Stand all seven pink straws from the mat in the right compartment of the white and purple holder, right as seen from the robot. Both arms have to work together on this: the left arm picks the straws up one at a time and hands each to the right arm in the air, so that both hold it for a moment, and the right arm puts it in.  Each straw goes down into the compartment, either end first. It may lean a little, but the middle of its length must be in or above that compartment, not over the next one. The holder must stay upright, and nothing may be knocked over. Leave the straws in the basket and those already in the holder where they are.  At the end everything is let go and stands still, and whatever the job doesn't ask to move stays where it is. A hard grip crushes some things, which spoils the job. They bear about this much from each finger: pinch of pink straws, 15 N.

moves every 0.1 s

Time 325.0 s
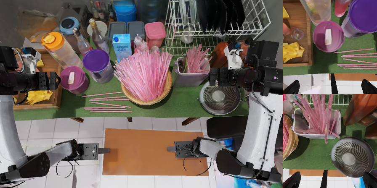C570 R582639318500588548600498503094 L406641314499589545600500503094

L502502500500502500460
L504505500500504500460
L510512499500511501460
L515517499500517502463
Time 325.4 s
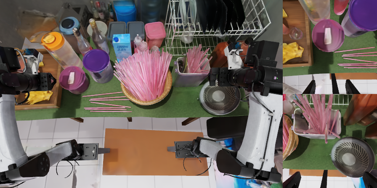C570 R582639318500588548600498503094 L406645314500590543600500499037

L523522498501525503472
L529523499502532503490
L532526499503536503500
L533527501503538503500
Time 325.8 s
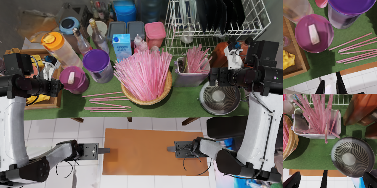C570 R582639318500588548600498503094 L414655313509592539596502471019

L534528501504539503500
L534528501504540502500
L534528501504540502500
L535528500504540502500
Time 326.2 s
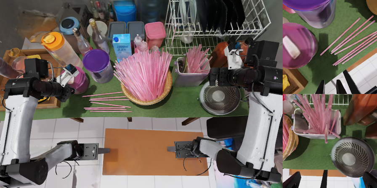C570 R582639318500588548600498503094 L423666312520592533578505438019

L535531501503541502500
L535534500502541502500
L534535500501540502500
L534534499501540501500
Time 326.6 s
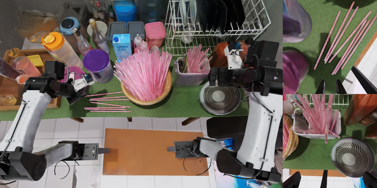C570 R582639318500588548600498503094 L433677312528593523548507413019

L534534498501540501500
L534535497501541501500
L532536496500538501500
L529536496500535500500
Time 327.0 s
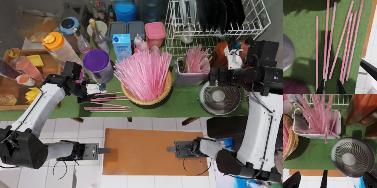C570 R582639318500588548600498503094 L442689313531594511511508401019

L521535496500526499500
L516534495500520498500
L511533496500513498500
L510532496499510498500
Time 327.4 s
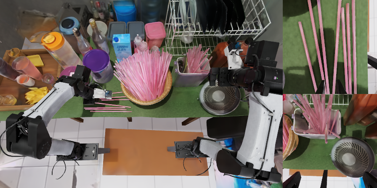C570 R582639318500588548600498503094 L446700312531595505493508401019

L508528497499506497500
L506524497499504497500
L505514497499503497500
L505507497499502497500
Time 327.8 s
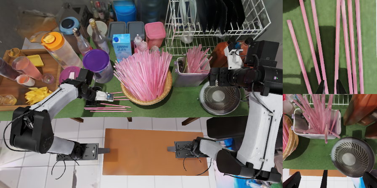C570 R582639318500588548600498503094 L446707313531595505490509401019

L505502496498502497500
L505502493497502498500
L504502491496502498500
L504502491496501498500
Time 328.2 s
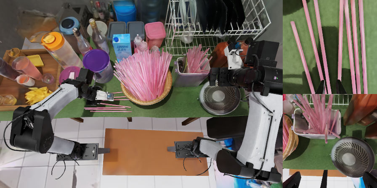C570 R582639318500588548600498503094 L447707314532594507489511401019

L503502491496501498500
L502502491496501499500
L501502493497501499500
L500501495
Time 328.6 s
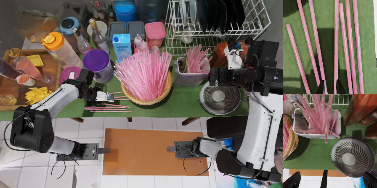C570 R582639318500588548600498503094 L447707312534594504488508401019

L500500498
hold
hold
hold
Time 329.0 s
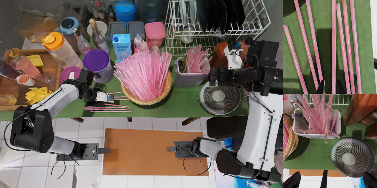C570 R582639318500588548600498503094 L448708311534594503488507401019

hold
L499501500
L499503498
L499504498
L500504499
L501504502
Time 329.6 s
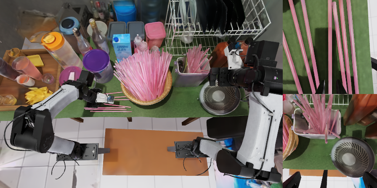C570 R582639318500588548600498503094 L447709310534594501488506401019

L502505503
L503507503
L504508503
L504508504
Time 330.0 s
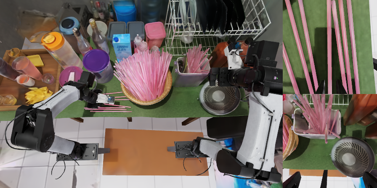C570 R582639318500588548600498503094 L448711309534594501487506401019

L504506504
L505505504
L506504503
L506504503
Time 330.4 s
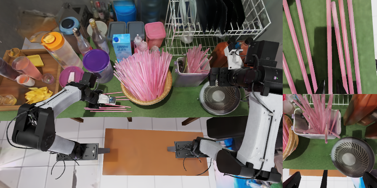C570 R582639318500588548600498503094 L449712309534594502486507401019

L506504502
L506504503
L506504502
L505505503
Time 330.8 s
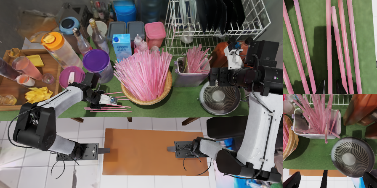C570 R582639318500588548600498503094 L451713309534594501486507401019

L503505503
L501505503
L501505503
L500504503
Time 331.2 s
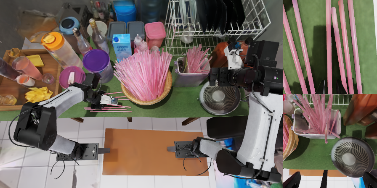C570 R582639318500588548600498503094 L452714309534594501486506401019

L500504503
L500504503
L500504503
L500504503
L500504502
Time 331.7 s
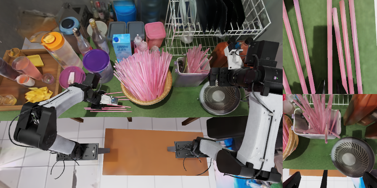C570 R582639318500588548600498503094 L452714309534594502487507401019

L499504501
L499504501
L499504501
L499504501
L498504501
L499504501
L499504501
L499503501
L499503501
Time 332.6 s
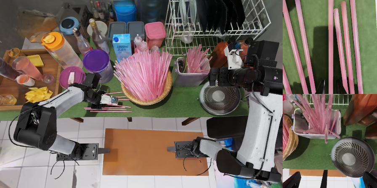C570 R582639318500588548600498503094 L452714309535594502488507401019

R499499500 L498503501500500502488
L498503501500500502488
R498498499501500501500 L498503501501500502495
R497497499 L497503500
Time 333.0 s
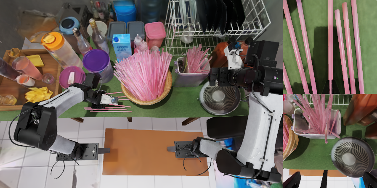C570 R582639318500588548600498503094 L452714310535594503488507401005

R495495498502500503500 L497496498
R493494498502500504500 L497489496
R490491497503499505500 L498473491500500501500
R487488496504499506500 L499458487
R483484495506498508500 L508435483501500493500
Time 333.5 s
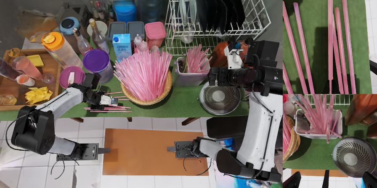C570 R581638318498587549600501503094 L453709307535594502487507401005

R479481494507498509500 L517420481502500488500
R475478492509498511500 L525412478501500482500
R472475492509497513500 L530410473499500479500
R469473491510497515500 L536412476498500477500
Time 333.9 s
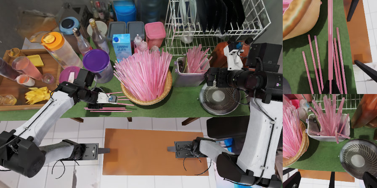C570 R575634317490583554599509505094 L460685304548587508488515402005

R467471491511497516500 L541412480497500475500
R463469490511496518500 L548414491497500474500
R461466490513496519500 L552416500498500474500
R459462491514496520500 L558421510499500474500
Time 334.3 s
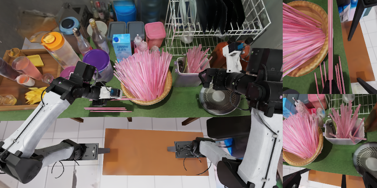C570 R566627313477576560597523509094 L474662303567574507491518402005

R458460492515497521500 L561427519498500474500
R456459492515497523500 L563430527499499474500
R456457492516497524500 L563428530501499474500
R454457492516497526500 L558429528503499475500
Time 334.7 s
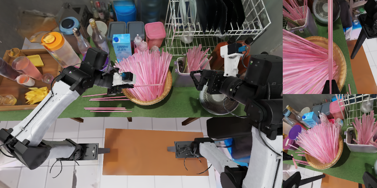C570 R553617309460561568590539517094 L494647311580559506495517402005

R453456493516497526500 L551431525503500476500
R453459499515498526500 L536443518503500481500
R456461505515500524500 L525453513503500485500
R462476518512503520500 L513465505503500489500
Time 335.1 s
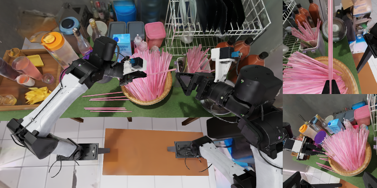C570 R536608305442542570578555531094 L506637318588547507498517402005

R468486526511505515500 L507471502504500492500
R478493529508506511467 L503475500504500494500
R485493526507506508467 L501477500504501495500
R493487518507505506483 L501478500504501495500
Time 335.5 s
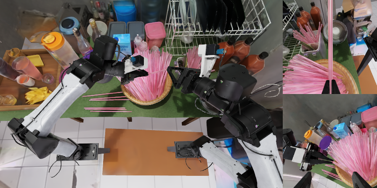C570 R528611312442537572574560529062 L507635318589545507499517401005

R497487511507503505500 L501478500504501495500
R500485504507502504500 L500481500504501496500
R500487502506501503500 L499487499503500497500
R501489501505501503500 L499492499
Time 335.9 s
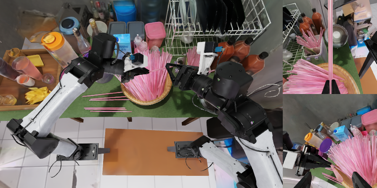C570 R528610314442534574574561529062 L508631318591542507499520402005

R501490500504501503500 L498496499
R500491500503501502500 L498496498
R500494500 L498497498
R499497500 L498497498
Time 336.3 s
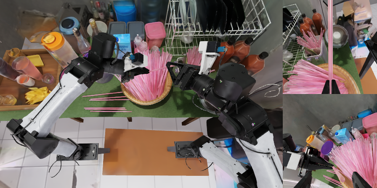C570 R528608314442531576573561531062 L508631318591541508499520402005

R500498500 L498498498
L499499499
hold
L500503500
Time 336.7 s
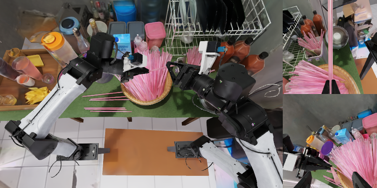C570 R528608314442531576573561531062 L507629318591540508499521402005

L500503501
L500503501
L500503501
L500503500
L500503500
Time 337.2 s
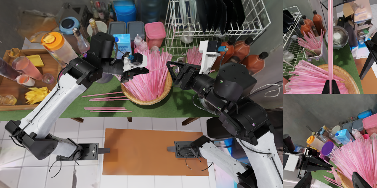C570 R528607314442531576573561531062 L507630318591541508499521402005

L500503501
L500502501
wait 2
R502502501
R503503502
R505504502500499500460
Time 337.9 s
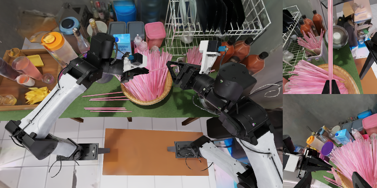C570 R528607314443531576573561530053 L507630318591541508499521402005

R506504503500499500460
R503504501500498500463
R500504499500497499484
R498504498500497499493
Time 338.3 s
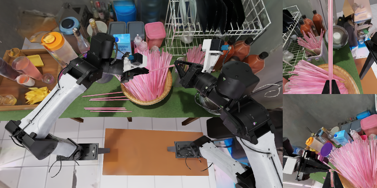C570 R530607315444531577573562529005 L507630318591541508499521402005

R498505498
R498505498
R498504498
R498505498
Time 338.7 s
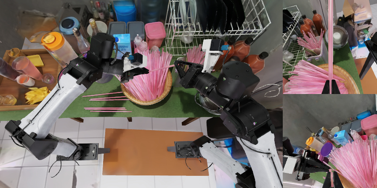C570 R530607315443530576573562530005 L507630318591541508499521402005

R498504499
R499504499 L500501500500500500514
R499504500 L500500501500500500514
R500503500 L495498500500500500508
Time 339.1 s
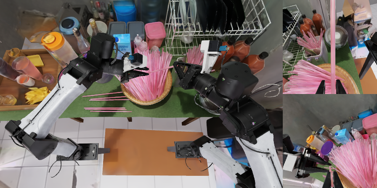C570 R529608315441531575573561532005 L507630318591541508499520402018

L491497500
R505497500501503499500 L478502496500500503500
R507495500501504497500 L465507492499500506500
R515489497502507493500 L458527484497500512500
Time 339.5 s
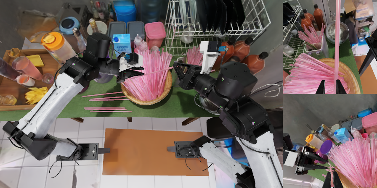C570 R530609314442533575574560531005 L501633319589545510501519402018

R522482495503511489500 L458543476496501517500
R533474493505516483500 L459560471495501522500
R541474491504519478500 L458570473495500525500
R550477490503523473500 L455573476496499527500
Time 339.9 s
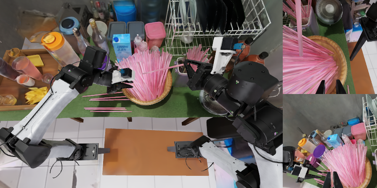C570 R537599311456534583584548525005 L489652311577563506498511401018

R556481489503526470500 L454571478497498527500
R560485488502527468500 L454569478497498527500
R564486487502529467500 L453569479497498527500
R562489489501527469500 L453568480497498526500
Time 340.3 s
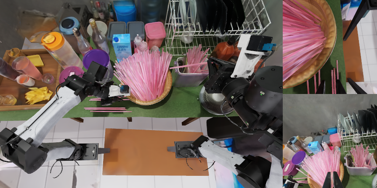C570 R551590307483536592597524509005 L476675303557582502498503400018

R557492490501525471500 L454568481498498526500
R546496492500521477500 L462559486499499522500
R535496492501516482500 L470550492501500517500
R524497495501512488500 L481539498502500511500
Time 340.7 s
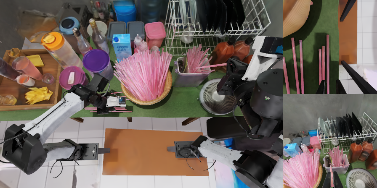C570 R562588304505537593600504493005 L465695298538592499500499400018

R517498497500508492500 L487535499502501508500
R511497499501506496500 L491534500501501506500
R508497500501505497500 L494533500501501504500
R506498500501504498500 L496529500
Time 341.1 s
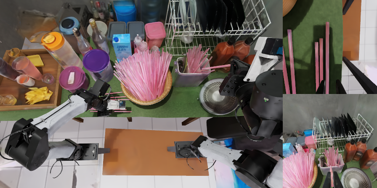C570 R565588304509537593599500490005 L462705297533594500501500400018

R506498501501504498500 L498525501
R504498501501503499500 L500515502
R502498500 L500508501
R501498500 L499503499
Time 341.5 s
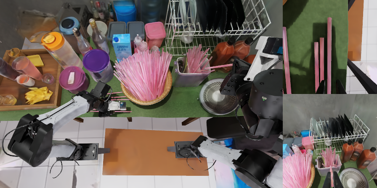C570 R566587304513536592599498487005 L463710298533594502501502400018

L498502497
L497503495498502502500
L497503495498502502500
L497503495498501502500
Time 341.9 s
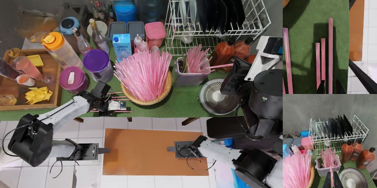C570 R566587304513536592599498486005 L463710299533594502500502400018

L497502495
L497502496
L498502497
L499501498
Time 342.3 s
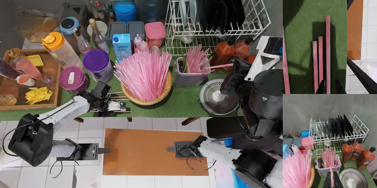C570 R566587304513536592599499486005 L462710298532595501500501400018

hold
hold
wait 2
R503501505 L503501500
R507502510498499501500 L505503499
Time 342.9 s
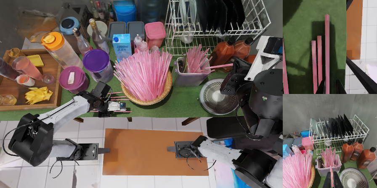C570 R567588304514537592599499485005 L462710297532595500500500400018

R515503525496499501500 L505504499
R517503537495496502500 L504505500
R517503550493492502500 L501504503
R512504560493486502500 L500504504
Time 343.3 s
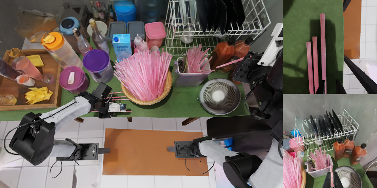C570 R579590314523544587597499474005 L462712296531595499499499400018

R505511559492484502500 L497503504
R501520550492485502500 L494503503
R496528537491487503500 L491503503
R497528528493490503500 L487503502
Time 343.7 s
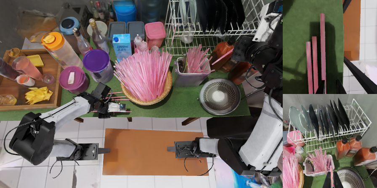C570 R582599330515557581598499482005 L462712296534594499499499400018

R502536529492493502500 L484504501
R504543534490495502500 L480505500
R506549536490496502500 L478505499501499504500
R507550535491496502500 L476506497500499504500
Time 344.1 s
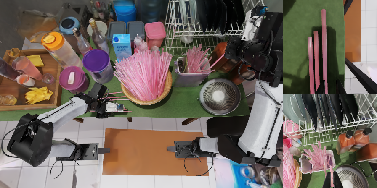C570 R584612337512567573599499484005 L460712297537593500498501400018

R507553531492497502500 L476506496500499505500
R508551528494497502500 L479504495499499504500
R507552524496497503500 L486502495
R508552521498497504500 L489502495
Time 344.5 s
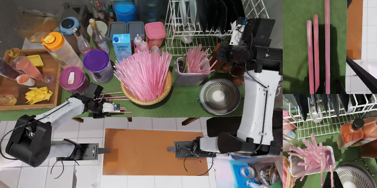C570 R587635344510578562599500485005 L455714297534594501499501400018

R507551519499497504500 L491502495
R506545518501497504500 L492502495
R504530516503497503500 L492502495
R503519514505497502500 L493502495
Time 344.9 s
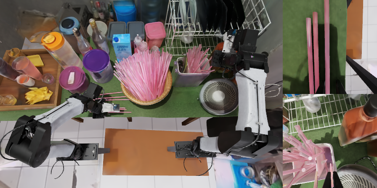C570 R589651347507582557599503485005 L454714297534594501499502400018

R501507511505497501500 L495501495
R501502509504497501500 L496501496
R500498506504498501512 L498501496
R500498504503498501512 L499501497
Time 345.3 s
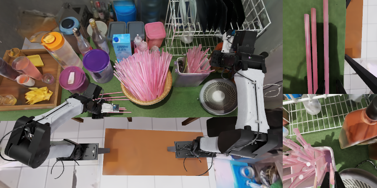C570 R589653348506580559599503485012 L453714296533594501500501400018

R500499503502498501507 L499501497
R500500502 L500501497
L500501498
L500501498
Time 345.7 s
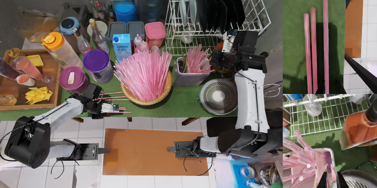C570 R589652349505579561599504486016 L453714296533595501500501400018

L500501498
L500501498
L500501498
L500501498
L499501498
L499501498
L499501498
L499501498
L499501498
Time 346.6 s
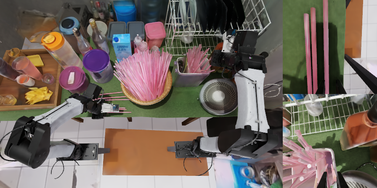C570 R589653349504579561599504487016 L453714296533595501500501400018

R500498499 L499502498499500500489
R500497499 L499503498499500500489
R500493498 L500503498499500500495
R500490497 L500503498
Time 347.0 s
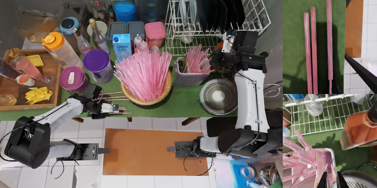C570 R589653349504579561599504487016 L453714296532595501500501400005

R500484496 L500496498
R500477495 L500490498
R498472493 L502475498500501498500
R496472490500499501500 L506459503502501496500
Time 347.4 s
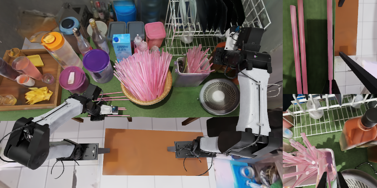C570 R589646348505578562599504487016 L451713291529596494500494400005

R490471485500498503540 L519437512507501489500
R485470481501497505540 L532419523512502481500
R476469476503496509540 L542409523513502475500
R469467471505495511522 L546406517511503472500
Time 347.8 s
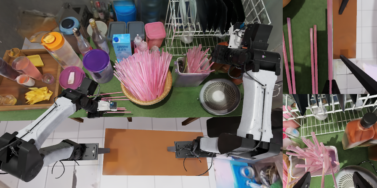C570 R586638344500577564599509490070 L455694294537593498499499400005

R463465468507494514513 L551406516511503470500
R458465468508493515500 L555405517511504469500
R455468468508492517500 L561407523511503468500
R454471468508492518500 L565407528511504467500
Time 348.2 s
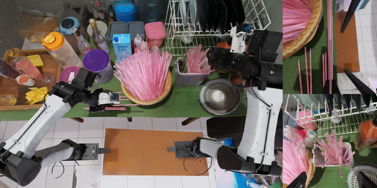C570 R575627335487569571598521498077 L467672297556583502498504400005

R453474467507491519500 L570411534511504466500
R452473466507491520500 L573415538511504466500
R450471466507491520500 L576414541512504465500
R449469466508491521500 L577410543514504464500
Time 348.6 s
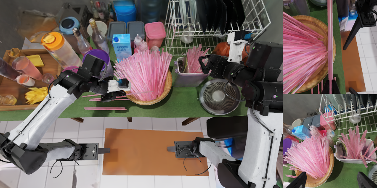C570 R561618324469558575592537510077 L485656306572570503498506400005

R448465466509491522500 L571412541515504466500
R449463466510491522500 L564414536515504467500
R450465471510492522500 L550425527514504472500
R451468477510493521500 L539434520513504476500
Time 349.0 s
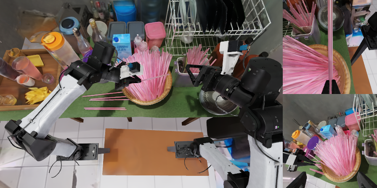C570 R543609311448542574581552527077 L500644316583556505500510400005

R457483497507497517500 L526444513513504480500
R464495515505502513500 L519450508513504483500
R477501525504506508466 L515454506513504485500
R485503527503507505466 L514456505513504486500
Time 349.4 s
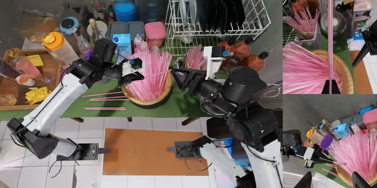C570 R531610310439535572573560533053 L503642317585553506501509400005

R495494520504507504482 L514456505513504486500
R499490512504505504500 L514456505513504486500
R501489506504503503500 L512461505512504487500
R500490504503502502500 L509470505510503490500
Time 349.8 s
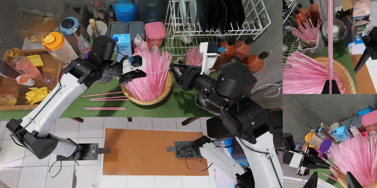C570 R530611314441533574573561531044 L505635317589546506499514401005

R501492503503502502500 L506481504508502493500
R501493503502502502500 L504487504506501495500
R500494502502502502500 L502492503504500497500
R500496501 L501496502503499499500
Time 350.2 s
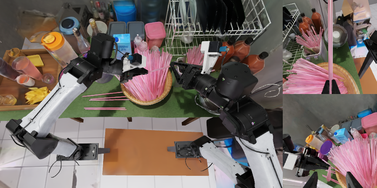C570 R530609315442531575573561531044 L506632318591541507498520402005

R500498500 L499498501
hold
hold
hold
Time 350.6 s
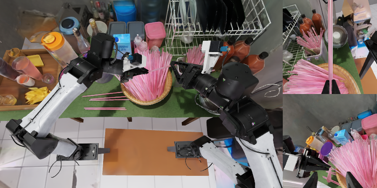C570 R530608315442530576573561531044 L507631318591541507498520402005

hold
hold
hold
hold
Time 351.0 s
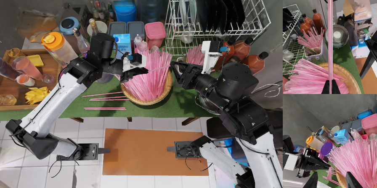C570 R530609315442530576573561531044 L506631319591541508499521402005

hold
L500502499
L500503500
L500503500
R499500501 L500502500
R497499501
R495498502 L500502500
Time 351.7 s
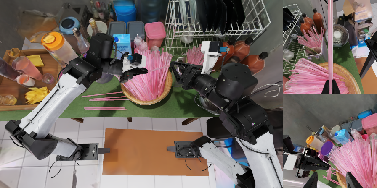C570 R529609315442530575572561531044 L506631318591541508499521402005

R494498504
R497497505500501500463
R499495504501501500462
R501493502501501500481
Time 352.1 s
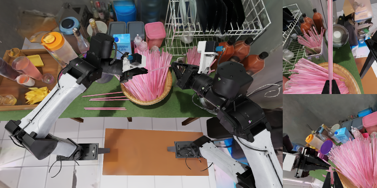C570 R528610315442532575573561531005 L506631318591541508499521402005

R501493502
R502493502
R502493502
R502494501
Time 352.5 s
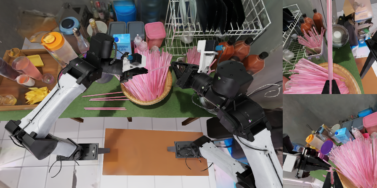C570 R528609316441532574573561531005 L506631319591541508500521402005

R502495500
R502496500 L500502499499500500513
R502496500 L500502500499500500513
R501498500 L495499499499500500508
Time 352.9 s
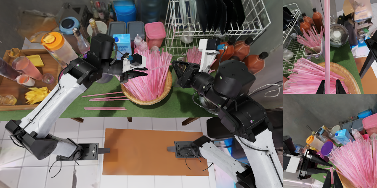C570 R528608316442531575573561531005 L506632318591542508499520402017

L490494499
R502500499500501499500 L478499496500500502500
R505498498501502497500 L465503493499500505500
R513492495501506493500 L458524487498500511500
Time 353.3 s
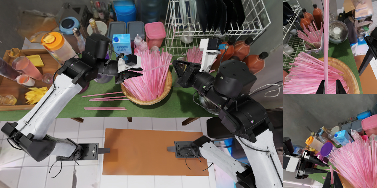C570 R529607316444531577574560530005 L500633318589545509501519402018

R521488493501509488500 L458544482496500517500
R531485490501513482500 L459564478494500522500
R539489490500517476500 L457572480494499525500
R547494489498520471500 L454574482495497526500
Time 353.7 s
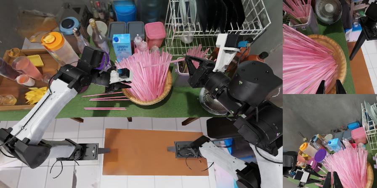C570 R536597313455529584582551526005 L489649312580560506498512401018

R553496488497523468500 L452572483496497527500
R558498487497525466500 L453570484497497527500
R561499485497525465500 L452570486498497527500
R557503488496524466500 L452570486498497527500
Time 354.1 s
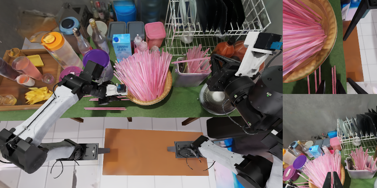C570 R553586307485532593596527507005 L474675304558581501498503400018

R553505489495523468500 L452569487498497527500
R540508492495518474500 L461560492499498522500
R531510494495513479500 L469552498501498518500
R519511497495508485500 L479542503502499512500
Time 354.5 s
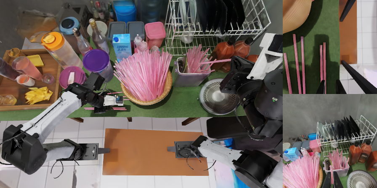C570 R564585304507534594599507490005 L462694298539592499500499400018

R511510498495505490500 L485538505502499509500
R505508499496503493500 L490536506501499506500
R502508501496502495500 L492536505501499505500
R500509502496501495500 L495531506501500503500
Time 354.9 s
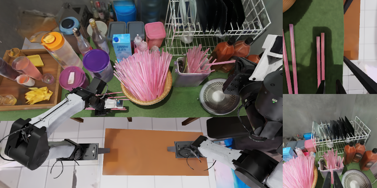C570 R566585304511534593599503487005 L460705298534594499500499400018

R500509502496501496500 L497527506
R500508502497501497500 L498517507
R500506501498500497500 L498510505
R499504501 L498506504
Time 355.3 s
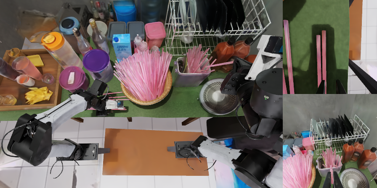C570 R566587304513536592599499487005 L460709299534594501500501400018

L497505502
L496505500
L496506499
L496505499
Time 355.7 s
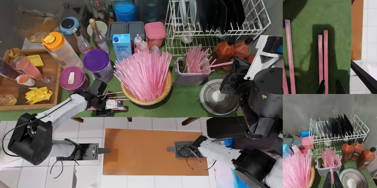C570 R566587304513536592599499487005 L459710300533594501500501400018

L497503499
L498502499
hold
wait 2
R503500505499500501500 L500502499
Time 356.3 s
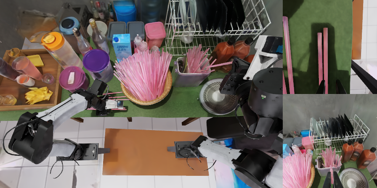C570 R566588304513536592599498487005 L459710300533595500500500400018

R507501510 L501503500
R515502525496499502500 L501504500
R517503537494496503500 L501504501
R518502549493492504500 L500503501
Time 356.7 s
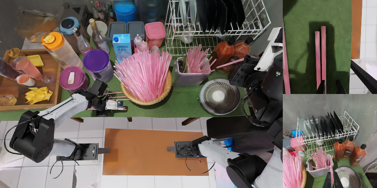C570 R577589310524541588597497475005 L459712299532595499500499400018

R511503558492487505500 L499504502
R504513557491485505500 L496503502
R500521549491485505500 L493503502
R496532536490487505500 L489503502
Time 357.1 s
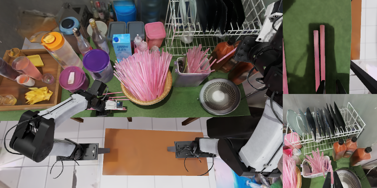C570 R584597329519555582598497480005 L458712299534594498500498400018

R496530527492490505500 L486504501
R499535528492493505500 L482504500502499503500
R501540533491495504500 L479505499502498504500
R504547535490496504500 L476505498501498506500
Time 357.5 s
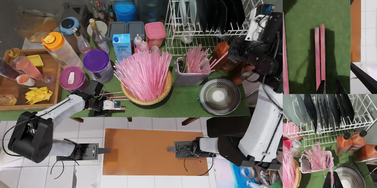C570 R584608334514564575599497484005 L457712299538593499499499400018

R505550535490497504500 L475506497501498506500
R506552531492498505500 L475506495500499507500
R506551528494498505500 L474507494499499507500
R505551523496498505500 L478507494499499507500
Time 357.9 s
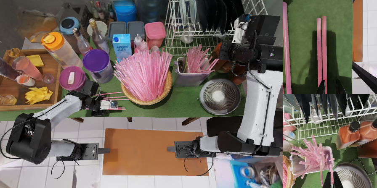C570 R587630343511577563599498485005 L453712300539592501500502400018

R505549521498498505500 L482507493498499507500
R505547519500498506500 L484507492498498508500
R505543517501498506500 L485506492498498508500
R503528515504498505500 L485506492497498507500
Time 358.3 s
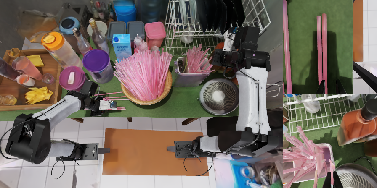C570 R589650346508582556599500485005 L452712300539592502499502400018

R502516513505498504500 L485506492497498508500
R500503511506498503500 L486506492497498507500
R500496508505498503500 L487506492497498507500
R499493506504498503512 L489506493497498506500
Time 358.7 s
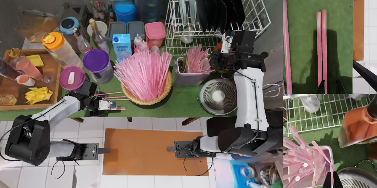C570 R589654348507581558599501486007 L451712300537593503500503400018

R499493504504499503512 L491506493496499505500
R499494504503499503507 L492506493496499505500
R498494503503499503500 L492506493496499505500
R498495502502499502500 L492506493496499505500
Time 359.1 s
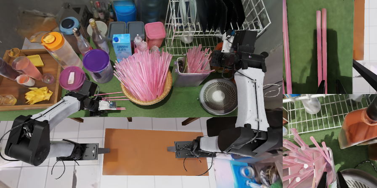C570 R589654349506581559599503486016 L451712300537593503500503400018

R498495502 L492506493496499505500
R499496501 L492506493496499505500
R500496501 L492506493496499505500
R501496501 L492506493496499505500
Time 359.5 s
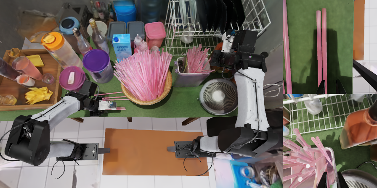C570 R589653349504580559599504487016 L451713300537593503500503400018

R501496501 L492505493496499505500
R501498501 L492506493496499505500
R500500500 L492506493496499505500
L492506493496499505500
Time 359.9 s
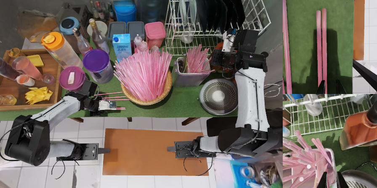C570 R589652349505580560599504487016 L451713300537593503500503400018

L492506493496499505500
L492506493496499505500
L492504493496499505500
L492503494496499505500
L492502494496499505500
L492500494496499505500
L493498494497499504500
L494496494497499503500
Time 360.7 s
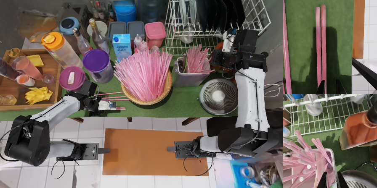C570 R589652349505580560599504487016 L450712299534594503500503400018

L496494495497499502500
L499491496
L524488500
L547485504
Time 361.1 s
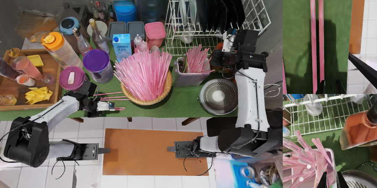C570 R589652349505580560599504487016 L448712297527596500501499400018

L548487508500501495500
L539490512502499492500
L525491515503497490500
L523491515503498490500
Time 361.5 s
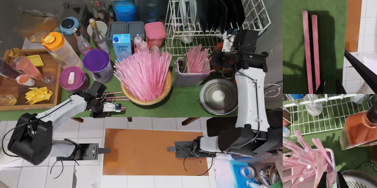C570 R589652349505580560599504487016 L453713296523597497501497400018

L524491514504500489500
L524490514504500489500
L525489515505501488500
L525489514504501488500
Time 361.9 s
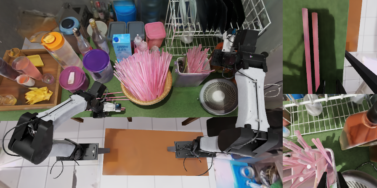C570 R589652349505580560599504487016 L453713296522597497502497400018

L525489514504501488500
L524489513504501488500
L521490510503501490500
L516492505501501492500
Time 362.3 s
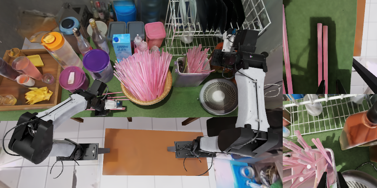C570 R589652349505580560599504487016 L457711300529596501502501400018

L510495500500501495500
L505498498499501497500
L502500498
hold
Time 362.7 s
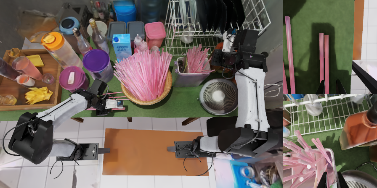C570 R589652349505580560599504487016 L459710300533594501502500400018

hold
hold
L498501499
L498501499
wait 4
L497500499
L495500499
L492500499
L490500499
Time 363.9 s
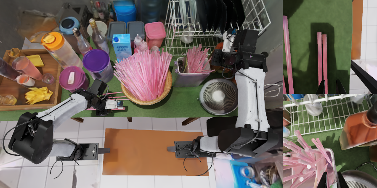C570 R589652349505580560599504487016 L458710300532595500501500400018

L491503499
L494506498
L495507497
L494507499
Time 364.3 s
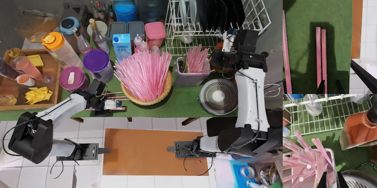C570 R589652349505580560599504487016 L457711299532595500501499400018

L492506500
L489507500
L487506498
L486505497
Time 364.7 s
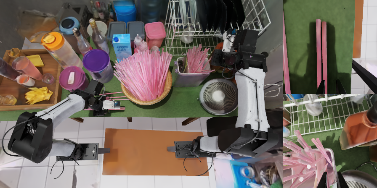C570 R589652349504580560599504487016 L455712300533595500501499400018

L486505496
L483505495
L481505494
L482502495
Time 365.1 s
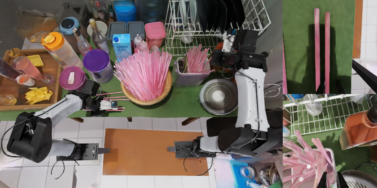C570 R589652349504580560599504487016 L451714299534594500501499400018

L483502495
L482502494
L486502493
L490502493
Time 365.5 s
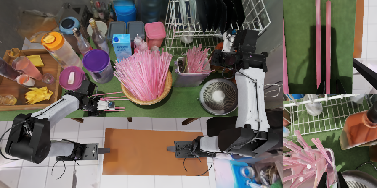C570 R589652349504580560599504487016 L448714300534594501501501400018

L493502493
L494502493
L494502493
L494502493
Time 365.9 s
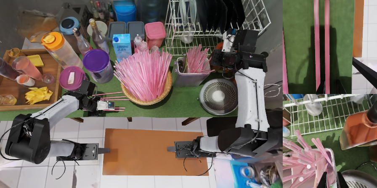C570 R589652349504580560599504487016 L447714299534594501500501400018

L494502494
L495502495
L497502496
L498502497
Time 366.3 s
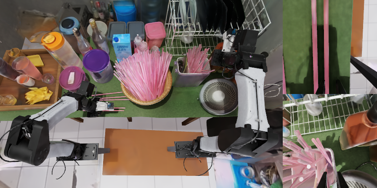C570 R589652349504580560599504487016 L447714298533594501501501400018

L498501497
L498501497
L498502497
L499501497
L499501498
L499501498
L499501498
L499501498
L499501498
L499501498
L499501498
L500501498
L500501498
R500498499 L500502498499499500489
R500497499 L500503498499499500489
R500493498 L500503498499499500495
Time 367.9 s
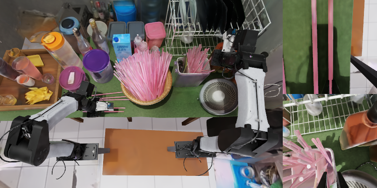C570 R589653349504580560599504487016 L446714298533595502501501400006

R500490498 L500503497
R499483497 L500496497
R499476497 L500488498
R498471494502500501500 L503471498499500498500
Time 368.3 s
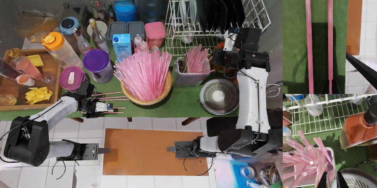C570 R589648348505580560599504487016 L445713295531595497501497400006

R496471491 L508453504502500496500
R490469486501498504540 L522428515508501488500
R485467482502497506540 L533413520512502481500
R476467477504496509540 L543407516511502475500
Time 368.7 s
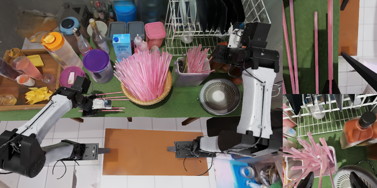C570 R587640346502579561599506488060 L447696297535594500501499400006

R468466473506494512522 L549406510509503473500
R462464469509494514513 L557407511508504471500
R458462469511492516500 L562407513508504470500
R455465468511492517500 L568410519509504469500
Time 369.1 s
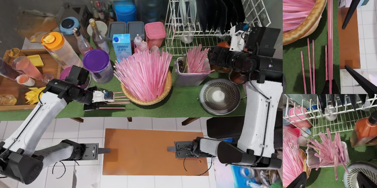C570 R578630337491573568598518495077 L460672300553585504499505400006

R454469468509491518500 L573414522509504468500
R452471469508491519500 L579420527508504468500
R451470469509491520500 L582422531509504468500
R450469467509491521500 L584419535511504467500
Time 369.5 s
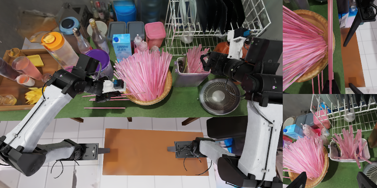C570 R564622327474563573594533505077 L480656305569572503497507400005

R449465466511490521500 L585415536512504466500
R448460466513490522500 L578417533512504467500
R448458466513490523500 L570420529512504469500
R448460471512492522500 L554431521512503473500
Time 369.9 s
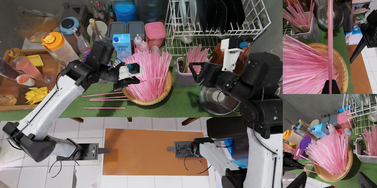C570 R550613316457551575586547518077 L498644313580559505499510401005

R450463478512493522500 L541439515511504477500
R456479497509497517500 L528449509511504481500
R465493515507502513500 L521454506511504484500
R477497524506505509467 L517459503511504486500
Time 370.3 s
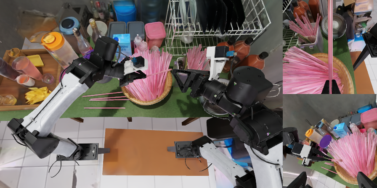C570 R532609309440536571574559532069 L505638317585552507501511401005

R486498526506506506467 L515461502511505487500
R494490519506505505482 L515461502511505487500
R498486511506504504500 L515462502511505487500
R500484505506502504500 L513466502510504488500
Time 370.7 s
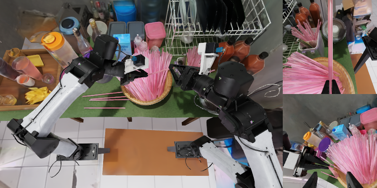C570 R529612315442536573574561529045 L507634317588548507500514401005

R500486503505502503500 L510475502508503491500
R500487502505501503500 L506483503506502494500
R500489502504501502500 L503488504505501496500
R500490501504501502500 L502494503504500497500
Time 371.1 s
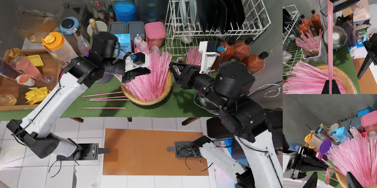C570 R529610315442533575573561530044 L509629317591542507499519402005

R500493500503501501500 L501499503
R500494499 L499502502
R501497499 L498505500
L498506500
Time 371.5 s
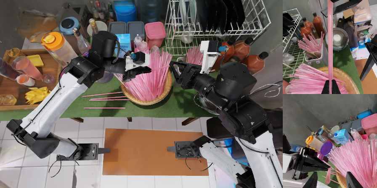C570 R529609315442531576573561531044 L509628318591540508499521402005

L498505500
L498502500
hold
hold
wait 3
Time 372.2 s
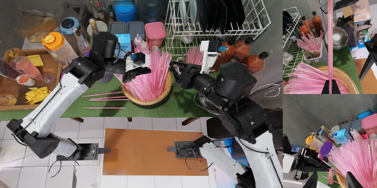C570 R529609315443531576573561531044 L509629318591541507499521402005

R498501500500500500462
R496502501500500500462
R496502501500500500481
R497502501
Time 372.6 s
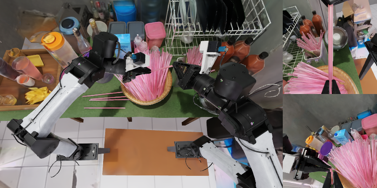C570 R529609315443531576573561531005 L509629318591541507499520402005

R498502501
R498502501
R498502501
R498502501
R499502501 L500499500500500500513
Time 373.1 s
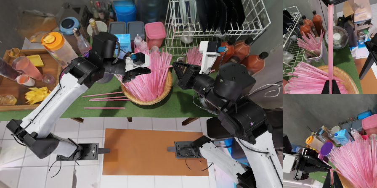C570 R529608315443530576573561531005 L509629317591541508499521402008

R499503502 L500500499500500500513
R499503501 L494498499500500500508
R499504501 L488496499
R502501500499501498500 L473503496499500504500
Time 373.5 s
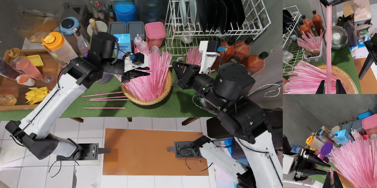C570 R528609315443530576573561531005 L507628317590542509500520402018

R505498499499502497500 L460512495498500507500
R514492497500505492500 L450536490496500514500
R522485493501508488500 L447557486494501519500
R533478489503513482500 L446572482493501522500
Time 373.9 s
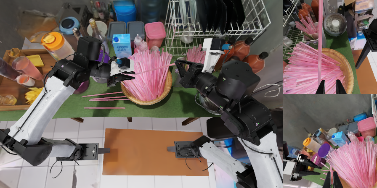C570 R532605315448532579577557528005 L492638315584553510501517401018

R542478486503517477500 L445578484493500525500
R551481486502521472500 L443577485494499526500
R558485486500523468500 L442574486495499526500
R563489485499525466500 L441574486495500526500
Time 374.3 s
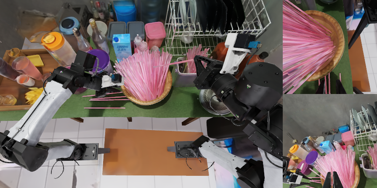C570 R544592310469533589590539517005 L474662310568573507501508400018

R566490483499526465500 L440574487495500526500
R562496485498524466500 L441573487495500526500
R557498486497523468500 L441572487496500526500
R546501488496518474500 L450564490497501522500
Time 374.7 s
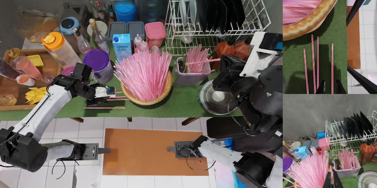C570 R559586306498534594599515497005 L456685305547588502502501400018

R536502490497514479500 L458558495499501518500
R525505493496509485500 L472547500500501513500
R516506494497505489500 L480542502500501509500
R510504495497503493500 L488539503500501506500
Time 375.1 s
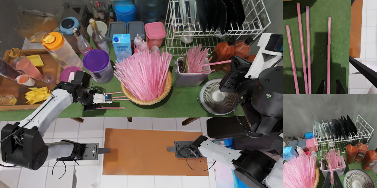C570 R565586305510535593599504488005 L447699303535594501502501400018

R507504496498502495500 L491539502499501504500
R506504497498501495500 L494534502
R506503497498501496500 L496530503
R505503498498501497500 L498520503
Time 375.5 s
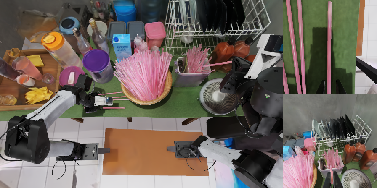C570 R565587305511536593599501488005 L446708304533594502502501400018

R503503498498501498500 L499513501
R502500498 L499508499
L498507497
L498507495496501501500
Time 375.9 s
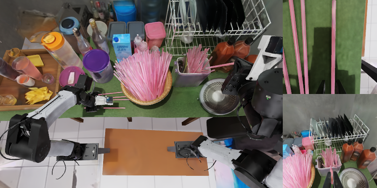C570 R566587304513536592599499487005 L446708305533594504502503400018

L498507494496501501500
R499501502 L498507495496500501500
L498504496
L498502497
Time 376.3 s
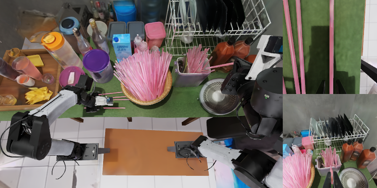C570 R566587304513537592599499487005 L446710304532595501501501400018

L499501497
L499500497
L500500498
hold
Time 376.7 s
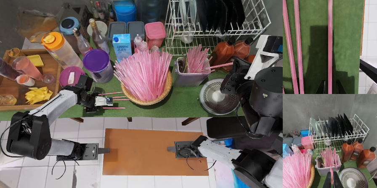C570 R566588304513537592599499486005 L445710304532595500501500400018

R498499500
hold
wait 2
R503500505 L501503501
R507500510499499501500 L502506501
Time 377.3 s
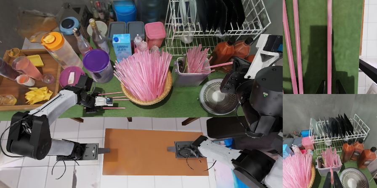C570 R567588305514537592599499485005 L445710303532595500501499400018

R515503524496499500500 L503507501
R517503536494496500500 L504506502
R519505547492492501500 L506504504
R514506557491488501500 L508504504
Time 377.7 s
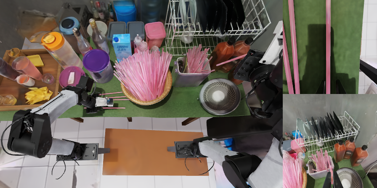C570 R580588314522543588597500475005 L446712303532595499501499400018

R507516556490486502500 L509504504
R501524548489486502500 L509504503
R497534535488487502500 L509504504
R497533525490491502500 L509503504
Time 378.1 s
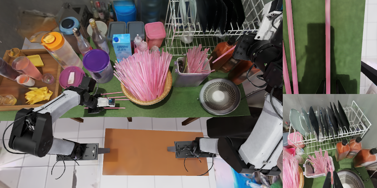C570 R583598331515556582598500483005 L448713303532595499501499400018

R500540526489494502500 L507504504
R503544530488495502500 L505504504
R506550533488497502500 L504503503
R507554532488497502500 L504503503
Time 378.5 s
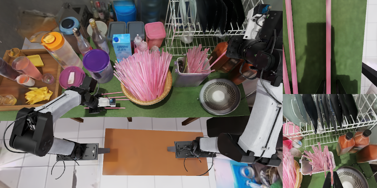C570 R585611338511566574599500485005 L448714303532595499501499400018

R506557528490497502500 L504503503
R507555525492498502500 L504503503
R506554521495498502500 L504503503502501499489
R506551518497498502500 L504504503502501499489
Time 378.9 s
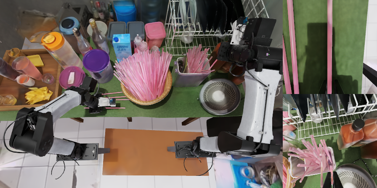C570 R587635345509578562599501485005 L448714304532595500502500400009

R506548516498497503500 L503504502501501499494
R505542514500497503500 L502503500
R503528512502497502500 L502496499
R501520510503497502500 L502488499
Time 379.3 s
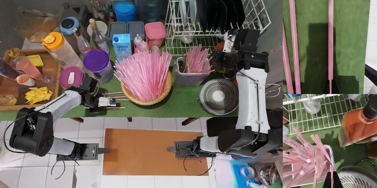C570 R589652348506581558599503485005 L449714304532595501501500400005

R500506508504498501500 L505470498500501498500
R499500505503498500500 L507452497501501497500
R499496503502498500512 L517428497504501490500
R498497501501498500512 L525413493506501484500
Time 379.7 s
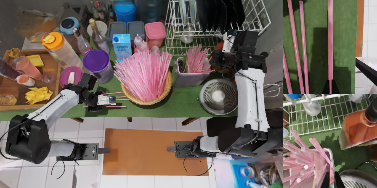C570 R590653349506580560599504485012 L451702304535594503500503400005

R498491498501498500508 L532408486504502479500
R498486496 L536408481502502477500
R495469491501498501500 L543410485500503476500
R492453485502498502500 L548411489500503475500
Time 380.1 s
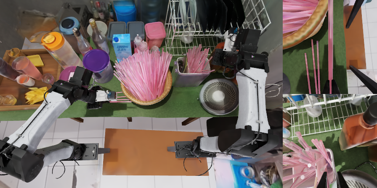C570 R589648349505578562599504486016 L462676303553585507497510401005

R475444472505495508540 L555415498501503474500
R459448459505492514540 L559419505501502474500
R443454447507489521540 L564425513501502474500
R433452444510487525522 L568428520502502474500
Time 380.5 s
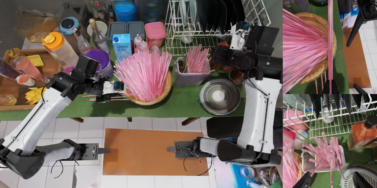C570 R580630339493571570599516494070 L481655305570571506496513401005

R427453444511486527513 L569428525504502473500
R426460446510486528500 L569425527505501473500
R427464449509486529500 L562426525506501474500
R430464452508487529500 L555430523506501476500
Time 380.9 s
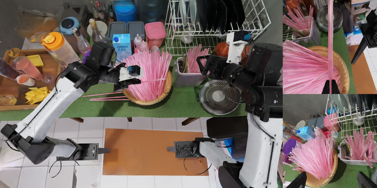C570 R557616322465555576591539514077 L501640313583556506497516401005

R433462458510488528500 L539443516505501480500
R436461464511490527500 L528453512505501484500
R446479486508494521500 L515465506504501489500
R456493509505500516500 L508470503504501491500
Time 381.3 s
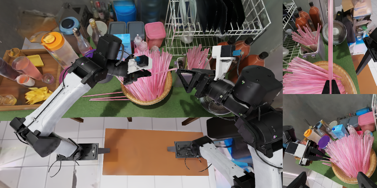C570 R535606307440535572575557535077 L510633317588547507499517401005

R473502524503505510466 L504474501504501493500
R483507529502507506466 L502476500504501493500
R494500521503506504482 L502476500505501494500
R498495512503505503500 L502477500505501494500
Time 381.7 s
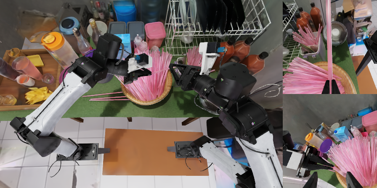C570 R529610314441533574573561531044 L510632317589546507500516401005

R499494505502503502500 L503476499506502494500
R499496503 L501483499504502496500
R500497503 L500492498502501498500
R500498503 L499498499
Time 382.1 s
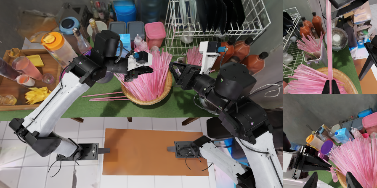C570 R529609315442531575573561531044 L511627317591541507499520402005

R500498503 L498501500
R500499502 L498501499
L498501499
L498501499
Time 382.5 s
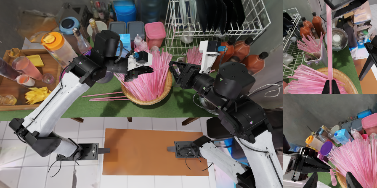C570 R529609315442531576573561530044 L511627317591541507499521402005

L498501499
L498501499
L498501500
L498501499
L498502499
L499502499
L499502500
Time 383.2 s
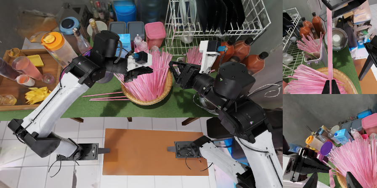C570 R529609315443531576573561530044 L511627317591541507499520402005

L500502501
hold
R500499499500499500462
R500499499500499500462
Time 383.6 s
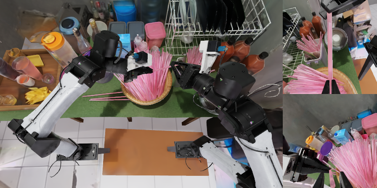C570 R529609315443531576573561530015 L511627317591541507499520402005

R500499499500499500482
hold
hold
hold
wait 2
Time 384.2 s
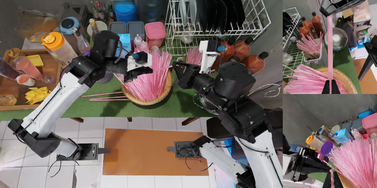C570 R529609315442531575573561531005 L511627317591541507499520402005

L500501501500500500514
L500500501500500500514
L494499500500500500508
R500502500 L489497500
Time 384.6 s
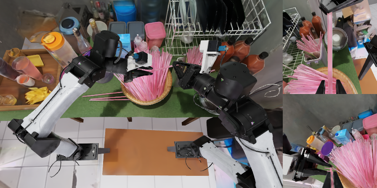C570 R529608315442530575573561532005 L510627317591542507498521402018

R503501500500502498500 L473505497499499504500
R506499499500503497500 L459511494498499507500
R514493497501507492500 L449532487496499513500
R521488496502510488500 L447550482495499517500
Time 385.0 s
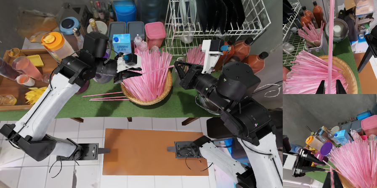C570 R530606314444531577575559531005 L498633317586549510501519402018

R533484494502515482500 L447567479493499521500
R541485493501519477500 L447575481493499524500
R550487491500523472500 L445574485494498524500
R555490490500525469500 L444573487495498525500
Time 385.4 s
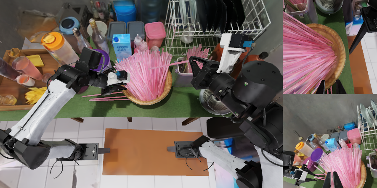C570 R540594311461532586587543523005 L482656311572569507500509400018

R561494490499527467500 L443572492496498525500
R565495489499528466500 L443571496496498525500
R561497490498527468500 L442571504496498525500
R555500491497524470500 L443572510495498525500
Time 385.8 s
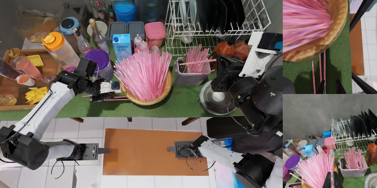C570 R554587307487534593597523506005 L466675310555583505502505400018

R543504494497520475500 L452568513495499522500
R534506495497515480500 L460565512495499519500
R522507497497510486500 L473551509498500513500
R514505498498507491500 L481542507499500509500
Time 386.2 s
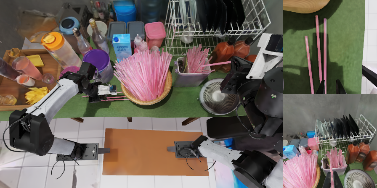C570 R564586304507536593600504491005 L453697313536593501503500400018

R508504500499505494500 L488537505500500505500
R505504501499504496500 L492537504499500504500
R504504502499504497500 L494533502
R503505502498503497500 L497529502
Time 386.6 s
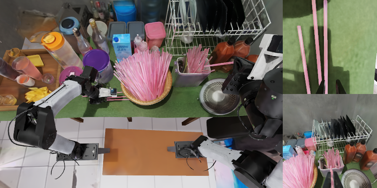C570 R566586304510535593599502489005 L451707314532595502503501400018

R502505502498503497500 L498519501
R501504502 L498511500
R500503501 L498507499
L498506497
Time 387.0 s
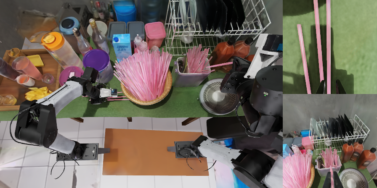C570 R566587305513537592599498487005 L451709315532595504503503400018

L497506496497499500500
L497506495497499500500
L498506495497499500500
L499504496
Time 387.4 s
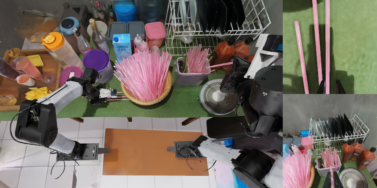C570 R566587305513537592599498486005 L450710315532595502503501400018

L500502497
hold
hold
hold
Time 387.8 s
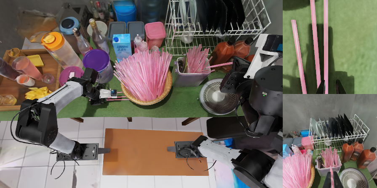C570 R566587305513537592599499486005 L450711314532595502503501400018

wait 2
R503500505 L501500500
R507501510499499501500 L501502500
R515502525496498502500 L501503500
R517501537495495502500 L501504501
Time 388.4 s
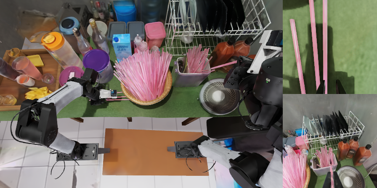C570 R573590308521541589598498478005 L450711314532595501503500400018

R517500549495491503500 L500504501
R511501558494486503500 L499505502
R504510558493485503500 L495505501
R501518550493485503500 L493505501
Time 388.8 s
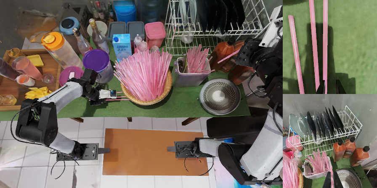C570 R583594325520552583597498477005 L449712314532595501504500400018

R496528538492487503500 L491504500
R497526528494490503500 L489504499
R500531529493493503500 L486505498
R503538534491494503500 L483505497
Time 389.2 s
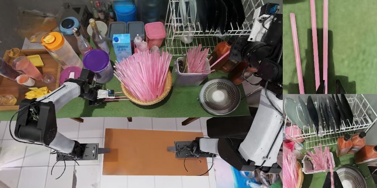C570 R583606333513563577599499484005 L448712314537593502504500400018

R505546536491496502500 L481505496500501504500
R506549536491496502500 L478506495499501506500
R506550531493496502500 L476507494499500507500
R507548529495497503500 L476506493499500507500
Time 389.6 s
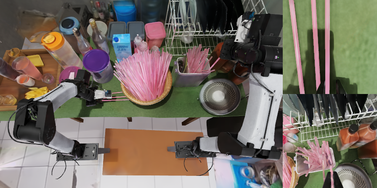C570 R585623341511573567599499485005 L444713314536593502505501400018

R507549525497497503500 L484503494499501505500
R506548523499497504500 L489502494499502504500
R506546521501497504500 L491502494499501504500
R506542519502497504500 L492502494499501505500
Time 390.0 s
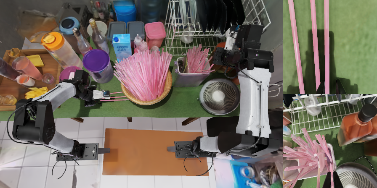C570 R588647345508581557599501484005 L442714314536593502504501400018

R504527517504497503500 L493502494499501505500
R502514515506497503500 L493502494499501505500
R501501514507496502500 L494502494498500504500
R500497511506497501500 L495502495498500503500
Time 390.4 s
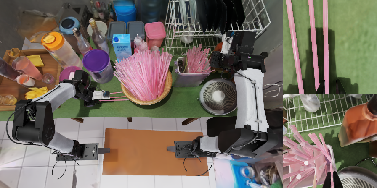C570 R589654348506581558599503484005 L441714313535594502503501400018

R500493508505497501512 L497502496
R499494506504497501512 L498502496
R499495505503497501507 L498502496
R499496504503497501500 L499502497
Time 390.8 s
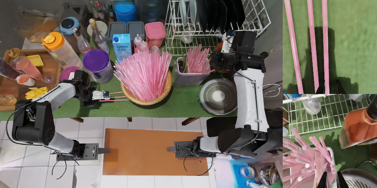C570 R589653349506580559599504485016 L440714313534594502503501400018

R499496504502498501500 L499502497
R500497503 L499502497
R499498501 L499501497
R500498501 L499501497
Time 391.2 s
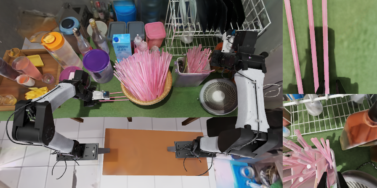C570 R589653349504580560599505487016 L440714313534594502503501400018

R500498501 L499501497
R501498501 L499501497
R501498501 L499501497
R501498501 L499501498
L500501498
L500501498
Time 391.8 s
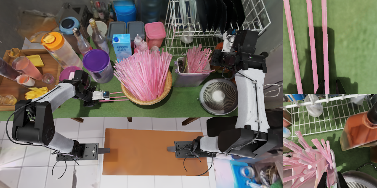C570 R589652350504579561599505487016 L440714313533594502503501400018

L500501498
L500501498
L500501498
L500501498
L500501498
L500501498
R500499499 L500502498499500500489
R500498499 L500503498499500500489
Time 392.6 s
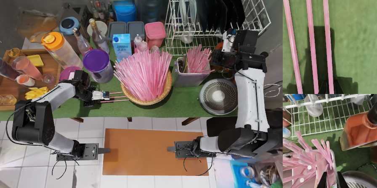C570 R589652350504579561599505487016 L440714313533594502503501400009

R500496498 L501503498499500500495
R500495497 L501503498
R499493495 L500498495
R499491494 L498493492
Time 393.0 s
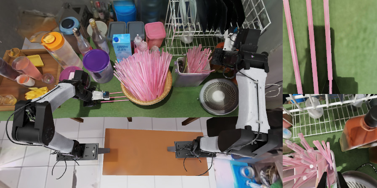C570 R589649350504578562599505487016 L439714312532595501503500400006

R498487493 L494481484
R498484492 L492469480501500497500
R495481489499499502540 L499446483506502491500
R492480486499499503540 L508427490511503485500
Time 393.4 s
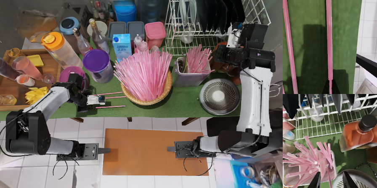C570 R589642349504577563599505487045 L434707302530595496505494400005

R486480481500497505540 L517415491512505480500
R480476477501496507522 L524409491512505476500
R472475472503495510513 L532406492512506473500
R466470469506494512500 L538405491511506472500
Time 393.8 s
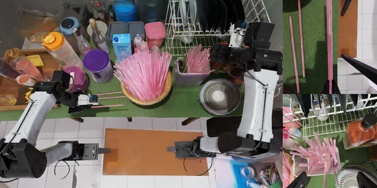C570 R585636344498577564599510490077 L437683297543590501502500400005

R461469466508494514500 L550409499511506470500
R457471466508493516500 L560412506511505469500
R455475466507492517500 L573422517512505468500
R454480467506492518500 L581428526512504468500
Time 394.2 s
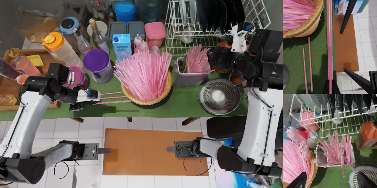C570 R574625335485568572597523499077 L451664297561580502497504400005

R452481467506491519500 L586436537512502468500
R452479466506491519500 L589440547512501468500
R451474465508491520500 L590439552513501468500
R450470465509491520500 L591435553514501467500
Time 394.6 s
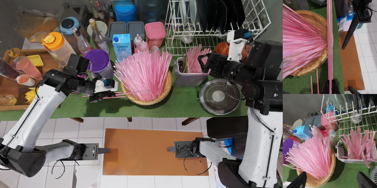C570 R560618324468558575592538510077 L474657305573568501497505400005

R449469464510491521500 L584432549516502467500
R449466465511491522500 L577432543516503469500
R449470471510492521500 L560437533515503472500
R450472477510493521500 L547440524514504476500
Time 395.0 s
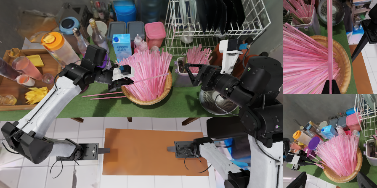C570 R542608311447542574580553527077 L492651317583556506500509400005

R457487497507497516500 L531447514513504480500
R465500514505502512500 L523450509513505482500
R478505523504505508467 L519454505513506484500
R485507525503506505467 L517457503512506485500
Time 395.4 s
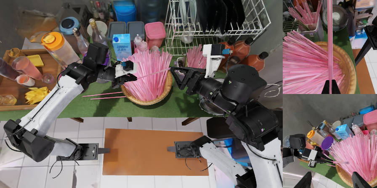C570 R530609311439534572573560533053 L495649319585552508503510401005

R494500518504506504482 L516458502512506486500
R499496510504505504500 L516459501512507487500
R501494503504503503500 L514463501511506488500
R501494501504502503500 L511471502510505490500
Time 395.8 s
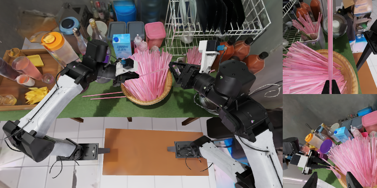C570 R529610315441533574573561531044 L498642319589546507500515401005

R501497500503502502500 L506483502507503493500
R501498500503501502500 L503489503505501496500
L502493502504500498500
L500496502
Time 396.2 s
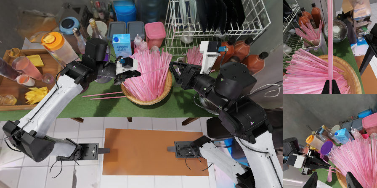C570 R529609315442530575572561531044 L499639320591541507499520402005

L500498501
hold
hold
hold
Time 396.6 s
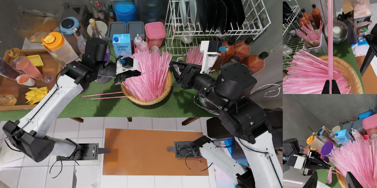C570 R529609315442530576572561532044 L500638320591541507499520402005

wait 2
R499501500
R498501500
R496501500
R494502500
R496501501499501499462
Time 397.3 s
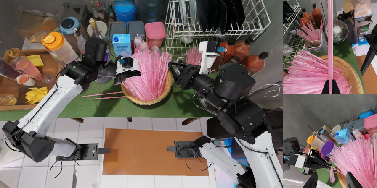C570 R528609315441530575572561532035 L500638320591541508499521402005

R498501502499501499462
R500501503499501500482
hold
hold
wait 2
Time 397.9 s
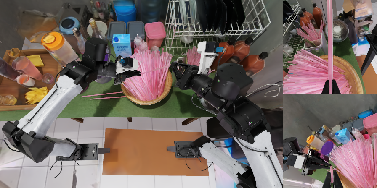C570 R527609315442530575573561532005 L499638320591541508499521402005

hold
L500500500500501499513
L500499500500501499513
R499498499 L494497499500501499508
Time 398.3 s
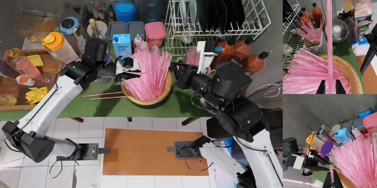C570 R527610315442531575573561531005 L499639320591542508499520402018

R500497498 L488495499
R503495498501501498500 L471503496500499504500
R507494497501503497500 L456512494500497508500
R515490496502506492500 L445536490499495516500
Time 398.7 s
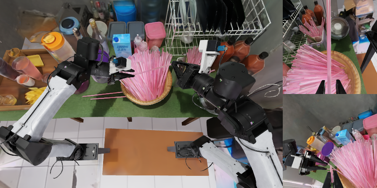C570 R528607315443530576573561531005 L491638319589544511501522403018

R522490494502510487500 L441560485497494523500
R533486492502514480500 L439581484495493529500
R542485490501518475500 L436588485495491532500
R552487489501522471500 L434588491497491533500
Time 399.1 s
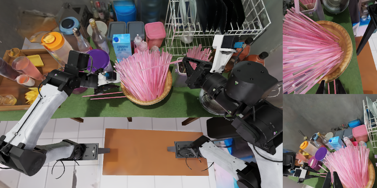C570 R536597312456531584583550525005 L473658314575564516504519402018

R557491488500524467500 L433585496498491533500
R562495487499526465500 L435583505499491533500
R565495486499527464500 L436584511499491533500
R562498487498525466500 L446577514500492529500
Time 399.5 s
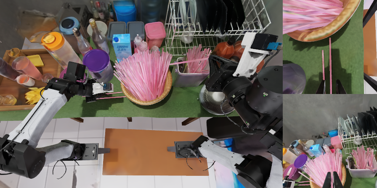C570 R552587307483533593596528507005 L455681314551584520508519402018

R557501489497523467500 L455572516500494525500
R545505492496518473500 L467561514500496518500
R534506494496514478500 L475551511500497513500
R522508496496509484500 L482545508500498509500
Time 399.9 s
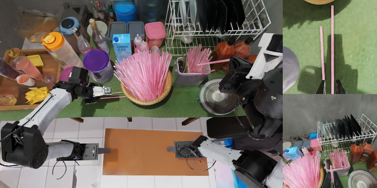C570 R563586304506535594599508491005 L447697317536591522509521403018

R513507497497506489500 L486544505500498507500
R507507499497503492500 L490540502499499505500
R505506500498502494500 L491536500498499504500
R504505500498502495500 L493525501499499503500
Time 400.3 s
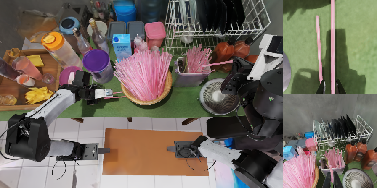C570 R565586304510535593599504488005 L445706319533591523508522403018

R504505500498502495500 L493518499498499503500
R503505500498502496500 L493514497498499503500
R502504501498501497500 L493514495496499503500
R500503501 L493514493496499503500
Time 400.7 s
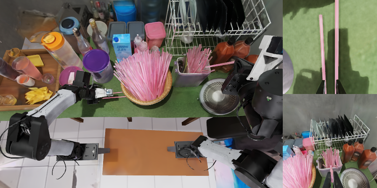C570 R566587304512536593599501487005 L445706320533591526508524403018

R499503501 L493514492495499503500
R499502501 L494513492495499502500
L495508495497499501500
L497504497
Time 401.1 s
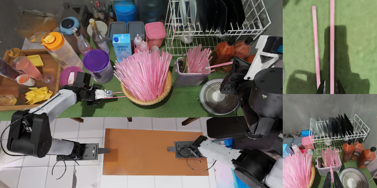C570 R566588304513537592599499487005 L444710318531592523509521403018

L499501498
hold
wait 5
R502500505 L501501501
R506500510499499501500 L502502502
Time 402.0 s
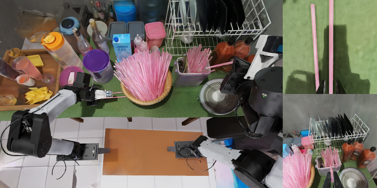C570 R567588305514537592599498485005 L444710318531593522509520403018

R514502524497499501500 L502504502
R517502536495496502500 L502505502
R519503548494493503500 L503506502
R514504558493487503500 L504505502
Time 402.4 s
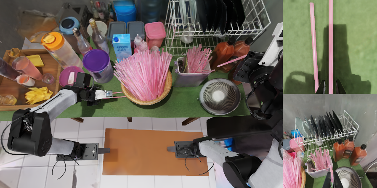C570 R578589311523542588597499475005 L444711318530593522509520402018

R506512558492485503500 L505505503
R501520550491485504500 L507504503
R495530538491487504500 L508504502
R496529527493491504500 L509504502
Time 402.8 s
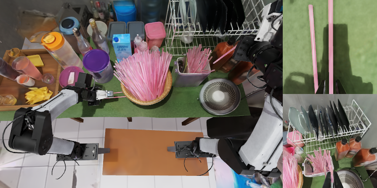C570 R584600331514556581599499483005 L445712319531593522508521402018

R499535527492494503500 L508505502
R503539530491496503500 L508505502
R505545533490497503500 L506506502
R507552534489498503500 L505507502
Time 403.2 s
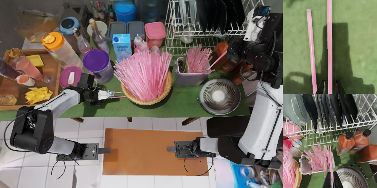C570 R585614338511567573599500486005 L447713319531593522508521402018

R506555530491498503500 L503506502
R506554527493498503500 L502505502
R506552522496498503500 L502505500
R506548520498499503500 L502506500
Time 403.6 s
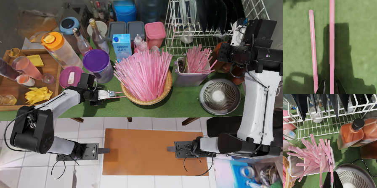C570 R588636344509577563599501486005 L447713319531592523509522403018

R505547518499499504500 L501506499
R505542516501499504500 L501506499
R503530514503498503500 L501506498498500501489
R502519512503498503500 L501506498498500501489
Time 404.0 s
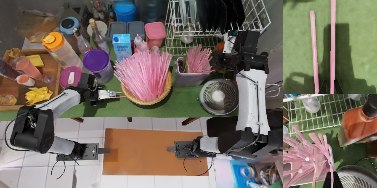C570 R590652347506581558599503485005 L447713320531592523509522403009

R500503511505498502500 L500503497498500501495
R499497509504499501500 L500503498
R499498506503499501512 L497496493
R498499503502499501512 L494489487
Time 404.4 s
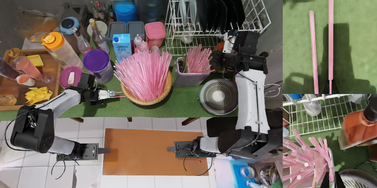C570 R590652349506579561599504486013 L447713319531592523509521403005

R498497502501499501507 L488474475499500499500
R498494500 L484459464500501497500
R498484497 L486436459501503492500
R497475495 L491422456501506486500
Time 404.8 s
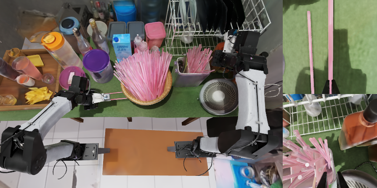C570 R590651349505579561599504486016 L442701311533591525510523403005

R492462489502498503540 L501415453498509481500
R487459483501497505540 L509409454498511478500
R474460473502495510540 L528409462497513475500
R463461465504493514522 L541411467496513474500
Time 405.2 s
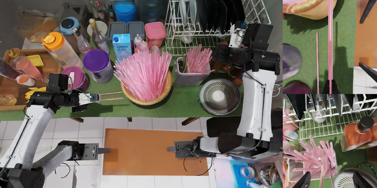C570 R587638346501576565599508489070 L444675303550583525508525403005

R452462458506492517513 L560421482496513473500
R445459456509491520500 L572428495496512473500
R440460456510489522500 L581438510495509473500
R440465457509489523500 L583441523496506474500
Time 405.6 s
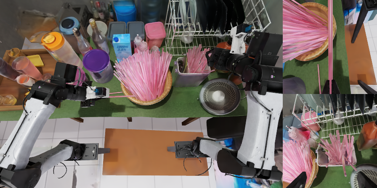C570 R572624333484566574597524500077 L465657303570570513499520402005

R440469458508489524500 L584440531499504474500
R439469459508489525500 L584436535501504473500
R440465460509489525500 L577437533503503474500
R441460461510490525500 L571439531503503476500
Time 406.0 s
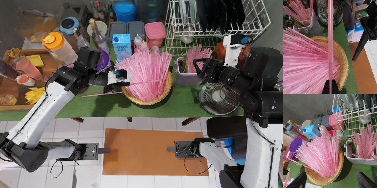C570 R553615319461552576589543516077 L491645313582556508498517402005

R442461467511491524500 L553447522503503480500
R445465472510492524500 L539454516503503483500
R454482493507497519500 L521465507503502488500
R462494513505502514500 L511471502504502491500
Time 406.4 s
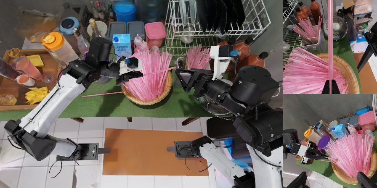C570 R534607308440535572575557534077 L502639319588547508500517401005

R475500524504505509466 L506475499504502493500
R484503527503506506466 L504477499504502494500
R495496520503506505482 L504478499504502494500
R499492511503505504500 L504478498504502494500
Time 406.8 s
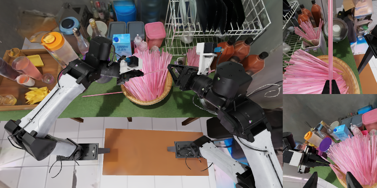C570 R528612315441535573574560531044 L502637319589545508500518402005

R501488504504503504500 L503482498504502495500
R501490502504502503500 L501488498503502497500
R501491501503502502500 L500492498
R501493500502502502500 L499495498
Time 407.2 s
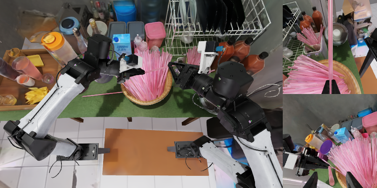C570 R528610315442532575573561531044 L503633319591541507499520402005

R500495500 L499498499
R500496500
R501497500
hold
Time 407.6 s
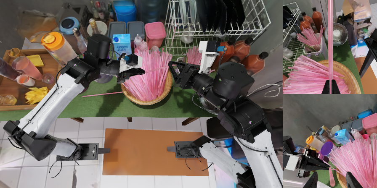C570 R528609315442530576573561531044 L503633319591541507499520402005

hold
hold
R500499499500500500462
R500499500500500500462
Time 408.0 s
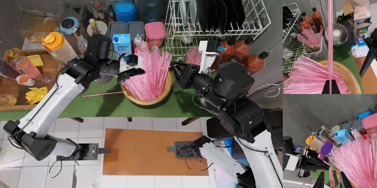C570 R528609315442530576573562531015 L503633319591541507499521402005

R500500500500500500482
hold
hold
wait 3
L499500500500499500513
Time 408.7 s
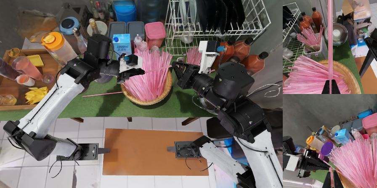C570 R528609315442530576572562531005 L503633319591541507498520402007

L499500500500499500513
L494498500500499500508
L488499501
R503498499501501498500 L473507499499498504500
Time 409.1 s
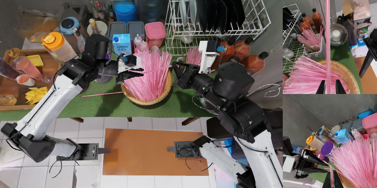C570 R528609315442530576573562531005 L501631318591541508499522402017

R506496498501502496500 L459514498499497507500
R514490496501505492500 L448537493499495514500
R521486493501508488500 L444558488498494519500
R531484491501513482500 L442575486497493524500
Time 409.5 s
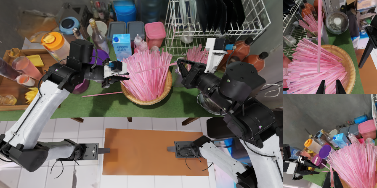C570 R532602314448529580577556529005 L486639315585551514503522403017

R539487490500517476500 L440580489498491526500
R548490489499521472500 L438579493499490527500
R555492488498524469500 L436578495500490527500
R560496488497525467500 L436577503501490528500
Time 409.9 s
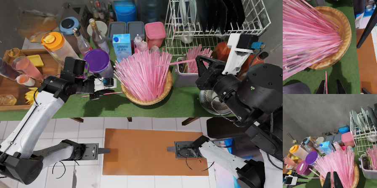C570 R545591309469531590591538518005 L467662312567571521508522403017

R563496487497526465500 L436578509501490528500
R559501489496525467500 L439577517501491528500
R553504490495523469500 L441575524502491527500
R542507492495518475500 L453567527502493523500
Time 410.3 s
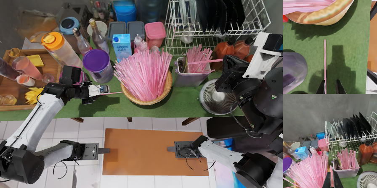C570 R560586306498534594599515497005 L449683314545585527512524404017

R532507493496514480500 L462562527501494519500
R520508496496508486500 L474551523502496513500
R511508498496505490500 L481544520502497509500
R507506499496503494500 L487541517501498506500
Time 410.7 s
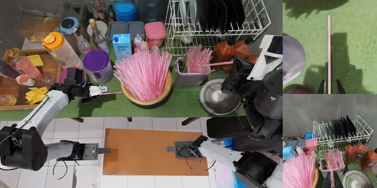C570 R566586304510534594599504489005 L441697320532590529512527404017

R504506500497502495500 L491540516500498505500
R502506501497502496500 L494537513500499503500
R501508501497501496500 L495534510
R500507501497501497500 L496524506
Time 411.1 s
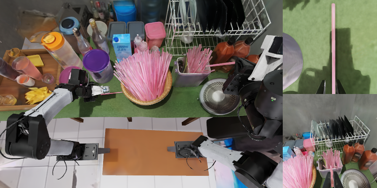C570 R567586304512535593599501487005 L440705324530590531512528405017

R499506502497500498500 L496518503
R499503501 L496514500
L496514497497499501500
L496515495496498501500
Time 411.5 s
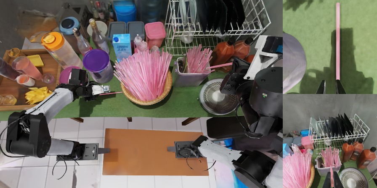C570 R566588305513537592599498487005 L441706326531589533512531406017

R501498499 L495515494495498501500
R501498499 L496513495496499501500
R500498499 L497508497497499501500
R500498499 L499503499
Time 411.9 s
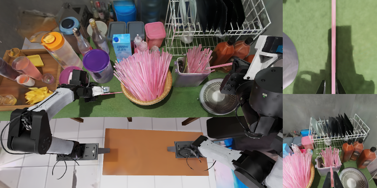C570 R566588305513537592599498487005 L439709325529591530512527405017

hold
hold
hold
hold
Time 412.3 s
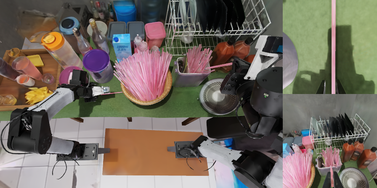C570 R566588304512537592599499488005 L439709325529591530512527405017

hold
hold
R503500505 L501503500
R506500510499500500500 L503505500
R514503525497500501500 L503506500
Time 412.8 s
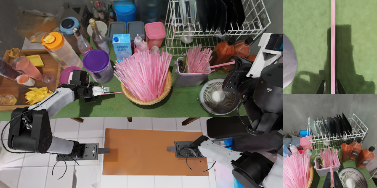C570 R569588306515538591599499484005 L439710325529591529512527404017

R517505537494497501500 L504506500
R520506548493494502500 L505505501
R513509559491488502500 L507504501
R506518558490486503500 L508504501
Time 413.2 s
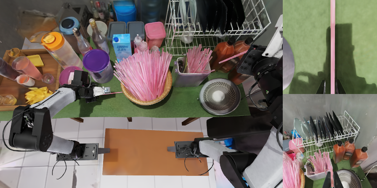C570 R582590319522545587597499476005 L440712325529591529513527404017

R502526550490486503500 L508503501
R496535538489488503500 L508504501
R496534527491491503500 L508504500
R500541529490494503500 L507506500
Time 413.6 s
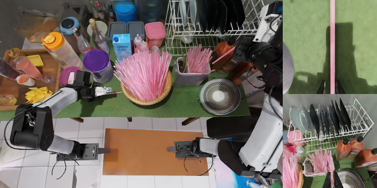C570 R584601331513557581599499485005 L442713325529591529512527404017

R503548533488497503500 L505507500
R505554535487498503500 L504506500
R506556534487498503500 L503505499
R507559529489498503500 L502505497
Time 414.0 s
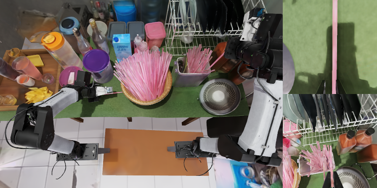C570 R585616339511568573599500486005 L443713326529591531513528405017

R506559526491498503500 L502505496
R505559521493498503500 L502505496
R505555519496498504500 L502505496
R505553516497499504500 L501505495498500500489
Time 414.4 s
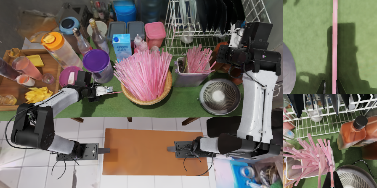C570 R589640345508578563599502486005 L443713327529590531513529405014

R504550515498499504500 L500506494498500501489
R502535513501498503500 L499505495
R501525511502498503500 L499504496
R499511509502499502500 L496497492
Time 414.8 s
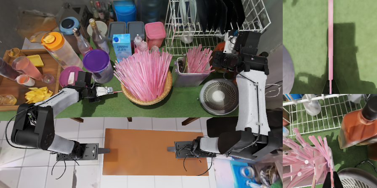C570 R590652348505579561599504486005 L443713326529590531513529405005

R498505506 L494491487
R498503504501499501512 L489477475499500500500
R498504502500499501512 L484464464499501499500
R497502500499499501507 L491439460500504493500
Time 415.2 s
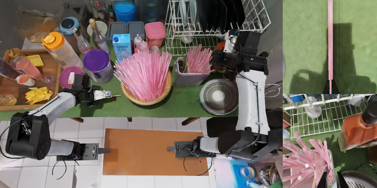C570 R590651349505578562599504486016 L441709318528591529513526404005

R497500498 L500421463502506487500
R497490496 L511412461501509482500
R496481493 L518407460500511480500
R491468488500498503540 L527406462499512478500
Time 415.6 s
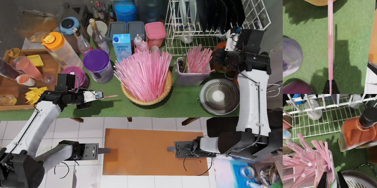C570 R590647349505577564599504486026 L442684309542586530512527405005

R486464482500497504540 L535407462498512477500
R473465472501495509540 L549413470497512476500
R462464464503493513522 L560417478497512475500
R451464456506492518513 L571426491497511475500
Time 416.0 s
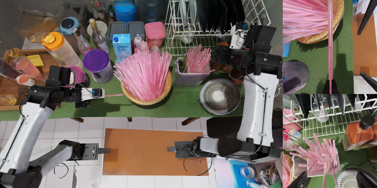C570 R585636343498574567599511491076 L456660304561576523505525403005

R443460455508490520500 L575433503497509475500
R440461455509489522500 L579439513497507476500
R440468457507489523500 L580437521500505475500
R440473458506489524500 L580433525502505475500
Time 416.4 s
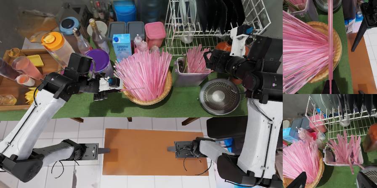C570 R568621330478561576596529505077 L481649307575566512500518402005

R440473459506489524500 L580430526503505474500
R440470458507489525500 L572432524504505475500
R441464460509490525500 L563436520504505477500
R442466465509491524500 L544446513504504481500
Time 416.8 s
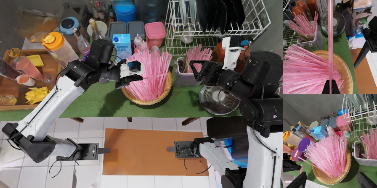C570 R551613317458549576587545519077 L501639315584554508499516401005

R444468472509492523500 L531452509505503484500
R453485494506497518500 L516461503505502488500
R462499513504502514500 L508465500506502490500
R476505525502506509466 L504469499506502492500
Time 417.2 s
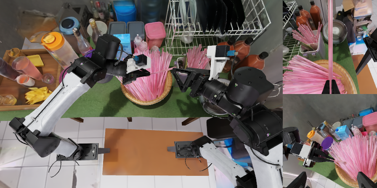C570 R531608309439533572573559535069 L508634317588547507500516401005

R485507527502507506466 L502471498506502492500
R495499519503506504482 L502471498506503493500
R499496511503504503500 L502472498506503493500
R500494503502503503500 L501474497506503494500
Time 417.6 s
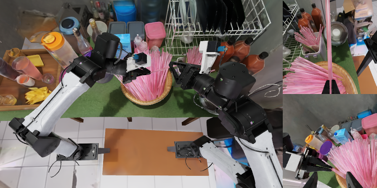C570 R529609315442530576573560532044 L509631318589546508500517401005

R499499501 L501479496505503494500
R498503501 L501485496504503495500
R497506501 L500488497503502496500
R497506500 L500489497503502497500
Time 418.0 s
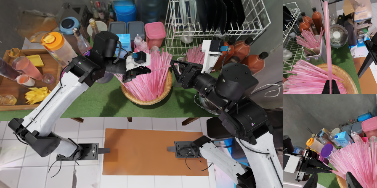C570 R530607315443528577573561531044 L509630318590544508500518402005

R497506499 L500490496503501497500
R497506499 L500491497503501498500
R498506499 L500492497503501498500
R498506499 L500494498
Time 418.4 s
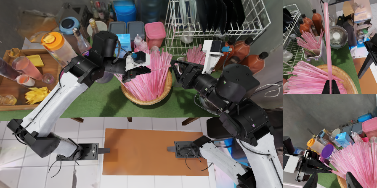C570 R530606315443527578572561531044 L509628318590543508499519402005

R498507499498498499500 L501495498
R498507499498498498500 L501496499
R498507499498498498500 L501496499
R498507500498498499500 L501496499
R498507500498498499500 L501497499
R498507499498498499500 L501497499
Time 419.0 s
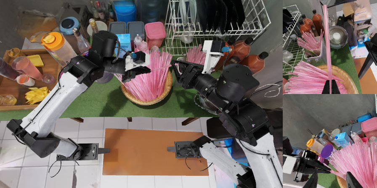C570 R530607315444527578573561531044 L509628318590542508499520402005

R497505498498498499500 L501497499
R496504498498498499500 L501497499
R496504498 L501497499
R496504498 L501497499
R496504498 L501497499
R496504498 L501497499
R497504498 L501498499
R496504498 L501498499
R496504498 L501498499
R496504498 L501498499
R498502498 L501498499
R499501497 L501498499
R502499496 L501498500
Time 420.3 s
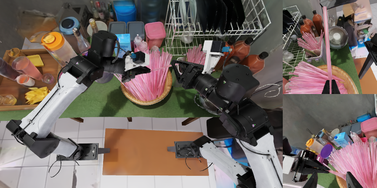C570 R530607315444528578573561531044 L508627317590542508499520402005

R505497496 L502500500
R506494495 L502501500499501498500
R508487496 L500506501498500497500
R516471498508503502500 L493520509493496499500
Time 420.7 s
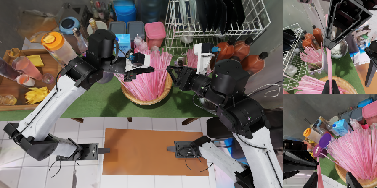C570 R528615314439540568573563528044 L512619313595530504495530405005

R521460498512506503500 L492531513489496498500
R520458500514507503500 L492532514488496498500
R518460500514507503500 L493530516489495498500
R516463501515507502500 L494527515489494501500
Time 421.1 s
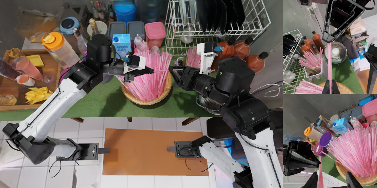C570 R529614313438541567572564528044 L511621313598521500494530405005

R516463502515507502500 L494526515489493504500
R515463503515508502500 L493527516489492507500
R516463504515508502500 L493529516489492508500
R514466504514508502500 L492532517488492509500
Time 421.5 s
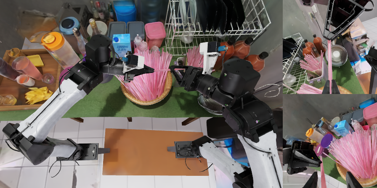C570 R531610312438537570572563530044 L511620314598518500495530405005

R511474505511507502500 L493532515488492509500
R507485506507505501500 L496528511490494508500
R503495506503503500500 L499522507492496507500
R501500504 L500516504495498505500
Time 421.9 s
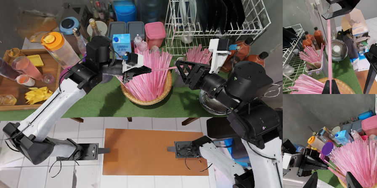C570 R533604313441529576572561532044 L509625316597524504498523403004

R500502503 L501511503497499503500
R499503501 L501507503
R499503500 L501503501
R499502499
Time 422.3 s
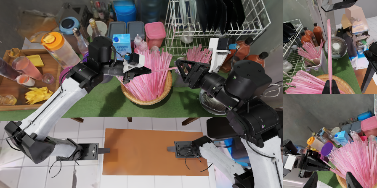C570 R533604314442530576573561532044 L509627317596526504499520402004

R499502499
R499502499
R499502499
R499502499
R499502499
R499502499
L500498500
L500498500
L500498500
R502503500499499502518
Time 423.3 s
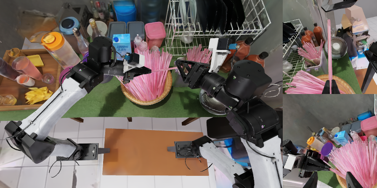C570 R533605314442530576573561531048 L510627317596526504499520402004

R504504501499499504518
R509506501499497509510
R511506501500495515500
R511506500500492518500
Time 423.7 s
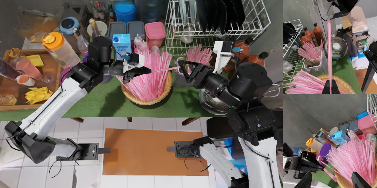C570 R539610316442528577569567528061 L509627317596526504499520402004

R506503498501490520500
R492500497502489517500
R481500497503490513500
R475499497503492508500
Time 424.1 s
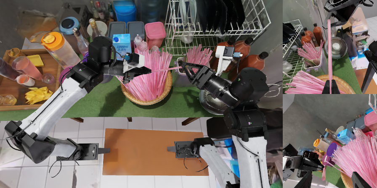C570 R539614316434520573557576531061 L509627317596526504499520402004

R476500500503495505500
R481500502503498503500
R486502505502501502500
R493500505502503502500
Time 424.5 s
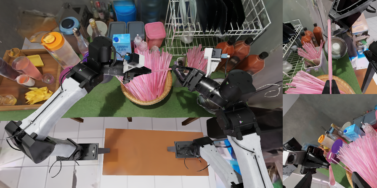C570 R531616315429517568553577536061 L509627317596526504499520402004

R498497505501503502500
R502496504501503502500
R502496503
R501497502
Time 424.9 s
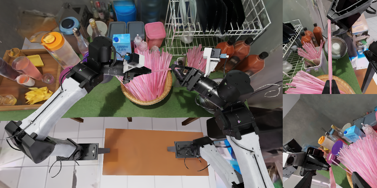C570 R531616316430516570553577536061 L509627317596526504499520402004

R501498501
hold
hold
hold
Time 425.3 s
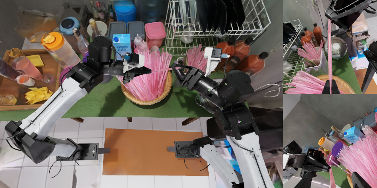C570 R531615317431515571553577535061 L509627317597526504499520402004

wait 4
R502500498
R504500497
R503500497500500500460
R502501498500500499460
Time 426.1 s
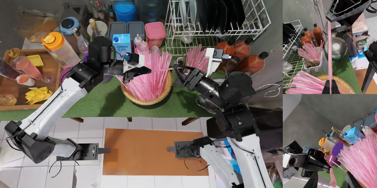C570 R532615316431514571553577535032 L509627317597526504499521402004

R501503499499500499464
R501504500499499499484
R501504500499499499493
R501504500
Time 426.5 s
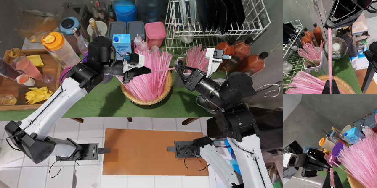C570 R532615316431514571553577536005 L509627317597526504499521402004

R500503500
R500503500
R500503500
R500503500
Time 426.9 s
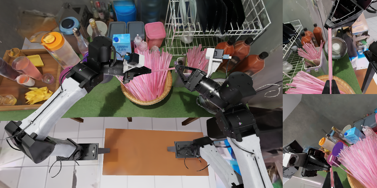C570 R532615316431514571553577536005 L510627317597526504498521402004

R500503500 L500500500500500500514
R500502500 L500500500500500500514
L496499500500500500508
L492498500
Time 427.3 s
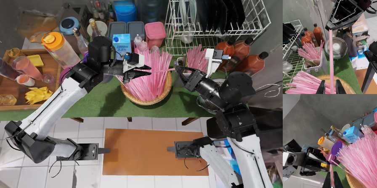C570 R532616316431516571553577535005 L509627317597526504499521402018

R502496499500501499500 L479497498499499502527
R504493498501503497500 L468495495498498503527
R510486496501506492500 L451496488495494508514
R516478495503510487500 L439495480494491511500
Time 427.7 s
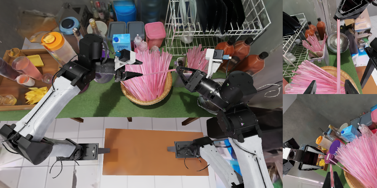C570 R534615315433519572557575533005 L499628319595531509504517402044

R525471493504515481500 L429499474491489516500
R531473491503518475500 L424506472489487520500
R537475490501521471500 L429514474487486521500
R542479489500523468500 L436521474485487521500
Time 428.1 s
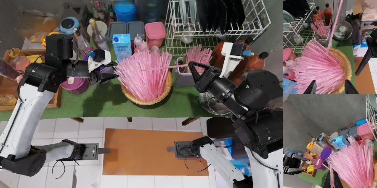C570 R541600311449525582575559529005 L476625316587545521518512402044

R546485491498525466500 L453521475487491518500
R549490491497527465500 L466517478489494514500
R553489490498528464500 L481513481493498509500
R556487488499528464500 L489508485495499506500
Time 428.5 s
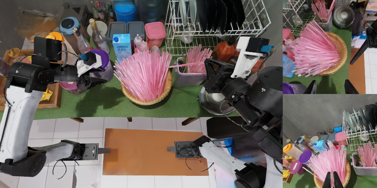C570 R550592308475535590593533514005 L467629312579557522523505403044

R555487488499527467500 L494505488498500503500
R552488489499526470500 L496502490
R543493491499521476500 L497501491
R535497493499517481500 L497501491
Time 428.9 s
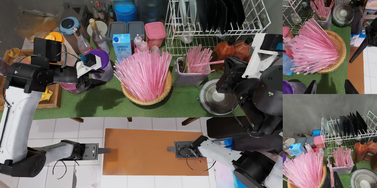C570 R561588305501538593600508495005 L466629311579558522523505403044

R525499494499512487500 L497501493
R517498495501508493500 L498503495
R511498496501506496500 L499505499
R508498498501504498500 L500504500
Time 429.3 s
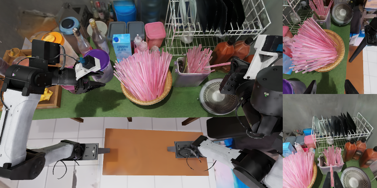C570 R565588304510539592599500489005 L465629309578559522523505403044

R506498499501503499500
R506496498502503500500
R505496498502503500500
R504497499
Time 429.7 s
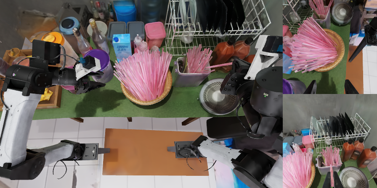C570 R566588304512538592599499487005 L465629309578559522523505403044

R502498499
hold
hold
hold
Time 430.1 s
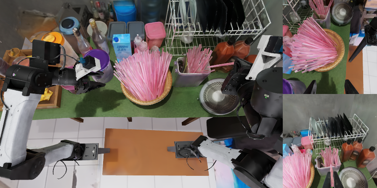C570 R567587304513537592599499486005 L465629309578559522523505403044

hold
R503501505499499501500
R506501511
R513503525496498501500
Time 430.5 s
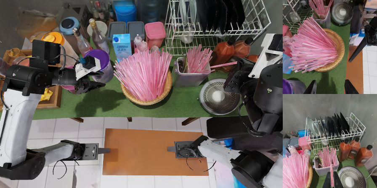C570 R570588305518539590598499481005 L465629309578559522523505403044

R512505539493494501500
R514505552492491502500
R509506562491486503500
R502517562489484503500
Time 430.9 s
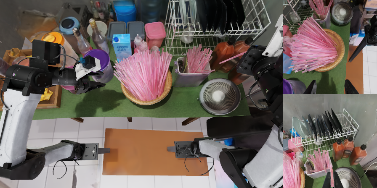C570 R582590319523547585597499474005 L465629309578559522523505403044

R499525553489484503500
R495535539488486503500
R495534527491489503500
R498539529490492503500
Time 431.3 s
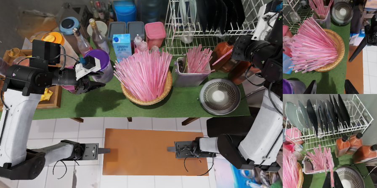C570 R583603331515561577598499482005 L465629309578559522523505403044

R501543534490494503500
R504545535491495503500
R506551536490495503500
R506555533491495503500
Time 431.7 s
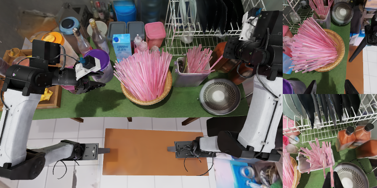C570 R585617338513571569599499483005 L465629309578559522523505403044

R505555531493496503500
R504556526496496504500
R504553523498496505500
R505550520500496505500
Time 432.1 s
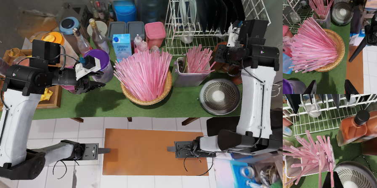C570 R588641345509581557599500483005 L465629309578559522523505403044

R504543518502496505500
R502529515504496504500
R501518513505496503500
R499504511506496502500
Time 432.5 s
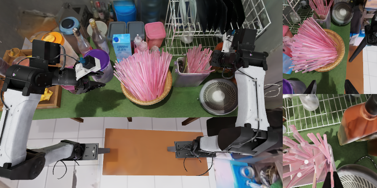C570 R589653347507583555599503483005 L465629309578559522523505403044

R498498508505496502500
R498496506505496502511
R498496504504497502511
R497491502503497502507
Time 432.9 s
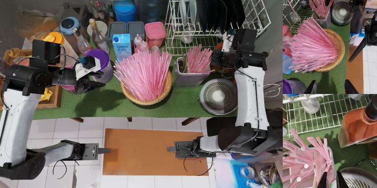C570 R589653349507582557599503484015 L465629309578559522523505403044

R497486499502497501500
R496470492502497501500
R496455485502497501500
R494449464503498499528
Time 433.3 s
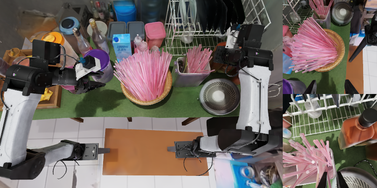C570 R589643348507579561599503485022 L465629309578559522523505403044

R491453443503498498528
R489465430502498497515
R490470430503498496500
R494486448500499497500
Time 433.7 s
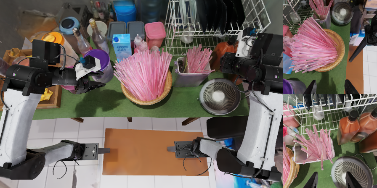C570 R586627328508573568599501487043 L465629309578559522523505403044

R497500465497499498500
R500509484494499499500
R501513493494499500500
R502510497495500500500
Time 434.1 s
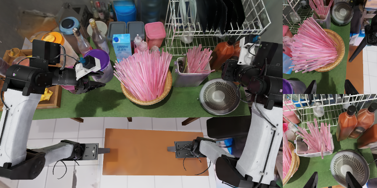C570 R585626322509573567599500487043 L465629309578559522523505403044

R502508499496500500500
R501507499497500500500
R501506500
R501506500
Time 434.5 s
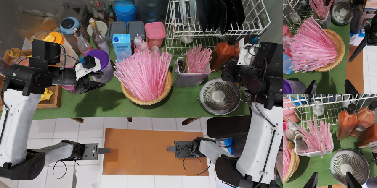C570 R585627322509574566599500487043 L465629309578559522523505403044

R501505500
R501503500
hold
hold
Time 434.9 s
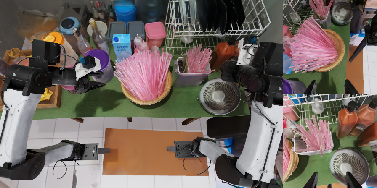C570 R585628322509575565599500487043 L465629309578559522523505403044

hold
hold
hold
hold
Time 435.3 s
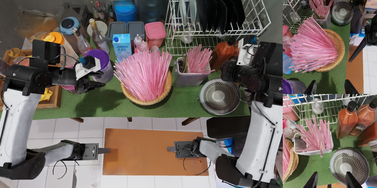C570 R585628322509575565599500487043 L465629309578559522523505403044

hold
hold
hold
hold
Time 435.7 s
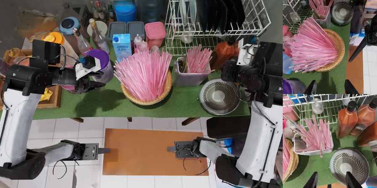C570 R585628322509575565599500487043 L465629309578559522523505403044

hold
hold
hold
hold
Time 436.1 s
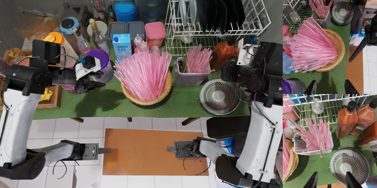C570 R585628322509575565599500487043 L465629309578559522523505403044

done
